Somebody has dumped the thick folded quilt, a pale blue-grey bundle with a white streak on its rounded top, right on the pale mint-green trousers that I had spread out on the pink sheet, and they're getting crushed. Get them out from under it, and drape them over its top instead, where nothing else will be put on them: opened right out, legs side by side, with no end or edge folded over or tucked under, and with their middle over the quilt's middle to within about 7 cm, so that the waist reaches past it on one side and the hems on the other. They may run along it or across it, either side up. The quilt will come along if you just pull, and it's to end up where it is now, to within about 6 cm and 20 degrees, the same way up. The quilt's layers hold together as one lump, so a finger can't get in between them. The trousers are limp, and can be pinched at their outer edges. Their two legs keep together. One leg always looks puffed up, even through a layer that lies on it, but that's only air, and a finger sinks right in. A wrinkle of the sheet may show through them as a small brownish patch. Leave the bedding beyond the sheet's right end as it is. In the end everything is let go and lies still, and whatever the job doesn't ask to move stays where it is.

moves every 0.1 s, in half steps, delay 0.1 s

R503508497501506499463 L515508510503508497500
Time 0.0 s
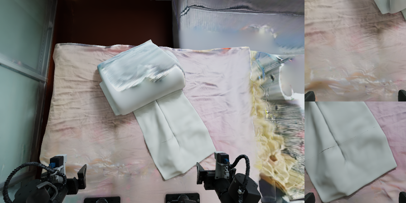C581 R566656206503588547600498497094 L428655206501588547600500499094

R503516494506512497463 L531514518506514497500
R507528490509520495481 L554524531511524495500
R509522486517528492500 L572524542517532492500
R513506490521528491500 L567512541520530492500
R517504495526532489500 L570504544524532491500
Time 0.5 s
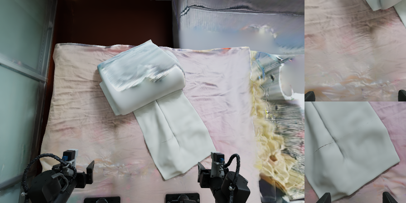C581 R566664203507589545599497490058 L435662210507589545599497489094

R520508498526534489500 L574502549529534489500
R517510498521530491500 L568502543526532489500
R520508498523532489500 L572502544526534489500
R521510499524536488500 L577502549529538489500
R520510498523532489500 L571502543526534489500
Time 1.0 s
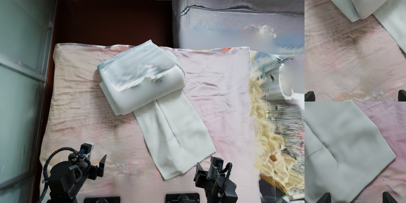C581 R567671201519585549597493475058 L446667217520584550596494472094

R523508498524534491500 L574506546524536488500
R526508498526538489500 L578506550524538488500
R521506496524534491500 L572510547523536489500
R523508495524536491500 L577518549520536489500
R526508495526538489500 L581520550522538488500
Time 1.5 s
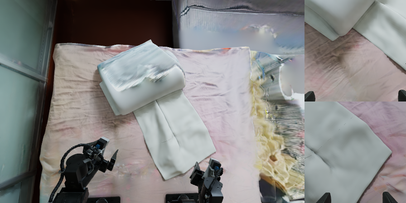C581 R568678199531580551591490459058 L458672224534578553588493454094

R524506494524534491500 L575514547520536489500
R524508494526536489500 L578516547522538488500
R526508492526538489500 L581516547523540486500
R523506492523534489500 L575514542522536488500
R526508492526536489500 L581516542520538486500
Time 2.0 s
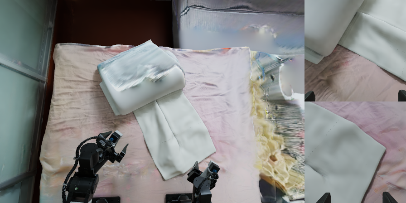C581 R570685197544575550582489444058 L470678232547572551578494437094

R527510491527538488500 L582516543523540486500
R523508489526534489500 L575512539522536488500
R524506488526538489500 L578516539522540488500
R526506489527540488500 L581516542523542486500
R523506489523536489500 L573512536520538486500
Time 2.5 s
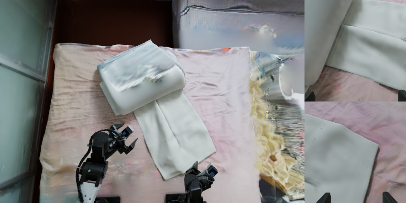C581 R571691196555569547571490431058 L482685240560565546564495423094

R524510488522536488500 L575508542522534488500
R524512488522536488500 L579496549523530486500
R522514488520534489500 L579490552524528488500
R522516488519532488500 L579500552520522489500
R522516488519532488500 L576508552516516491500
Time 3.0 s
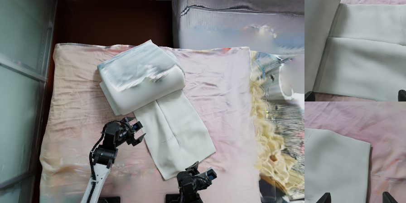C581 R573695194565563543559494420058 L492693246568561540552497415094

R522520485519530488500 L579514557513512490500
R519510488517524489500 L561504544512508492500
R519526485514516489500 L557508545509504492500
R519540482510510490500 L554508548507502493500
R519550479506508492500 L558512555507500493500
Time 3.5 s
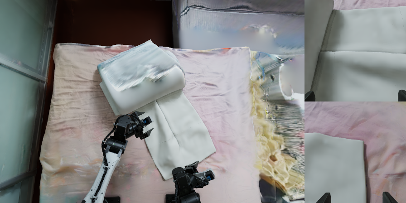C581 R575702193572559537548498412058 L504700253572559537546499411094

R515534486507506493500 L548514545506498494500
R511522495510504493500 L540514536
R511518497509504492500 L534506536504498496500
R511516495506504492500 L532502539504498496500
R511510495506504492500 L529500533504498496500
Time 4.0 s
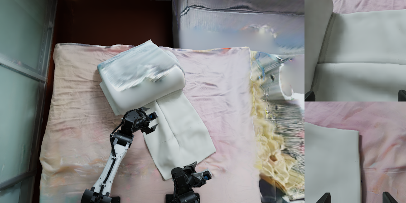C581 R576712189572559536546498411058 L511705259573558537545500411094

R511506495506504492500 L528502526
R511506495505504490500 L526504522
R511506495505504490500 L525504523
R513506493503504492500 L525502523
R513504493503504492500 L525502523
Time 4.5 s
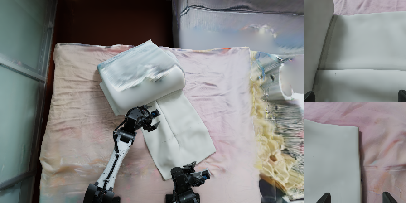C581 R576716189572558537546499411058 L514707262573558537545500411094

R511498495503504492500 L522498520
R511496495502504490500 L518496516
R510494493502504490500 L514494515
R512494492500504492500 L514494515
R512492492500504492500 L514494515
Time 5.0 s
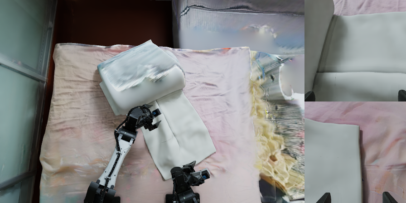C581 R576718189572558538546500411058 L515708264573558537545500411094

R512492492499504490500 L514494515
R512494492500502492500 L511496512
R509496492499502493500 L508498506
R506498494 L503498503
R501496499
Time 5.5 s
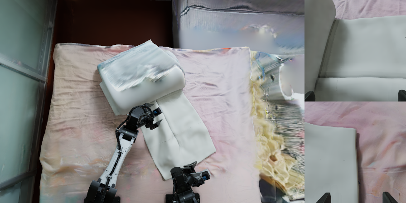C581 R578717188575555537545499411058 L517707265573556538546500411094

hold
hold
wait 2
R501512501 L506516503
R503524503 L511530506
R506538503 L515546507
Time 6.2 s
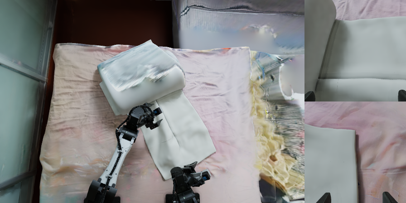C581 R578717188575555537545499410058 L517708266574556539546501411094

R506542506 L517552506
R504538510 L515544507
R501530513 L513530507
R500524514506498503500 L510518507
R501522513 L507512507
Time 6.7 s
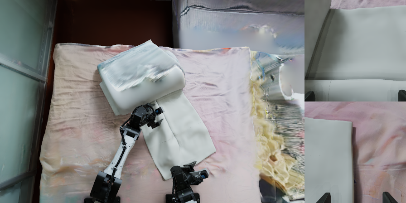C581 R579724187576554535544496410058 L520718266573557537546499411094

R501522510 L506512506
R501520510 L507514504
R500518508 L506516503
R500518508 L504514502
R501518507 L504512502
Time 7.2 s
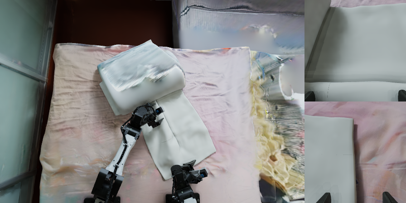C581 R579727188576554536544498410058 L521721267573556538546500411094

R500514506 L504508502
R500510506 L503506500
R498508504 L503502500
R500508503
R499508501
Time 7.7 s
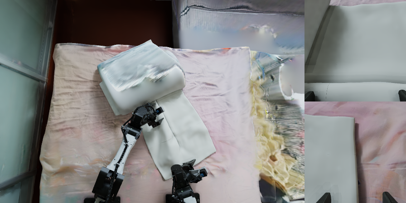C581 R579728189576554537544499410058 L521722268573556538546501411094

R499508501
R499508501
R499506501
hold
hold
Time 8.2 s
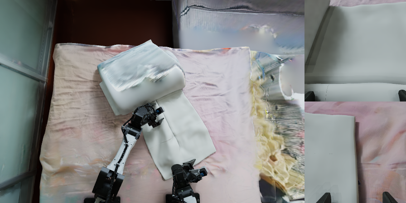C581 R580729189576554537545499411058 L521722268573556538546501411094

hold
hold
R499500499499500501460
R499500499499500501460
R501500499499500499463
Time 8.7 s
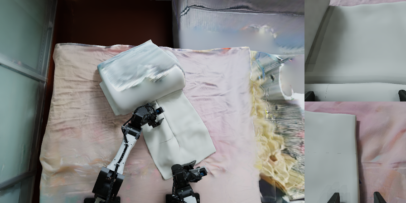C581 R579729190574555538545500411029 L521722268573556538546501411094

R506500492496500496481
R507500487494502494493
R507500487493502496493
R507500487493502496493
R506500489494502494493
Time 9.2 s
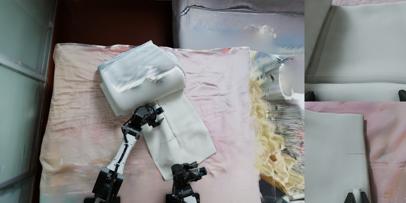C581 R578729191573555539546503411009 L521722268573556538546501411094

R506500489494500494493
R506500489494500494493
R505500490496500496493
R504500493
R503500494
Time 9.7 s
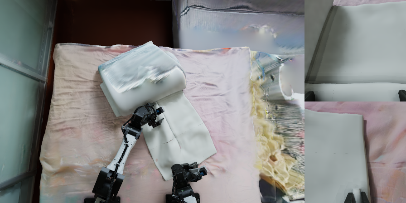C581 R579729190574555538545501411009 L521722268573556538546501411094

R503500494
R502500496
R502500496
R502500496
hold
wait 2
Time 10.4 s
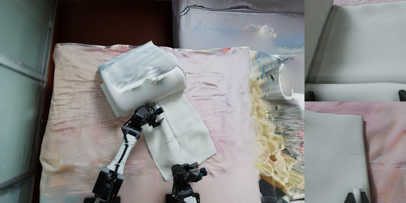C581 R579729190575554538545501411009 L522722268573556538546501411094

hold
R513498496
R524494494497498500493
R545488493497494500493
R558486492497492500493
R567482495497488500493 L491502505
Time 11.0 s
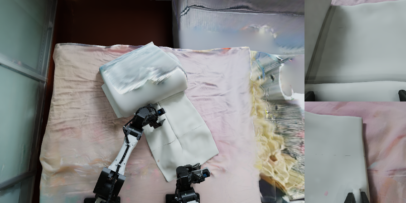C581 R584727188574555539546501411009 L524722266574556537544500410094

R568474502499486499493 L486500508
R568466507502484496493 L486500508
R566460512506484494493 L487500507
R568456510510482493493 L487500507
R570452510512482492493 L488500508
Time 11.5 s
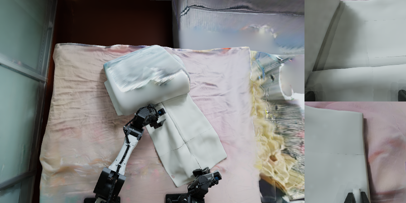C581 R596727182570561537549496413009 L524722266574556537544500410094

R575444506514482489493 L491500505
R582438502517482486493 L494500503
R588430497517482483493
R594426491515482481493
R584424498509486472493
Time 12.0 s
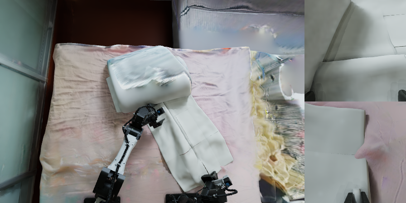C581 R606726177562565544553507416009 L523722267574556537545500411094

R601420479500492462492
R613420459494494456492
R611422461491494453492
R619422451484496449491
R623422444477500444491
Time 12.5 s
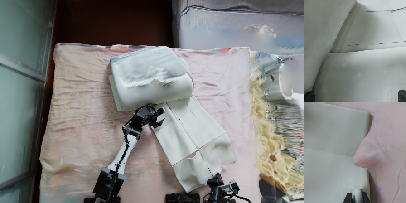C581 R610724175552564556556524421011 L523722267574556537545500411094

R620424447475504441490
R617424452472506436490
R616424454471510434490
R616424454469512433490
R616424454469512433490
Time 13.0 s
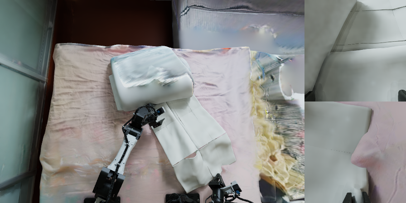C581 R611724174546565560558530424011 L522722267574556538545500411094

R617424455471512431490
R616424454471512431490
R617424455471512431490
R617424455471512431490
R617424455471512431490
R617424455472512433490
R617424455472512433490
R617422455471512431490
R500500500500500500490
hold
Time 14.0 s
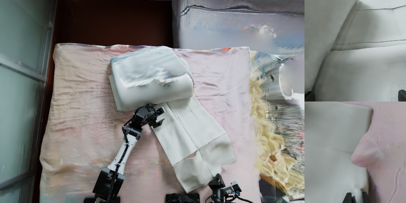C581 R610724173545565561558530424011 L522723267574556537545500411094

R506498497
R511496497497500491490
R511496497497500491490
R511496497497500491490
R514494498497500491490
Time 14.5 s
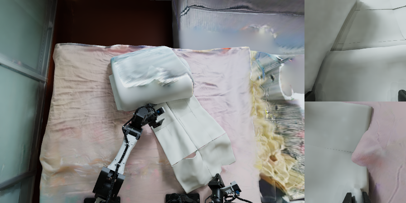C581 R610725173545566561557532424011 L522723267574556537545500411094

R514494498497498491490
R514494498497498491490
R516488499493498484490 L514496500500500500460
R517482500491498479490 L526492498500500500460
R521472502484498468490 L552488500501500499477
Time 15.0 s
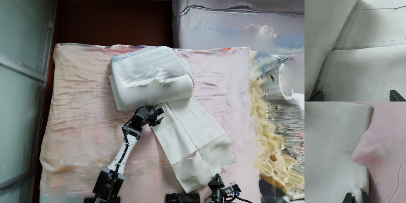C581 R610725173545566560557531424011 L522723267573557539546501411065

R525464504481498460490 L579484502503498494500
R531456506479498454490 L600486510505492490500
R537448509480496450490 L614500510503488486500
R537452509486496459490 L589512507500490489500
R539444512491496459490 L582512516502486487500
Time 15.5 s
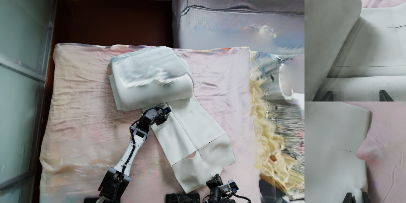C581 R609724173554567551559513421011 L533720269572553544550503414052

R543436517493496457490 L584502528505482485500
R545434518495496457490 L573492527506484486500
R549428520501496460490 L577494523506484486500
R552422523505498462490 L579496513506486486500
R554416525508498462490 L579498516506486486500
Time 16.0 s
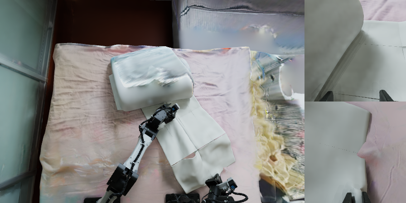C581 R609724174557568547560505420011 L543722273570550551558503418052

R556416524508498462490 L559502507503490489500
R559410527511500462490 L551504510503494492500
R561404530514502462490 L545504513502496493500
R566400531514502462490 L545502513502498493500
R567396533517502462490 L542512504
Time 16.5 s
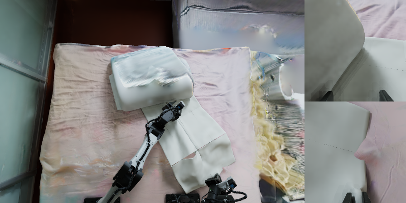C581 R609724174558569544560502420011 L551720277569544558563503423052

R567396533517502462490 L537522490
R567396533518502461490 L531524492
R570392536521504461490 L528524495
R571390537521504461490 L533524499
R571390537522504460490 L527524496
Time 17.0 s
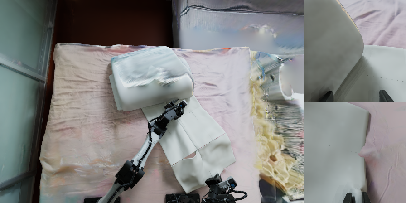C581 R609723174558569542559500419011 L555719280569541559564503423052

R571388537522504460490 L523524495
R571388537522504460490 L521524493
R571388537522502460490 L521522493
R571388537525502460490 L519522491
R571390537525502460490 L517522489
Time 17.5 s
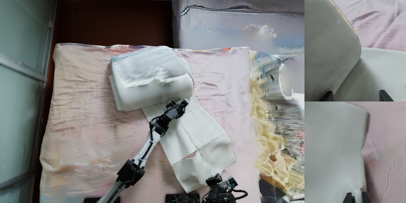C581 R609723174558570541559499419011 L557720281569542559563503423052

R571390537525502460490 L517522489
R571388537525502460490 L517522489
R567392536525502460490 L513522490
R563400531522502460491 L509520489
R560404528521502461491 L506512492
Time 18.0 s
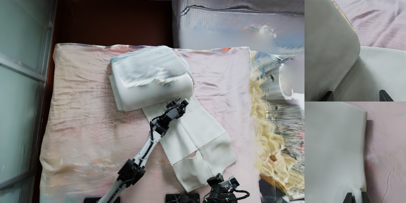C581 R610721175559569542558500419011 L558722281569542558564502423052

R560404528521502461491 L507500493
R559408527521502461491 L506496494
R556414527519502462491 L504496496
R552418525519500465491 L503496497
R552420525519500465491
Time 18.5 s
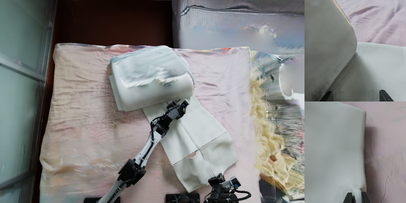C581 R612719176560568542558500419010 L558723280569543558564501423052

R550420524519500465491
R547424524519500465491
R546426522518500467491
R546428522518500467491
R545430521518500467491
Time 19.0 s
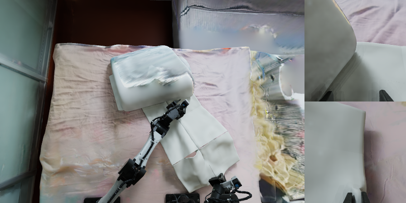C581 R612718176561567543558499419010 L558723280569543558564501423052

R542432521516500468491
R539438521516500471491
R533444518513500473491
R515466519510496485492
R498494513507496496493
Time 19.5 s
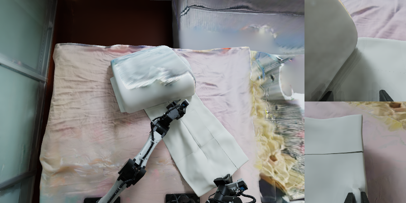C581 R619710178570555545556496417009 L558723280569543558564501423052

R491506508506496503493
R488510508504496504493
R486514505503496506493
R486514505501496507493
R487516504501498507493
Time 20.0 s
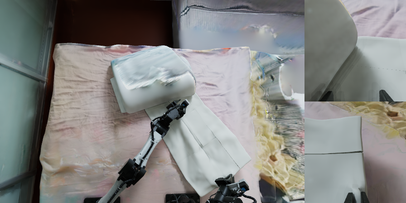C581 R620708178572552546556495418009 L558723280569543558564501423052

R489516503501498507493
R490516501501500507493
R492512500 L500496503
R494510500 L501496501
R496508498 L500496503
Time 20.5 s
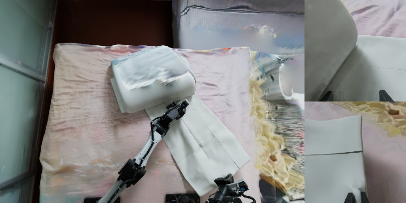C581 R619709178571553546556496417009 L558723280569544558564501423052

R496508498 L500496503
R496508498 L500496503
R496508498 L500496503
R496508498 L500496503
R496506498 L500496503
R496506498 L500496503
R497504500 L500496503
R497504500 L500496503
R503504492 L498496507
R507504485 L497496511
R516504474 L490502512
R522504462497498503493 L483518511
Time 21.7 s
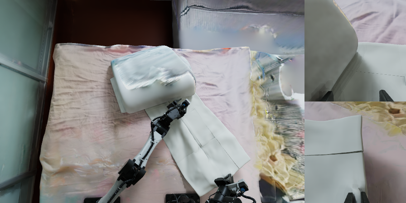C581 R619709178571553547556498417009 L559719281570541559564502423052

R529504456496496501493 L480538502494500506500
R535500453493496498493 L474538502494500506500
R542490452490496493493 L467538503494500506500
R549480450488494487493 L459538509494496506500
R558470448485494481493 L450536511494494508500
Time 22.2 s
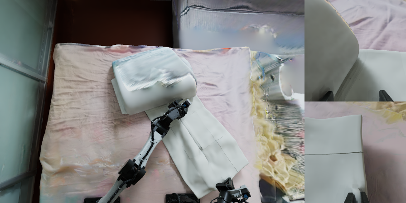C581 R620713172565557551556510417009 L561718280573539557561501421052

R564464445482494478493 L447518520496492507500
R564462445484494477493 L444492528501490504500
R567462442481496474493 L440480535504488502500
R561462451480496473493 L441478537504488502500
R562460452478496471493 L439474541506488500500
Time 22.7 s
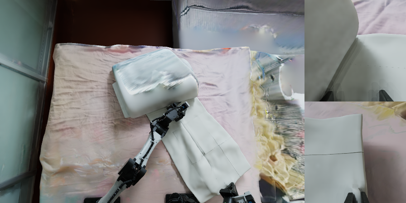C581 R625714165561559553556516419009 L559726276573544552558499419052

R563458454480498470493 L437474544506486500500
R564458451480498470493 L435474542506486500500
R562458455480498470493 L435474545506486500500
R562456455478498468493 L434474546506486500500
R562458455478498468493 L432472548506486500500
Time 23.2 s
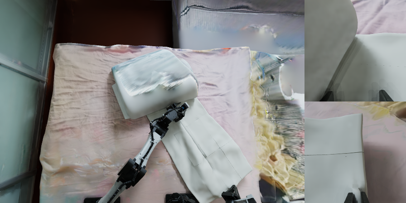C581 R627714162560559554556518419009 L559726275573544552558499418052

R563458454477498470493 L432472548506486500500
R562458455477500470493 L432472548504486499500
R559458458478500468493 L432472548504486499500
R558458459478500468493 L434472546504486502500
R558460459477500470493 L437472546504486502500
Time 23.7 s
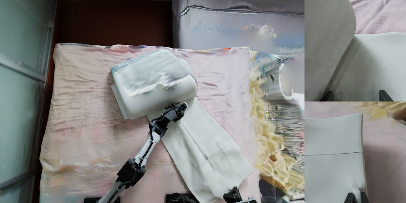C581 R628713160560558555557518420009 L558727276574544551557499418052

R556460460477500470493 L438472545504484502500
R555458462478500468493 L439472544504484502500
R553460463478500468493 L439472544504486502500
R552462465477500470493 L447474542506486500500
R553462466478500471493 L461474534506488500500
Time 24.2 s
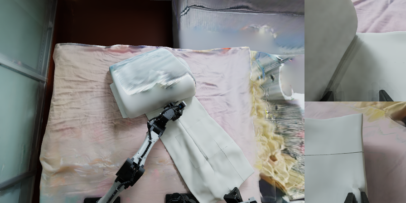C581 R629713159560558555557517420009 L554726278572544553559500420052

R546466470480500473493 L483480517504492499500
R540472473482500475493 L507490499
R533476477485502478493 L522500485
R527480482486502483493 L524502485
R524484485488502484493 L523502484
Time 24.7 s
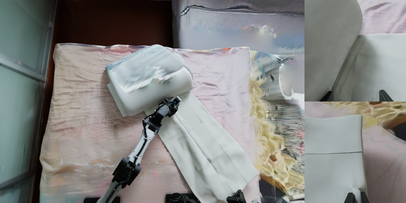C581 R633710156564557553558509419009 L547723284568544558565501424052

R519486488492502488493 L519500488
R512492492496500493493 L513500493
R504498496 L507500496
hold
hold
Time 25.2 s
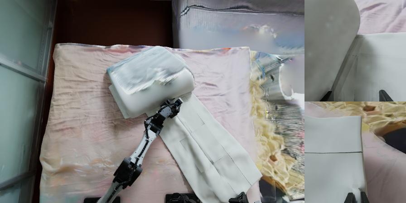C581 R636709154568555550558501419009 L550723282569543558564502423052

R497502503
R496502504
R496504504
R494504503
R494504503
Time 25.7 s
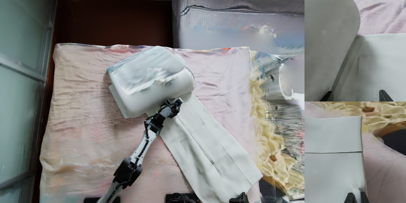C581 R636708154568554549558501419009 L550723282569543558564502423052

R496504504
R496504504
R496504504
R496502504
R496502504
R496502504
R496502504
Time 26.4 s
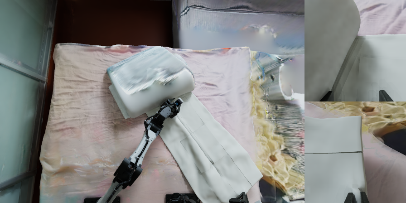C581 R636708154568554549558501419009 L550723282569543558564501423052

R496502504
R494502503
R496504501
R496504501
R496504501
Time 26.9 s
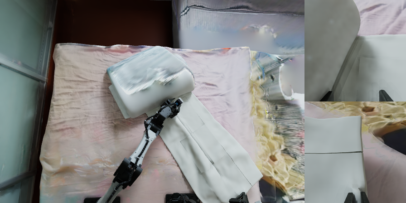C581 R636708154568554549558501419009 L550723282569543558564501423052

R496504501
R496504501
R497504500
hold
hold
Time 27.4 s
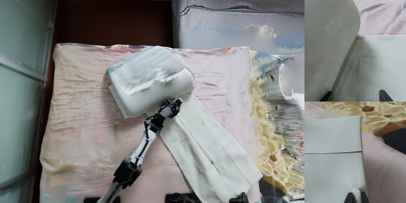C581 R636709154568554549558501419009 L550723282569543558564501423052

hold
hold
hold
hold
hold
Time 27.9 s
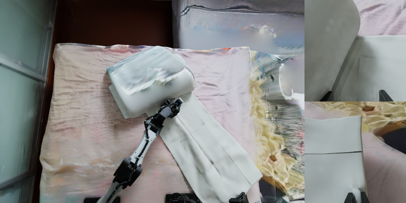C581 R636709154568555549558502419009 L550723282569543558564501423052

hold
hold
R503492494 L497500500
R507482487500502500492 L496500498
R516464476 L492498497
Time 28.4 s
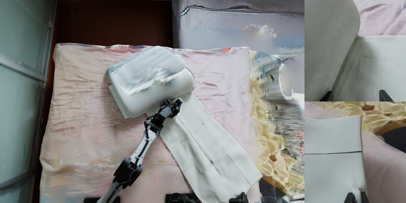C581 R636709154567555549558502418009 L550723282569543558564501423052

R524450467 L489496497
R531442457494502494493 L486494494
R538438450492504491493 L479494492
R544440442490506490492 L473496492496498504500
R546442438490506490492 L472492494497498506500
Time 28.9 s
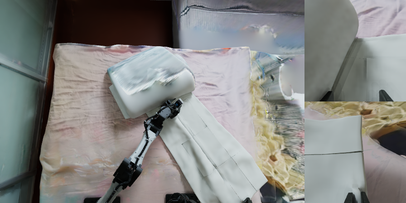C581 R638701149565556552558508419009 L550722281571541557562501421052

R546448435492506491493 L469490496497496506500
R541456436493506493492 L466486496498496504500
R541460436496504496492 L463486499
R540464437 L462484500
R538464439 L462484503
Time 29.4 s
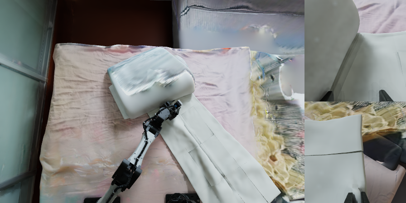C581 R646693138567556549557502418009 L549723278572542555561500421052

R533464444 L460484505501494504500
R527456455 L460486505501494504500
R522448462 L462486506501494504500
R515430478 L464488506501494504500
R509418486506502500493 L467488509501494504500
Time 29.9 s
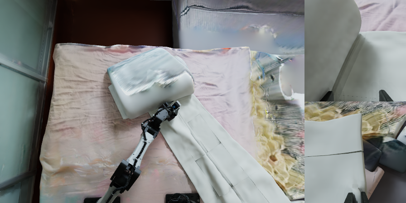C581 R653686128569556547557499418009 L547722277572542555561499421052

R502440496507502502493 L469488510501494504500
R497448500510502505493 L469488510500494506500
R494456503511502506493 L469488510500494506500
R497450503511502506493 L473488509501494504500
R498458504510502505493 L479492509501494504500
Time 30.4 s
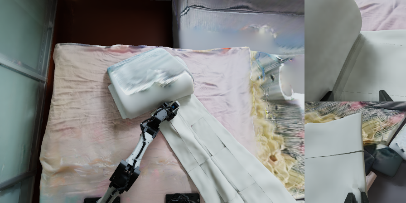C581 R654672126570555546557497418009 L545721277572542555561499421051

R498468504511502506493 L487498507500496506500
R497478506511502506493 L496502501
R498480504511502506493
R498480504510502505493
R501478504510502505493
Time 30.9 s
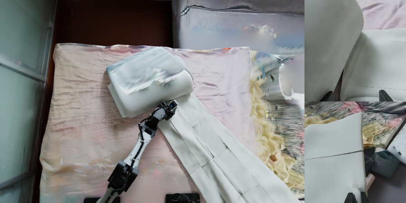C581 R654666126569556546557497418009 L542721278571543556562501422051

R503484503510502505493
R503484503510502505493
R503484503508502503493 L504500499
R503486503508502503493 L504500499
R503490503510502502493 L506498500
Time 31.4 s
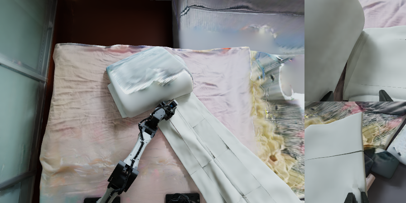C581 R654662126569556546557498418009 L542721279570544557563501422051

R503496503508502503493 L507498499
R503498503508502503493 L507496499
R503498503508502503493 L507496499
R503498503508502503493 L507494499
R503498503510502502493 L507494499
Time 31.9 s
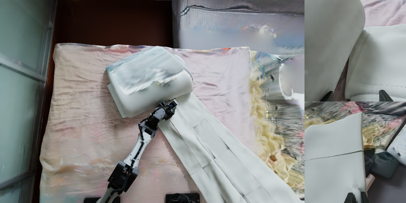C581 R654662126569556546557498418009 L542721279569544557563501423051

R503496503507502502493 L507494499
R501494504507502502493 L507496499
R501496501 L507496499
R500496503 L506498497
L506498497
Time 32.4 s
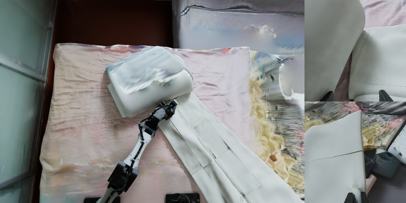C581 R654662126569556547556500417009 L542721279569544558564501423051

R500500506 L506500494
R500502508497494497493 L506502494
R500502508496492496493 L506502494
R498504510497492497493 L506502494
R498504510497492497493 L506500494
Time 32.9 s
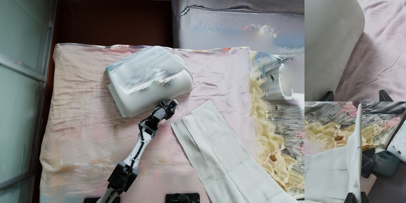C581 R655661125570555546553503415009 L541720279568544558564502423051

R498504510497494497493 L506502494
R498504507 L504500496
R498504504 L504502496
R498504504 L504502496
R498506504 L504502496
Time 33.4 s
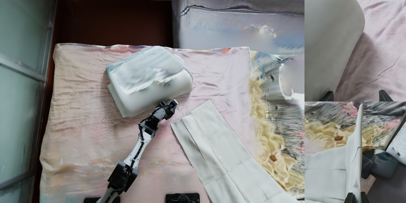C581 R655661125570555546555501416009 L541720279568544558564502423051

R497506503 L504502496
R497506503 L504502496
R497504503 L503504497
L500506497
L500508497
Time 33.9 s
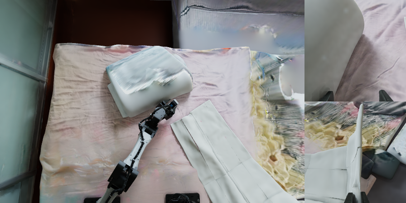C581 R655662125570555547555501416009 L542720279569543558564502423051

L500508497
L500508497
L500508497
L509506486
L519502474
L535500456
L553490439
L547476453
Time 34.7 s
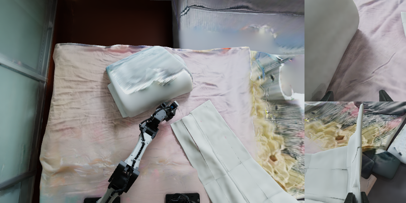C581 R655662125569555547555502417009 L544723275569545556562501422051

L553466463504502496500
L552468476506506494500
L534476487
L537480490503504497500
L543484490503506497500
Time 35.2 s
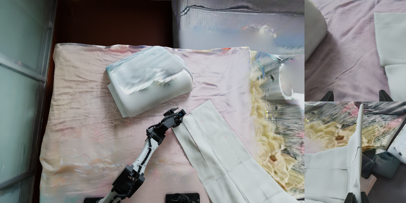C581 R655662125569555547555502417009 L554722267573544552558501418051

L551492484501508499500
L544512480499508501500
L535538478494508506500
L525556479490508510500
L520564484488506508500
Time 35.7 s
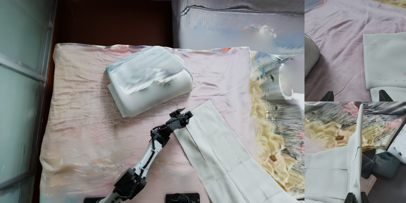C581 R655662125569555547555502417009 L562712266577537552554504416051

L519568482487506510500
L519570479488508511500
L517568481488506511500
L517566481488506511500
L517566481488506511500
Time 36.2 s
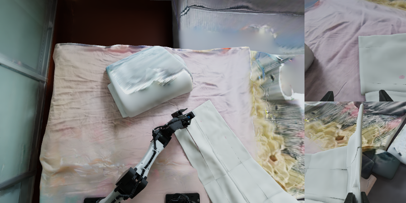C581 R654662125569555547555501417009 L565713265579537550552504415051

L513566482488506511500
L509566483488506511500
L507566485488504511500
L505566487488504511500
L505566487488504511500
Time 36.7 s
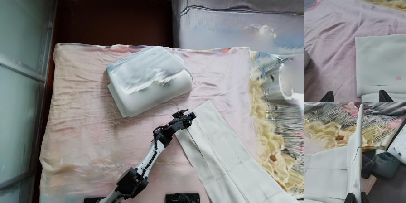C581 R654662125569555547555501417009 L567713264579537549551503414051

L505566487488504511500
L503560486488502511500
L500542489493502510500
L500514494
L501492501
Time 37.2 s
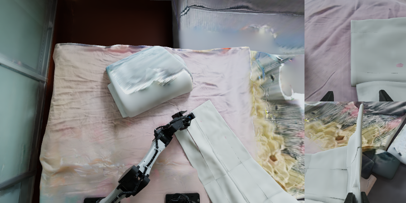C581 R654662125569555547555501417009 L567722262578544545550501413051

L500486506
L500488506
L498492504
L498492504
L498492504
L498492504
L500492503
L500494503
L500494503
L503502503
L507512504
L508522506
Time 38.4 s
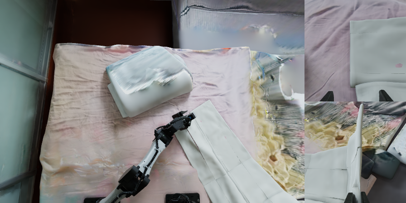C581 R654662125569555547555501417009 L567722262578544545549502413051

L508536503
L506550500
L507550499
L507536499
L507528499
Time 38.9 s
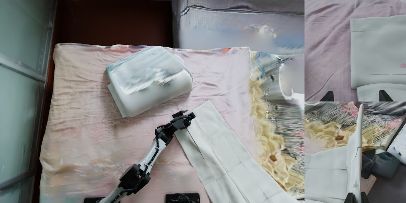C581 R654662125569555547555501417009 L568725263578544545549502413051

L507524499
L507526499
L507526499
L507526499
L507520499
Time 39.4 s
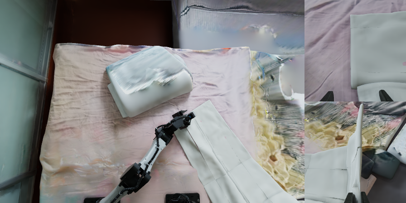C581 R654662125569555547555501417009 L569726263578544545549501413051

L506520497
L506520497
L506520497
L504520496
L502518496
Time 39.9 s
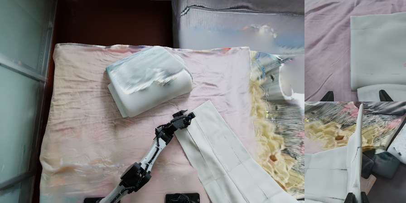C581 R654662125569555547555501416009 L569727264578542545549502413051

L499518496
L499518496
L499516496
L499516496
L496514496
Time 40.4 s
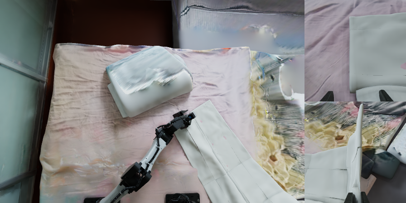C581 R654662125569555547555501416009 L570727264579541546549502413051

L497514497
L497514497
L499514496
L497512497
L497512497
L497512497
L497512497
L497512497
L497512497
L497510497
L497510497
L497510497
L497510497
L497510497
L497510497
L497510497
L497510497
L497508497
L497508497
L497508497
L499506499
L499506499
L499506499
L499506499
L499506499
L499506499
L499506499
L499506499
L499506499
L499506499499500501460
L499506499500500500460
L493504504500498500468
L490506507499500501487
L491504505497500500492
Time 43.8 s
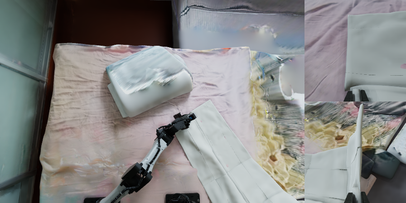C581 R654662125569555547555501416009 L571727263578542546550503413009

L493504504499500499492
L497504500499502499492
L497504500
L497504500
L497504500
L497504500
L499504499
hold
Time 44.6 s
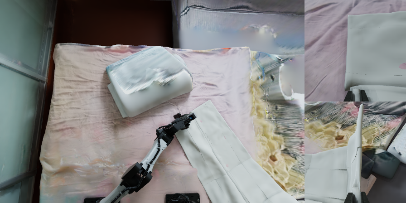C581 R654662125569555547555501416009 L571728263578541546550503413009

hold
hold
R504498504 L494488500499500501492
R507498510500498500493 L490474498
R514500523500494500493 L480446499500494503492
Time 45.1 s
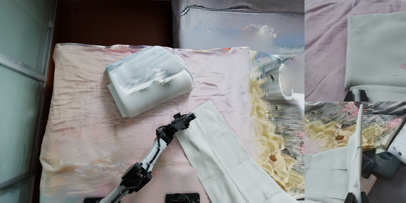C581 R654662125569555547555502416009 L571728263579541546550502413009

R518498533500492500493 L470418498500490503492
R519498532500492497493 L469404499500490503492
R523496533500492497493 L466380502503488500492
R526496533500492497493 L466356505509488497492
R525496523500494494493 L479358507511492495492
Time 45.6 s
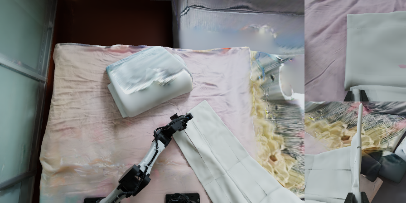C581 R655662132566556550559503419009 L564727261574548547554499416009

R526496519500494494493 L487342510516492491492
R525496506499498493493 L504346513520496486492
R527494502499498493493 L511346512523498484492
R526494498499500493493 L518346513525500482492
R526496495499500493493 L519346515526502481492
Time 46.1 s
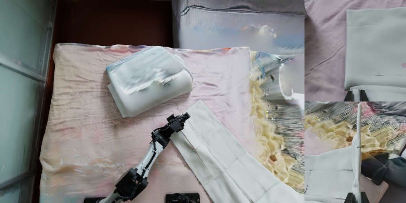C581 R655662136563557553562504421009 L559726260569555548558497419009

R527494494497500491493 L521346516526502481492
R526494492497500491493 L521344516526502481492
R524496494499500493493 L521348516527502480492
R520494495499500493493 L524354516527502480492
R517492515497496494493 L504346513525498482492
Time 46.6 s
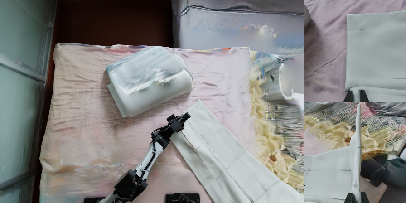C581 R657663136564556552562503421009 L558722260569554549559498419009

R515490533499492496493 L483352508522494485492
R510494537500490497493 L474378505517492489492
R507502543500490500493 L456408500510488493492
R506504544500490500493 L449434496504486496492
R505502540500490500493 L452458493500488497492
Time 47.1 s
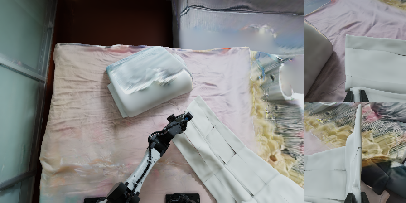C581 R659663143562555556566501425009 L554698261569544558564502423009

R505504543500488500493 L448454489500486497492
R505506543500488500493 L445450483500486497492
R503504547501486499493 L438448479500484497492
R503502550501486499493 L434446477503482497492
R504502551500484497493 L430450476501482499492
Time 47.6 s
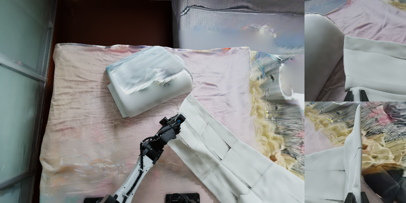C581 R660664152556556561573502432009 L541689259562544565571503430009

R506504552501484499493 L427458473500480497492
R506500536500488497493 L451474480499486499492
R505500534502488496493 L448482477499486499492
R503498538502486496493 L440486474497484500492
R503502550502482496493 L423488468496480501492
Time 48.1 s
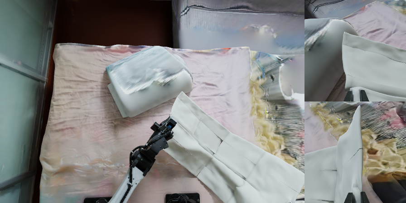C581 R660666161549557566579503439009 L529680254555542573579503439009

R503500541502484496493 L443484477497484500492
R502500540502484496493 L441486476497484500492
R502498542502482493493 L434498471496482501492
R500502552503478494493 L416510467491478503492
R499500540503482494493 L437510477491482503492
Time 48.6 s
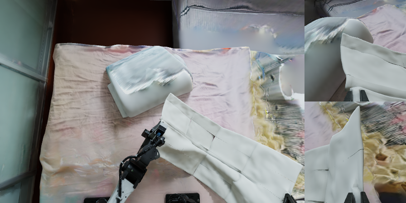C581 R660668170542557570585502447009 L516674249547540579585503447009

R499500540504482496493 L436512476494482503492
R497500544504482496493 L430520473493482504492
R496504551504480496493 L416528467491478503492
R486510558504478499493 L413518467494478503492
R480510557506478497493 L413516464494478503492
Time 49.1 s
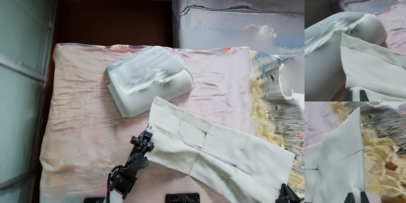C581 R659671180534557574591501458009 L502672243538540583590503457009

R476510556506480497493 L412520462494478503492
R482508539504486499493 L436524473491482503492
R474520539504486502493 L434528471491482503492
R465530539504486504493 L432530468491482503492
R455540545503484506493 L415532460490480504492
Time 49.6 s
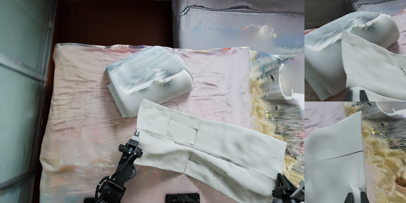C581 R656671190527556579595498469009 L489671236530538587594503466009

R462528536503488506493 L429526471491482503492
R460522533503490503493 L427522473491480503492
R455522531501490501493 L424524470491480503492
R445530535501490504493 L410528464491476503492
R454514524501492501493 L429524471493480501492
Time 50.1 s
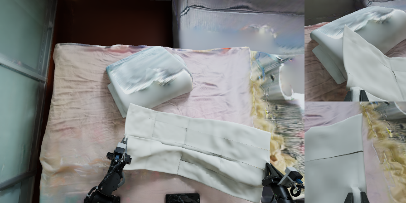C581 R649680200516556581598501480009 L475671229522539589597503474009

R453508523501494499493 L431522474493482501492
R450508523503494497493 L426522474493482501492
R443516524501494499493 L415522468493480501492
R440526527501492501493 L412518465496482501492
R441532525500494500493 L413516467496484501492
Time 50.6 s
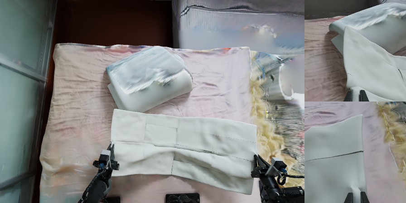C581 R639686208508556583599502489009 L460672222513540590599502485009

R451528516500496500493 L426518474496488504492
R453534514500498497493 L427522475496488504492
R453540514502498496493 L427526475497490503492
R460536507499500496493 L435526478497490503492
R462542509499500496493 L437528480497492503492
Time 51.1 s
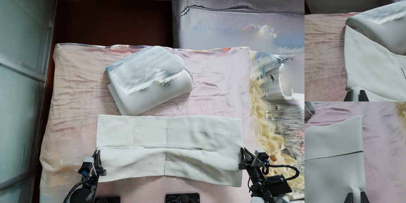C581 R628695215500555584600504497009 L444674215505541591600501494009

R464546509497500494493 L440530483497494503492
R466552505 L440532483497492503492
R463558505496502496493 L442536483500494503492
R466564505497502494493 L444536484500496503492
R467568503496502496493 L445536486503496503492
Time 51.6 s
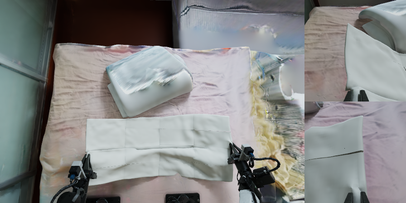C581 R620704219497554584600503502009 L433679211500543590600501499009

R466578502496502498493 L449532490
R469584499496504498493 L453526495507500504492
R470588495493504501493 L458518499508502506492
R476572492493504501493 L467508506510502507492
R483560491493504498493 L473508509510502507492
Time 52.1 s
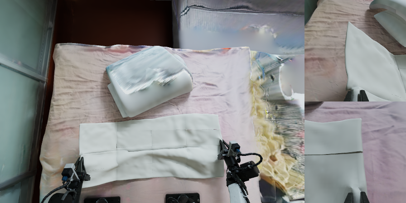C581 R612716222495553585600501505009 L422688205497545589600499504009

R482556487493504498493 L476508509508502506492
R479558484491504503493 L472510508507500504492
R478556482490504504493 L473508509506498506492
R481552483490504504493 L477506508506498506492
R481548483490504504493 L480504508506498506492
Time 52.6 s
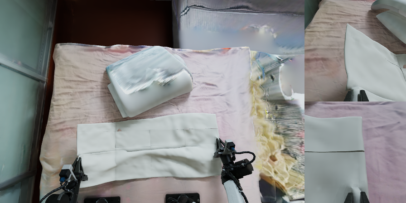C581 R610721224496551586600499505009 L419690205497543590600500503009

R481548480490502504493 L477506508504498504492
R479550478489502505493 L477508508504498504492
R478550477487502504493 L477510508
R478546477487502504493 L481506507504498504492
R481542477487502504493 L486502508504498504492
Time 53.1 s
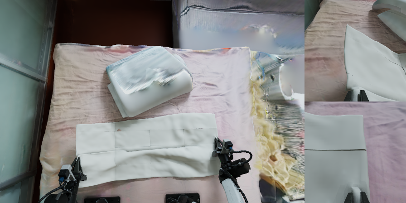C581 R609724224496551586600499505009 L417692204497543590600500503009

R485538476489502505493 L486502508504498504492
R485538476489502505493 L487502510
R482538475489502505493 L486502508
R482536475489502505493 L486502508
R485532478489502505493 L487500507
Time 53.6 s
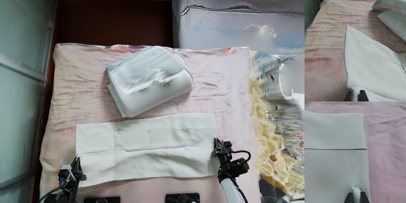C581 R608726224497552585600499504009 L417692205497542591600501503009

R489522486493500504493 L491498505
R490514490 L494496503
R490510493 L496498501
R490510493 L497496500
R492510494
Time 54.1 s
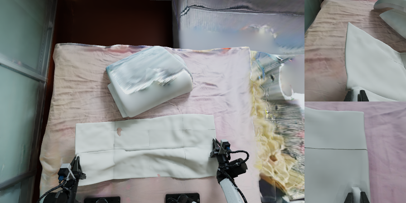C581 R608728222497554584600500503009 L416693205497542591600501503009

R493508493
R493508496
R494506494
R494506494
R494506494
R494506497
R494504497
R496504498
R496502498
R496502498
R496502498
R496502498
R496502498
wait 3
R497500500500500500540
R497500500500500500540
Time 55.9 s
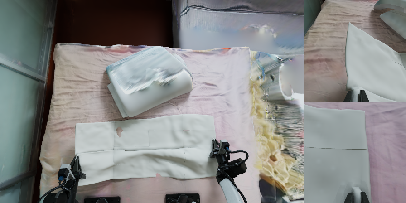C581 R607728222496555584600500504015 L416693205497542591600502503009

R504498502499504501531
R514496503499508501506
R517472503499510501500
R515452505500510500500
R517424509499508499500
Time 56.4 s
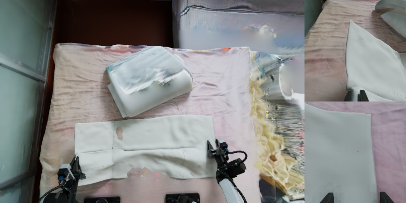C581 R605729221493555583600501508051 L415693205496542591600502504009

R521400516502508496500
R524392549509508492500
R523394577514508489500
R521416571513508490500
R523426580514510492500
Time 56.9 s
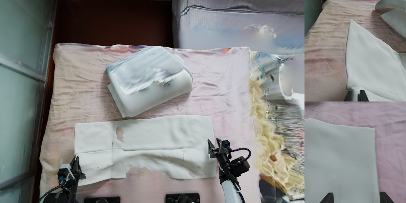C581 R602720225489557581599506510051 L415693205496542591600502504009

R526434588516512491500
R525438605519512491500
R527446587516512491500
R534444591520514489500
R536434601524514488500
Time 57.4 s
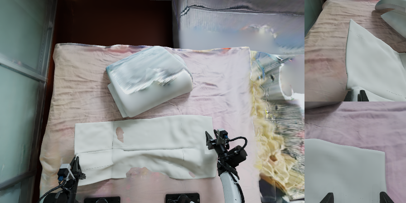C581 R598718236485558580599508512051 L415693205496542591600502504009

R535430618526514487500
R531430600526512487500
R531430600529512487500
R533434604529514487500
R532436621530512488500
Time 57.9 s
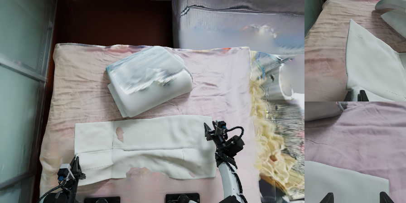C581 R596718249485556582599508512052 L415693205496542591600502504009

R528432600527512488500
R527432601530512488500
R528434605531512490500
R529438618531512490500
R519444622533510491500
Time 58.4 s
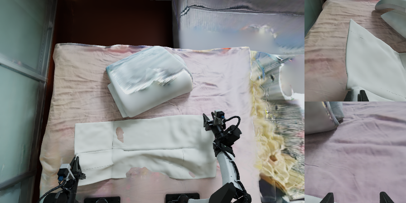C581 R595719264485553583599507513052 L415693205496542591600502504009

R517444622533510491500
R519444619533510491500
R519446619534510492500
R519448619534510492500
R520448617534510492500
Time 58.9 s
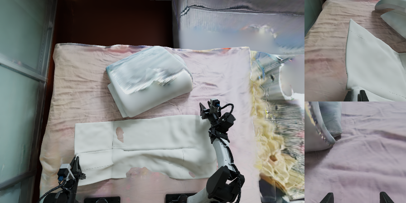C581 R593723279483550585599507516051 L415692205496542591600502504009

R515448618533510494500
R515446612534510495500
R516446604531510495500
R516446581528510495500
R519446570527510496500
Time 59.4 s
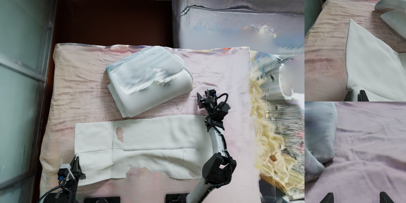C581 R591727296482544588598505518052 L415692205496542591600502504009

R520446561524512496500
R518446560523512498500
R517448553521512499500
R516450549521510499500
R517452544518510499500
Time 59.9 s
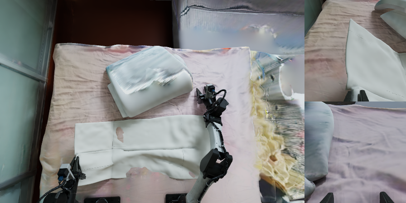C581 R590728304482540590598504519052 L415692205496542591600502504009

R517452544518510499500
R516450543518510499500
R514450541518510499500
R515450536518510499500
R516448532518510499500
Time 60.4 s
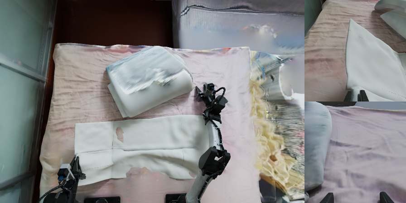C581 R590729308481540590598504519052 L415693205496542591600502504009

R518446527518512499500
R519444529518512499500
R519444529518512496500
R519444529518510496500
R515448524517508498500
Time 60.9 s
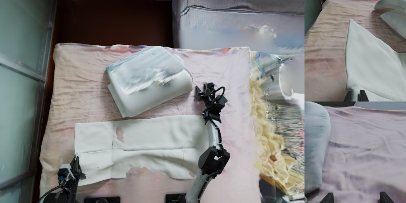C581 R590728309482539590598504518052 L416693205496542591600502503009

R511460517514506498500
R508474512511504497500
R504482507509502497500
R503488506507500499500
R500492503
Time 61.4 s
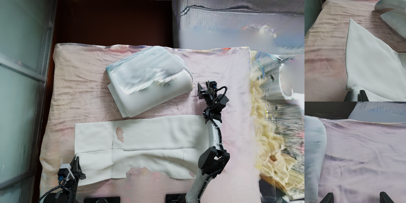C581 R592724311485534593599503515052 L416693205496542591600502503009

hold
hold
hold
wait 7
R498508507
R494514514
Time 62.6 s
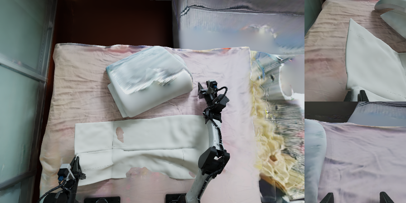C581 R592723312485532594599502515052 L416693205496542591600502503009

R486522529
R478530538
R472538540
R472546537491502503500
R474546528487502504500
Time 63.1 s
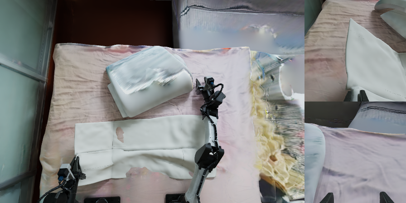C581 R589724319485528595599499516052 L416693205496542591600502503009

R477544519487504504500
R477536505484504504500
R473530498486502505500
R462526495486500505500
R452524493487498504500
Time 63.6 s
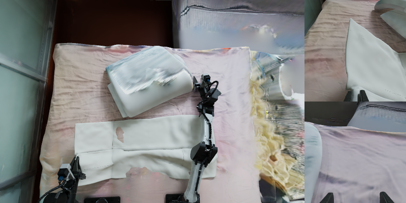C581 R587728324488528595599499513052 L416693205496542591600502503009

R442518494490496504500
R432514493489494505500
R422514494489492505500
R414514493487490504500
R411514493487486504500
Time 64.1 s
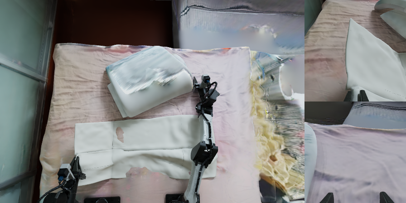C581 R588729323493528596600499507052 L416693205496542591600502503009

R404514495487484504500
R398514494487482504500
R395514494487480504500
R394514493486480505500
R394514493486480505500
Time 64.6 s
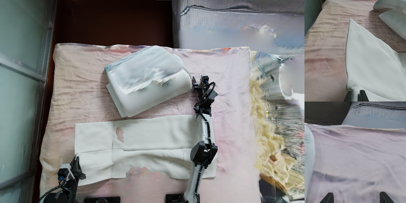C581 R586729323496528596600499505052 L416693205496542591600502503009

R398514492487480504500
R403514493487480504500
R410514492487480504500
R412514492487480504500
R415514492487480504500
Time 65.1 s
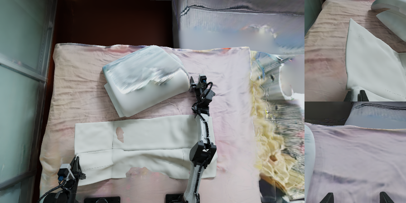C581 R583729324495528596600499505052 L416693205496542591600502503009

R417514491487480504500
R424514492487480504500
R438512493490484504500
R463510493493488501500
R492508494493494501500
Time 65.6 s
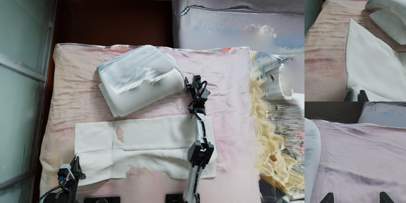C581 R572730323488531594599501512051 L416693205496542591600502503009

R510506496
R514506495
R513506496
R513504496
R514504498
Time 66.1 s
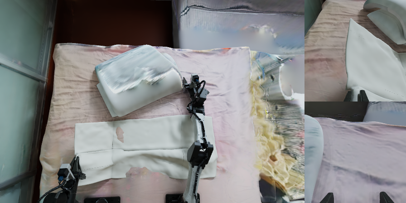C581 R570730323486532594599501514052 L416693205496542591600502503009

R514502498
R514500500
R514500500
R514500500
R514502500
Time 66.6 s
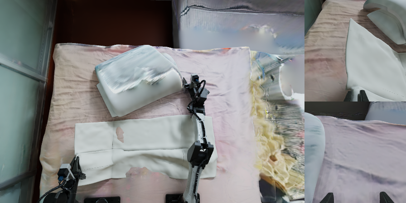C581 R570731322484533593599501516052 L416693205496542591600502503009

R514502500
R527492491501504501505
R539484483500504500505
R550470466
R565456455
R570450464507508499500
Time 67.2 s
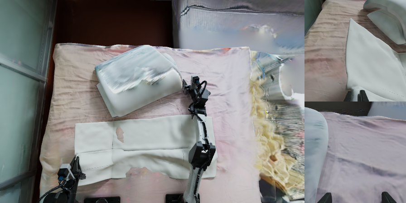C581 R570731318481537591598503519056 L416693205496542591600502503009

R576442458510512496500
R572432451514512495500
R568424438514512492500
R562422458519512491500
R562414461522512488500
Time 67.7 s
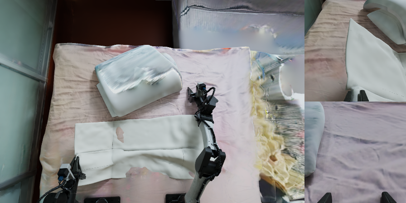C581 R578730305482544588598508516056 L416693205496542591600502503009

R562404458524510488500
R562396446526510487500
R560394465527510485500
R560388468530508482500
R559384463532508481500
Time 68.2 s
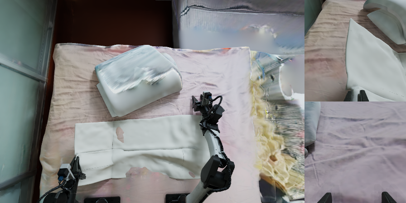C581 R584729291484549586599511512056 L416693205496542591600502503009

R557384449530508482500
R556388466532508481500
R556390466533506480500
R555398459532506481500
R554406443529506481500
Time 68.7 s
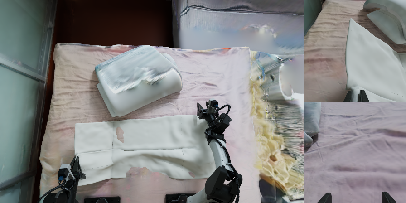C581 R590723278486550586599511510056 L416693205496542591600502503009

R550406463529506481500
R550408463530506480500
R546412456529504478500
R547420439527504480500
R546420462529504478500
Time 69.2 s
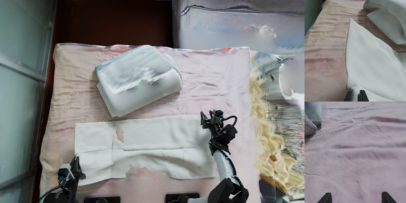C581 R593720265487550586599512508056 L416693205496542591600502503009

R546424462530504477500
R541428456527504477500
R543434437526504478500
R544432459527504477500
R544432459526504475500
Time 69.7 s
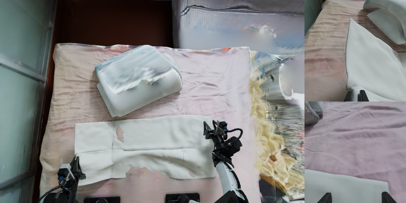C581 R597719249488550586599513506056 L416693205496542591600502503009

R541438453526502475500
R541442436523504475500
R542442454523504475500
R539446454523502475500
R535452447520500475500
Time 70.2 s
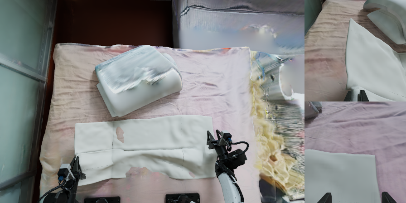C581 R601717236491548587599512504056 L416693205496542591600502503009

R539460433519502476500
R535458453516502476500
R526472467515500478500
R519486474513498479500
R521496469512500481500
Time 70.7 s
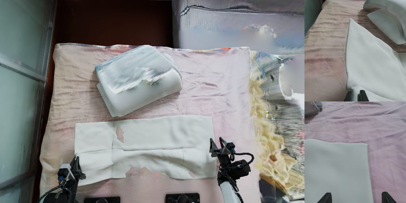C581 R604716225493546589599510503056 L416693205496542591600502503009

R526490478512502481500
R526488489513500479500
R526488495515500478500
R526494498513502479500
R527498499513502479500
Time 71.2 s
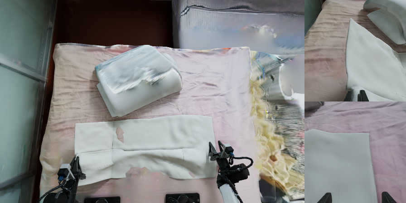C581 R603720220491546589599511504056 L416693205496542591600502503009

R528500501512502481500
R528498501510502479500
R527498499510504479500
R527494502510504479500
R527492502512504481500
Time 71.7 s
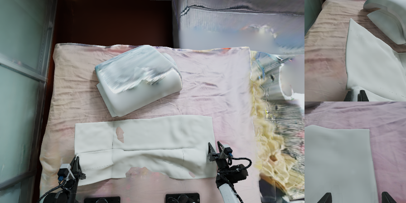C581 R603722219491545589599511505056 L416693205496542591600502503009

R530488505512504481500
R530486505512504481500
R527486505510504482500
R527486505510504482500
R524488505509502483500
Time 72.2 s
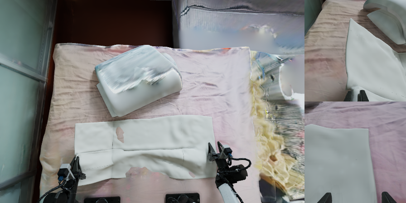C581 R604723218492544589599509504056 L416693205496542591600502503009

R520488506507502485500
R514488506507502487500
R511488506505500490500
R508494503503502494500
R506496500
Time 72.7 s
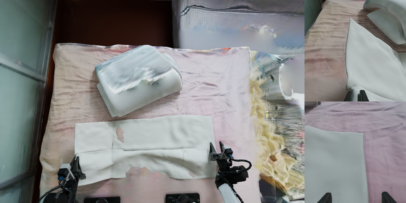C581 R606722219495542591600503504056 L416693205496542591600502503009

R504498502
hold
hold
hold
hold
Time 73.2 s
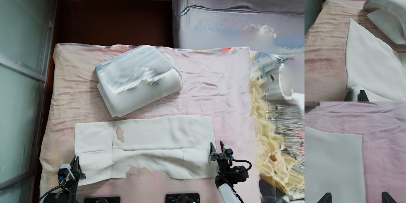C581 R607721219496541591600501504056 L416693205496542591600502503009

hold
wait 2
R499508499
R499516499
R500526500
R503528500
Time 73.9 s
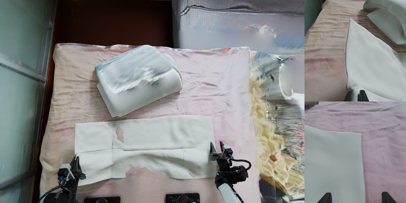C581 R607722219496541591600501503056 L416693205496542591600502503009

R504524502
R504512502
R504510502
R504510502
R504514502
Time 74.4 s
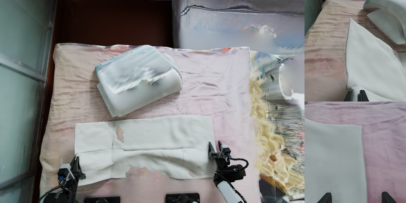C581 R607727219496542591600502503056 L416693205496542591600502503009

R503512500
R503510500
R503504500
R503504500
R501504499
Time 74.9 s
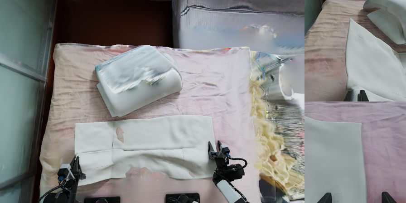C581 R607729219496541591600501503056 L416693205496542591600502503009

R501504499
R501504499
R501504499
hold
hold
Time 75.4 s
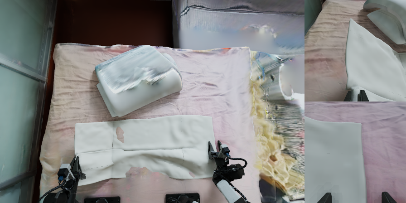C581 R607729219496541591600501504056 L416693205496542591600502503009

R500502497499500501460
R500502497499500501460
R503504497497502500463
R503506497497502500483
R500506500496500501492
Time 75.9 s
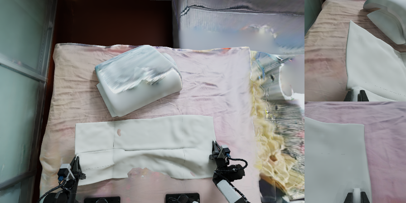C581 R607729219496540592600501504009 L416693205496542591600501503009

R499506499496500501492
R499504499496500501492
R499504499
hold
hold
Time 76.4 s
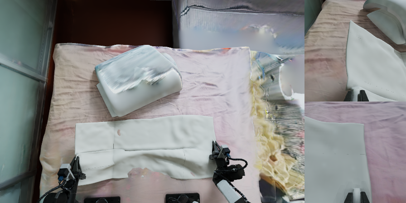C581 R607729219496540591600502504009 L416693205496542591600501503009

hold
hold
hold
hold
R499486501 L499494501
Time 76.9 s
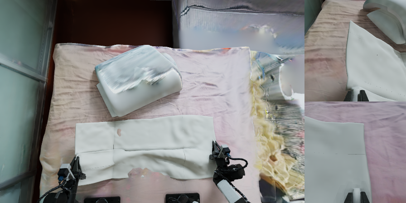C581 R608729219496541591600502504009 L416693205496542591600501503009

R497474500 L499488501
R496446501 L497474503
R496420504 L494460506
R497426508506498497492 L494464503
R500410514510496496492 L493464504
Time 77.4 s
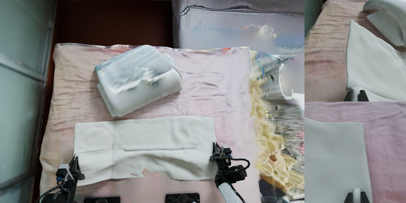C581 R607725218497545589600504501009 L415689206497542591600501503009

R497402517510496496492 L491464503
R497406517511496497492 L490466504
R495394521514496495492 L487462504
R492392521511496497492 L483462505
R491404520511496497492 L483464505
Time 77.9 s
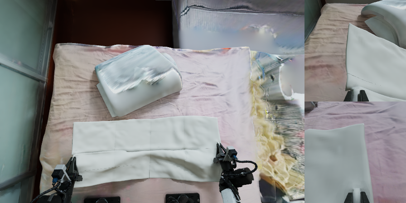C581 R607714218498546589600503501009 L415684207499542591600500502009

R494390522514496498492 L479458507501496504492
R492386521513496499493 L477456508501496504492
R494400520513496499493 L476462506503496506492
R492390524513498496493 L476460509503494506492
R489388524513498496493 L473460512503494506492
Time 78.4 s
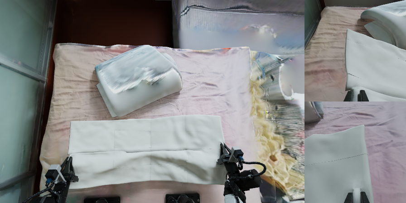C581 R606700219497547588600503501009 L414677209500543590600499501009

R489398524514498498493 L474464511501494504492
R489386524516498496493 L470460515503494506492
R487384527514498498493 L468458516503494506492
R488394525514498498493 L470464515501494504492
R487390527516498496493 L468464516501494507492
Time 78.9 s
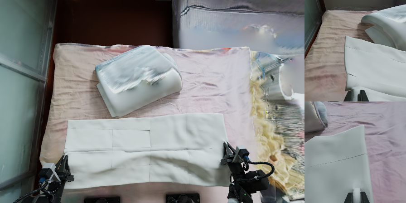C581 R604687222497547588600504502009 L411671212501543591600499500009

R485400522516500496493 L470468515500494506492
R485402525516498496493 L470470515500494506492
R488408522517498495493 L471474511501494504492
R490412521517498495493 L474478508503494506492
R490416518517500495493 L476480506501494504492
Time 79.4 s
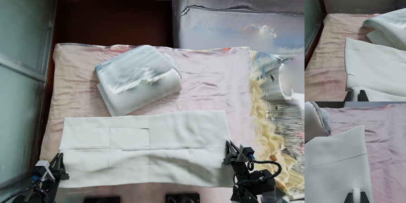C581 R602679225497548588600504502009 L409667215501543590600499500009

R490418518517498495493 L477480508501494504492
R492418518519498493493 L477480508503492506492
R494418517520498492493 L476482506503492506492
R493426515519498493493 L477486505503492506492
R494424517520498492493 L476484506503492506492
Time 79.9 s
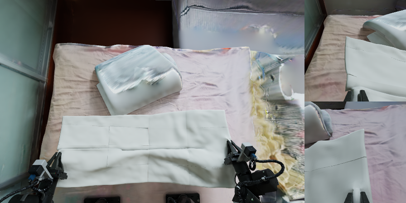C581 R601675226496549587600505501009 L408665216501543590600499499009

R495420518520498492493 L476482506501492507492
R495422518520498492493 L476482506501492507492
R497428517520500492493 L479484504503492506492
R497436514520500492493 L482490501501494504492
R498440513520498492493 L482492501501494504492
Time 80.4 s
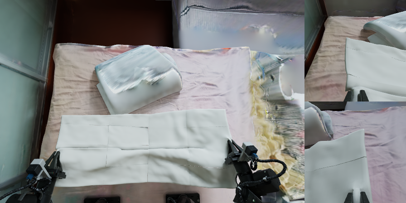C581 R600672227496550587600505501009 L407664217501542591600499499009

R500438511521498493493 L482492501500492506492
R500438511521498493493 L482490501501492504492
R498440513520498492493 L483492500501494504492
R498448513519496491493 L484496498501494504492
R501462513516496493493 L489498500500496503492
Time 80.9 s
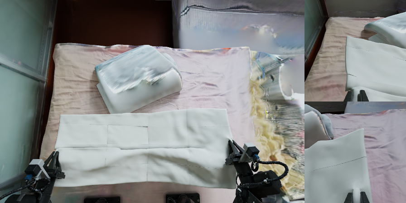C581 R600669227497547588600505501009 L406663217500542591600499500009

R503478511511498495493 L493498501
R503488509507498496493 L496498501
R503494506
hold
R503504500
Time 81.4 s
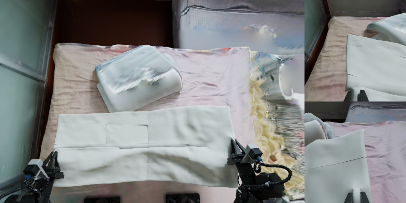C581 R600665229497542591600502502009 L405663217498542591600500502009

R503506500
R501506499
R501506499
R501506499
R501506499
R500506500
R500506500
R498496510 L497488511
R497486520 L495478521503500503492
R492460546501502501493 L487456548504500502492
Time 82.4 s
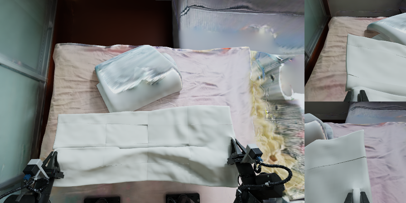C581 R600664229497541591600501503009 L405663217498542591600500502009

R493444568503504503493 L485442569506500500492
R495454579501506504493 L482444583507498499492
R501472579498508507493 L485456583507496496492
R508494564496510507493 L490474565506496494492
R512506568496510507493 L491486569504496493492
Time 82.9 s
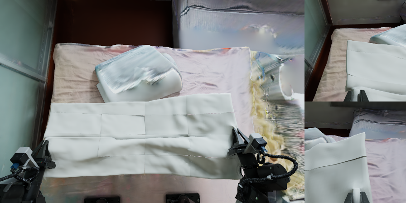C581 R594651243494535593600499507009 L401653231498538592600504500009

R509512577498510504493 L491490578506496494492
R511510570500510503493 L492494571504496496492
R514510575501510501493 L491496575504496496492
R512504582503510500493 L491494578506494494492
R513500581503510500493 L492490576507496496492
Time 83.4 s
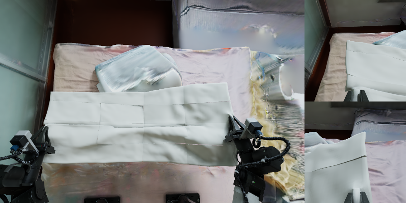C581 R592652254493536593600502507009 L399653243499538592600503500009

R515504582503510500493 L491492580507494496492
R515508585501510499493 L493494586507496496492
R512508582501510499493 L494494583507496496492
R515512585500510500493 L492496585506494494492
R513514587501510501493 L493498586504494496492
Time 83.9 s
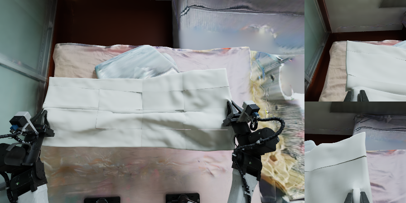C581 R591651270493533594600502507009 L397652259499535594600504500009

R516514581500510500493 L496496581504496496492
R515520582499510501493 L495502582503496494492
R516522584499510501493 L496506583503496494492
R515526574497510503493 L497508575502496493492
R514540573493510504493 L501520576500496492492
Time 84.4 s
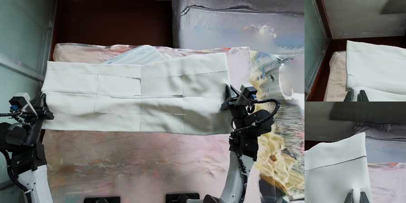C581 R589648289493527596600499507009 L396650277498531595600505500009

R516548575491510505493 L502526581499498490492
R518550566490510504493 L502528569497498491492
R518572563489510505493 L501548568495496491492
R518588563489510505493 L502566567493496490492
R518592566491510505493 L502572569493498490492
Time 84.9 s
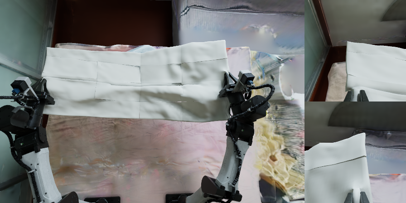C581 R588649302494523597600499506009 L395650292499525597600506500009

R518604566490510507493 L502586569493498490492
R517608561490510507493 L501592565493498490492
R519592546490510504493 L503574550495496491492
R522592540490510504493 L504572545496498493492
R523590536490510504493 L507568543499498493492
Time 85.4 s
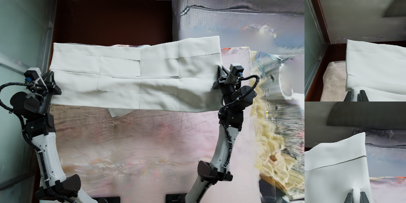C581 R588660313494522597600500506009 L394662303499528596600505500009

R520578527490510504493 L510552534500500494492
R519588523486510505493 L510560531499500493492
R518588522484510504493 L512560527499500493492
R518582522487508504493 L515556527500502494492
R516576520489508503493 L515552524499502493492
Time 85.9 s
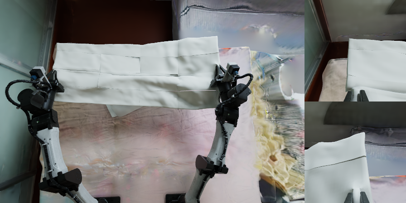C581 R589667317495522598600500505009 L392671307497528596600504501009

R517568517491506503493 L516552520497502494492
R514560515493506501493 L517548517497502494492
R511554514496504501493 L517544515497502494492
R511552514496504501493 L518546513497502494492
R512554513496504501493 L518554513496502493492
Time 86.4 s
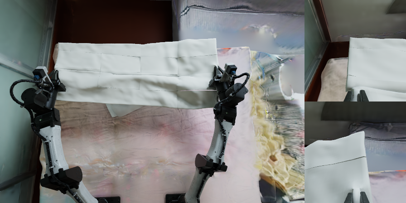C581 R590673318497524597600501503009 L391675309497527596600505501009

R512550513496504501493 L518556513493502493492
R512550510496504501493 L517568512492500491492
R512552510496504501493 L515574510489500491492
R512552510496504501493 L517568509490500493492
R512552510496504501493 L517564509490502493492
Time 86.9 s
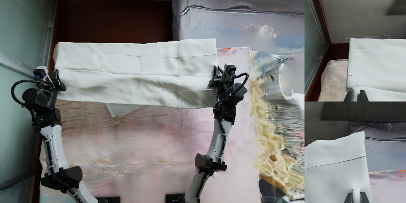C581 R590674319497524597600501503009 L391676310497526597600505501009

R511554509494504503493 L517562509490502493492
R511556509493504501493 L518560508492502491492
R511550506493504501493 L518558508492502491492
R504522502 L518558508492502491492
R503510500 L517546506493502493492
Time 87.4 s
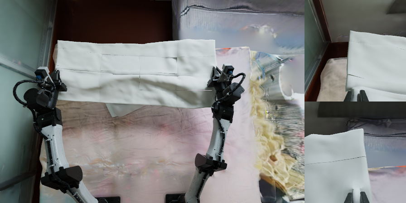C581 R591679320499526597600501501009 L391678310497527596600505501009

R501504499 L517534506493502493492
R499490499 L517520503494502494492
R496490498 L517508503
R497490497 L516500502
R497490497 L511500500
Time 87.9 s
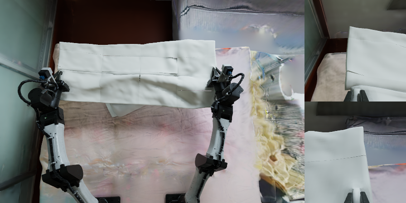C581 R592682320499527596600502500009 L392684311498529596600503502009

R496490498 L508500500
R496486498 L506500500
R497484497
R497488497
R497492497
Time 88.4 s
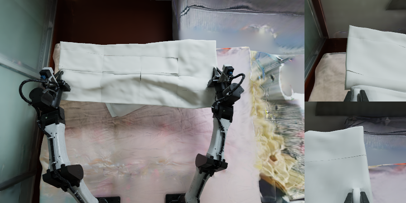C581 R593682320500527596600501500009 L393684311498530595600502501009

R497492497
R499496499
hold
R500508500
R500508500
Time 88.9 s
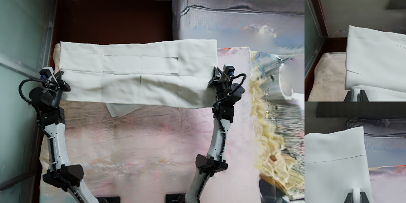C581 R593680320499526597600501500009 L393683311498530595600501501009

R500508500
R500508500
R500506500
R500508500
R500506500
R500506500
R500506500
R500506500
R500506500
R501520501496500501493 L497500500
R504536502494500500493 L497502500
R507562502490500501493 L497508500497500500492
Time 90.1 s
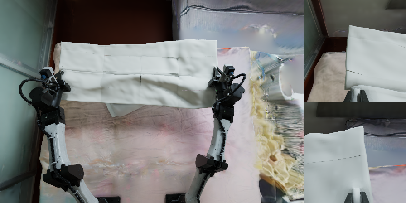C581 R593680320499526597600501500009 L393684311498530595600501501009

R506588503487500504493 L496516501496500501492
R500596503487498515493 L494526500493500501492
R493592504488496525493 L493534498492498500492
R481584507491494534493 L492546497490498498492
R474596508490494539493 L490554498487498498492
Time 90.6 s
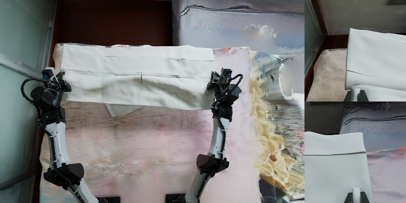C581 R595692318500535594600506497009 L393687311499533594600502501009

R466618508486492543493 L493568498486500491492
R459640506480490546493 L497580497485500484492
R452648507479488545493 L503588494485502473492
R446646504478488543493 L507588493484502463492
R450622503482488533493 L510562493490502466492
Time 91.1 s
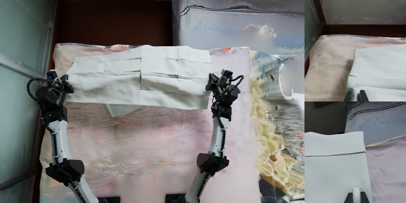C581 R594700318493538592596527497009 L391701311500541591600498501009

R450602503486488529493 L516556493491502464492
R452592502487488527493 L517544495494502464492
R452596502485488525493 L516542493495502466492
R452598502485488522493 L514546495494502467492
R453592500487488518493 L514542495495500472492
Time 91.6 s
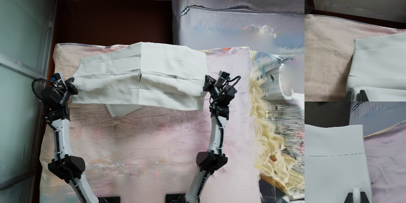C581 R592707318486541590592539497009 L394712311508545589598482501009

R456578500488490517493 L513536496496500476492
R459572500490490515493 L510526496499500479492
R460574499491490514493 L507526496498500480492
R460576499490490512493 L507530496499500482492
R460578499490490512493 L509534495496500482492
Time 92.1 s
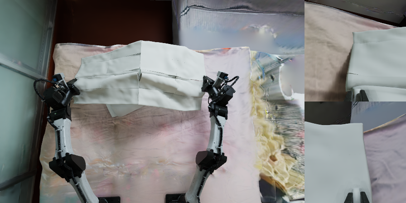C581 R590709317483542589590543496009 L396716311512546588596472501009

R462568500493490513493 L509534495498500483492
R463568502491490511493 L506528494498500486492
R465568500493490510493 L503526494499500487492
R466568502493490510493 L502524493497500489492
R466568502493490510493 L502522493499500490492
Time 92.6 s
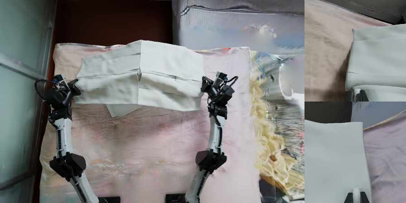C581 R589710317482543589589545496009 L397718311515546588595468501009

R466566502493492510493 L502522493497500491492
R472558502494492506493 L502522493497498491492
R480536502497496503493 L500514494499500493492
R494514503 L500508497
R506496503
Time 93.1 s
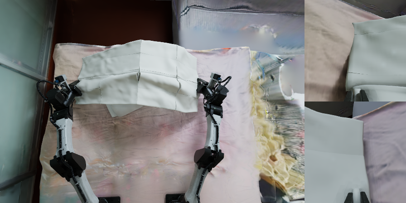C581 R584719317476546585588548498009 L398721310516546587594465501009

R510490502 L494496500
R510492502 L496498498
R508494500 L496500498
R508496500
R507498499
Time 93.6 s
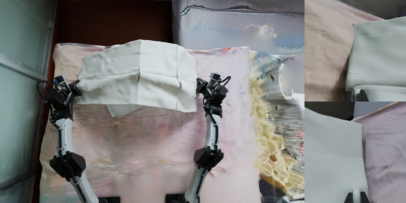C581 R584719317476545586588548499009 L398721310517545587593464501009

R507496499
R507496499
R506496500
R504496499
R503496500
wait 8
R500500500 L500502500
R501504499 L497504500
R503510500 L497508500
R503516500 L497512500
R501520499 L496514501
R501524499 L496516501
R501524499 L497516500
R500526500 L497510503
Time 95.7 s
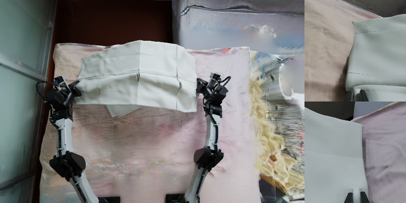C581 R584719317476545586588548499009 L397723310517546587593464501009

R500524500 L497504503
R500522500 L497504503
R501522501 L498504504
R501522501 L498504504
R501522499
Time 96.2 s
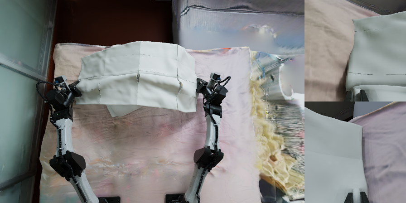C581 R584719317476545586588548499009 L397723310517546587593463501009

R501522499 L499498501
R501518499 L497492503
L497490503
R500494503 L499492501
R500490503 L500490503
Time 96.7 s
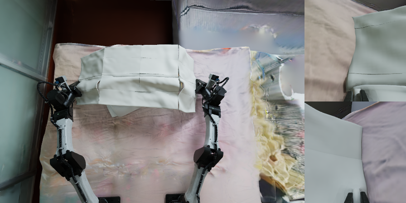C581 R584723317476546586588548498009 L397725310517546587593463501009

R500490503 L500492503
R501492501 L500492503
R501492501 L500494503
R501492501 L501494501
R501492501 L501496501
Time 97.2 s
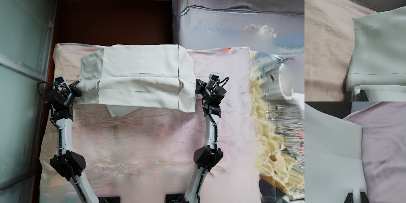C581 R584723317477546586588548498009 L397724310517546587593464501009

R499492501
R499494501
hold
hold
hold
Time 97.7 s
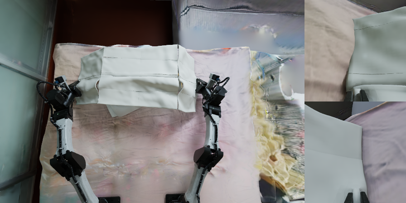C581 R584722317477545586588548499009 L397724310517546587593464501009

hold
R500504497
hold
R499504499
R499504499
hold
R501504499499500501521 L500498500500500500520
R499502499499500501521 L500498500500500500520
R501502499499500501516 L500496500500500500516
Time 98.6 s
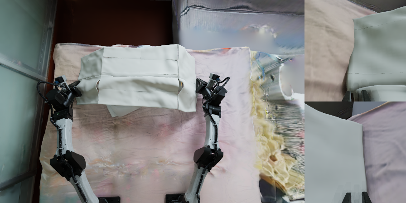C581 R584722317476545586588548499020 L397724310517546587593464501020

R504502499 L497496500
R524476494 L487476495
R543452487 L475456491
R559430472500500494500 L465438478
R571424455499500490500 L454422463496500501500
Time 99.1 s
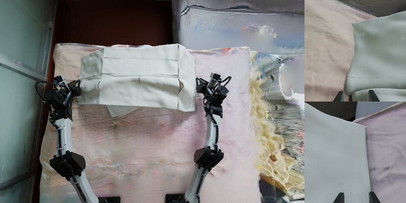C581 R584719317475544586588548501028 L396722311516545588593464501028

R564424428496496479500 L454410437497508511500
R552394415502492465500 L463384417502518523500
R538362409513486455500 L474366403506526530500
R523368443517488462500 L490386432509522524500
R524378441518486461500 L498402428508524526500
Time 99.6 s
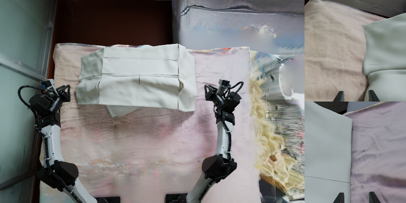C581 R595714304477551583592539502028 L386712300514549586596472500028

R527400433514486459500 L504428417504528527500
R532414412510486458500 L501434400501530530500
R536408416511488459500 L493424405502526528500
R532404423512490461500 L492418414505524528500
R519420441509492469500 L505432432505522520500
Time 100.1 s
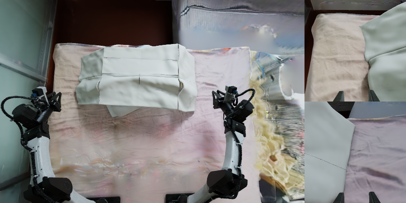C581 R601698291481549585598513514028 L381696286514549586599493488028

R508442454505494479500 L516456447500520511500
R502464468500496489500 L522480462497516503500
R501478472 L522492468494512497500
R501480475 L521492472496508496500
R502478476 L518488472496506493500
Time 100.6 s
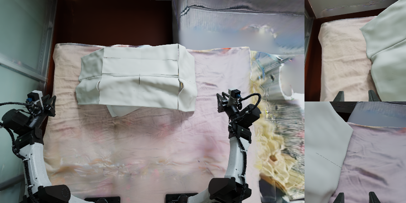C581 R603692288483547586598501519028 L380690282515548586598504481028

R502478476 L518486475499506493500
R502476476 L516482476499506493500
R503476480 L513480479500506494500
R503476489 L507482487
R500486494 L504492493
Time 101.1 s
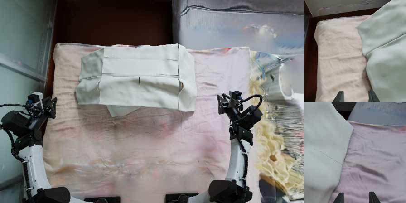C581 R603690285483548586598501519028 L382689279518548586598501479028

L503504497
R499510499 L501510499
R500510500 L500510500
R501506501 L500506500
R500504503 L499506501
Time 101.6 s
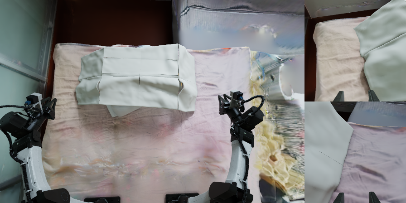C581 R603689284483548586598501519028 L383688278519548586597500478028

R500504503 L499504501
R500504503
hold
hold
hold
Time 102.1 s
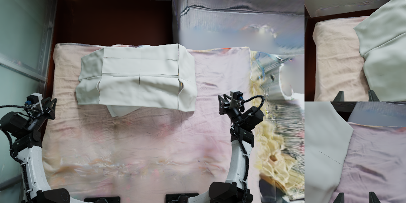C581 R603689284483548586598501519028 L383688278519548585597500478028

hold
hold
hold
hold
hold
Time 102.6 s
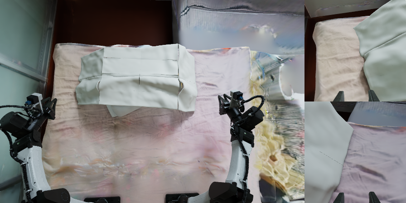C581 R603689284483548586598501519028 L383688278519548585597500478028

hold
hold
hold
hold
hold
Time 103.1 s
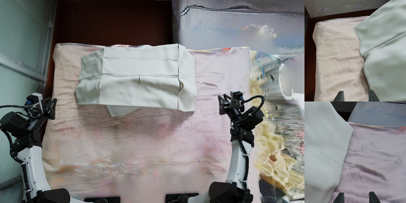C581 R603689284483548586598501519028 L383688278519548585597500478028

done
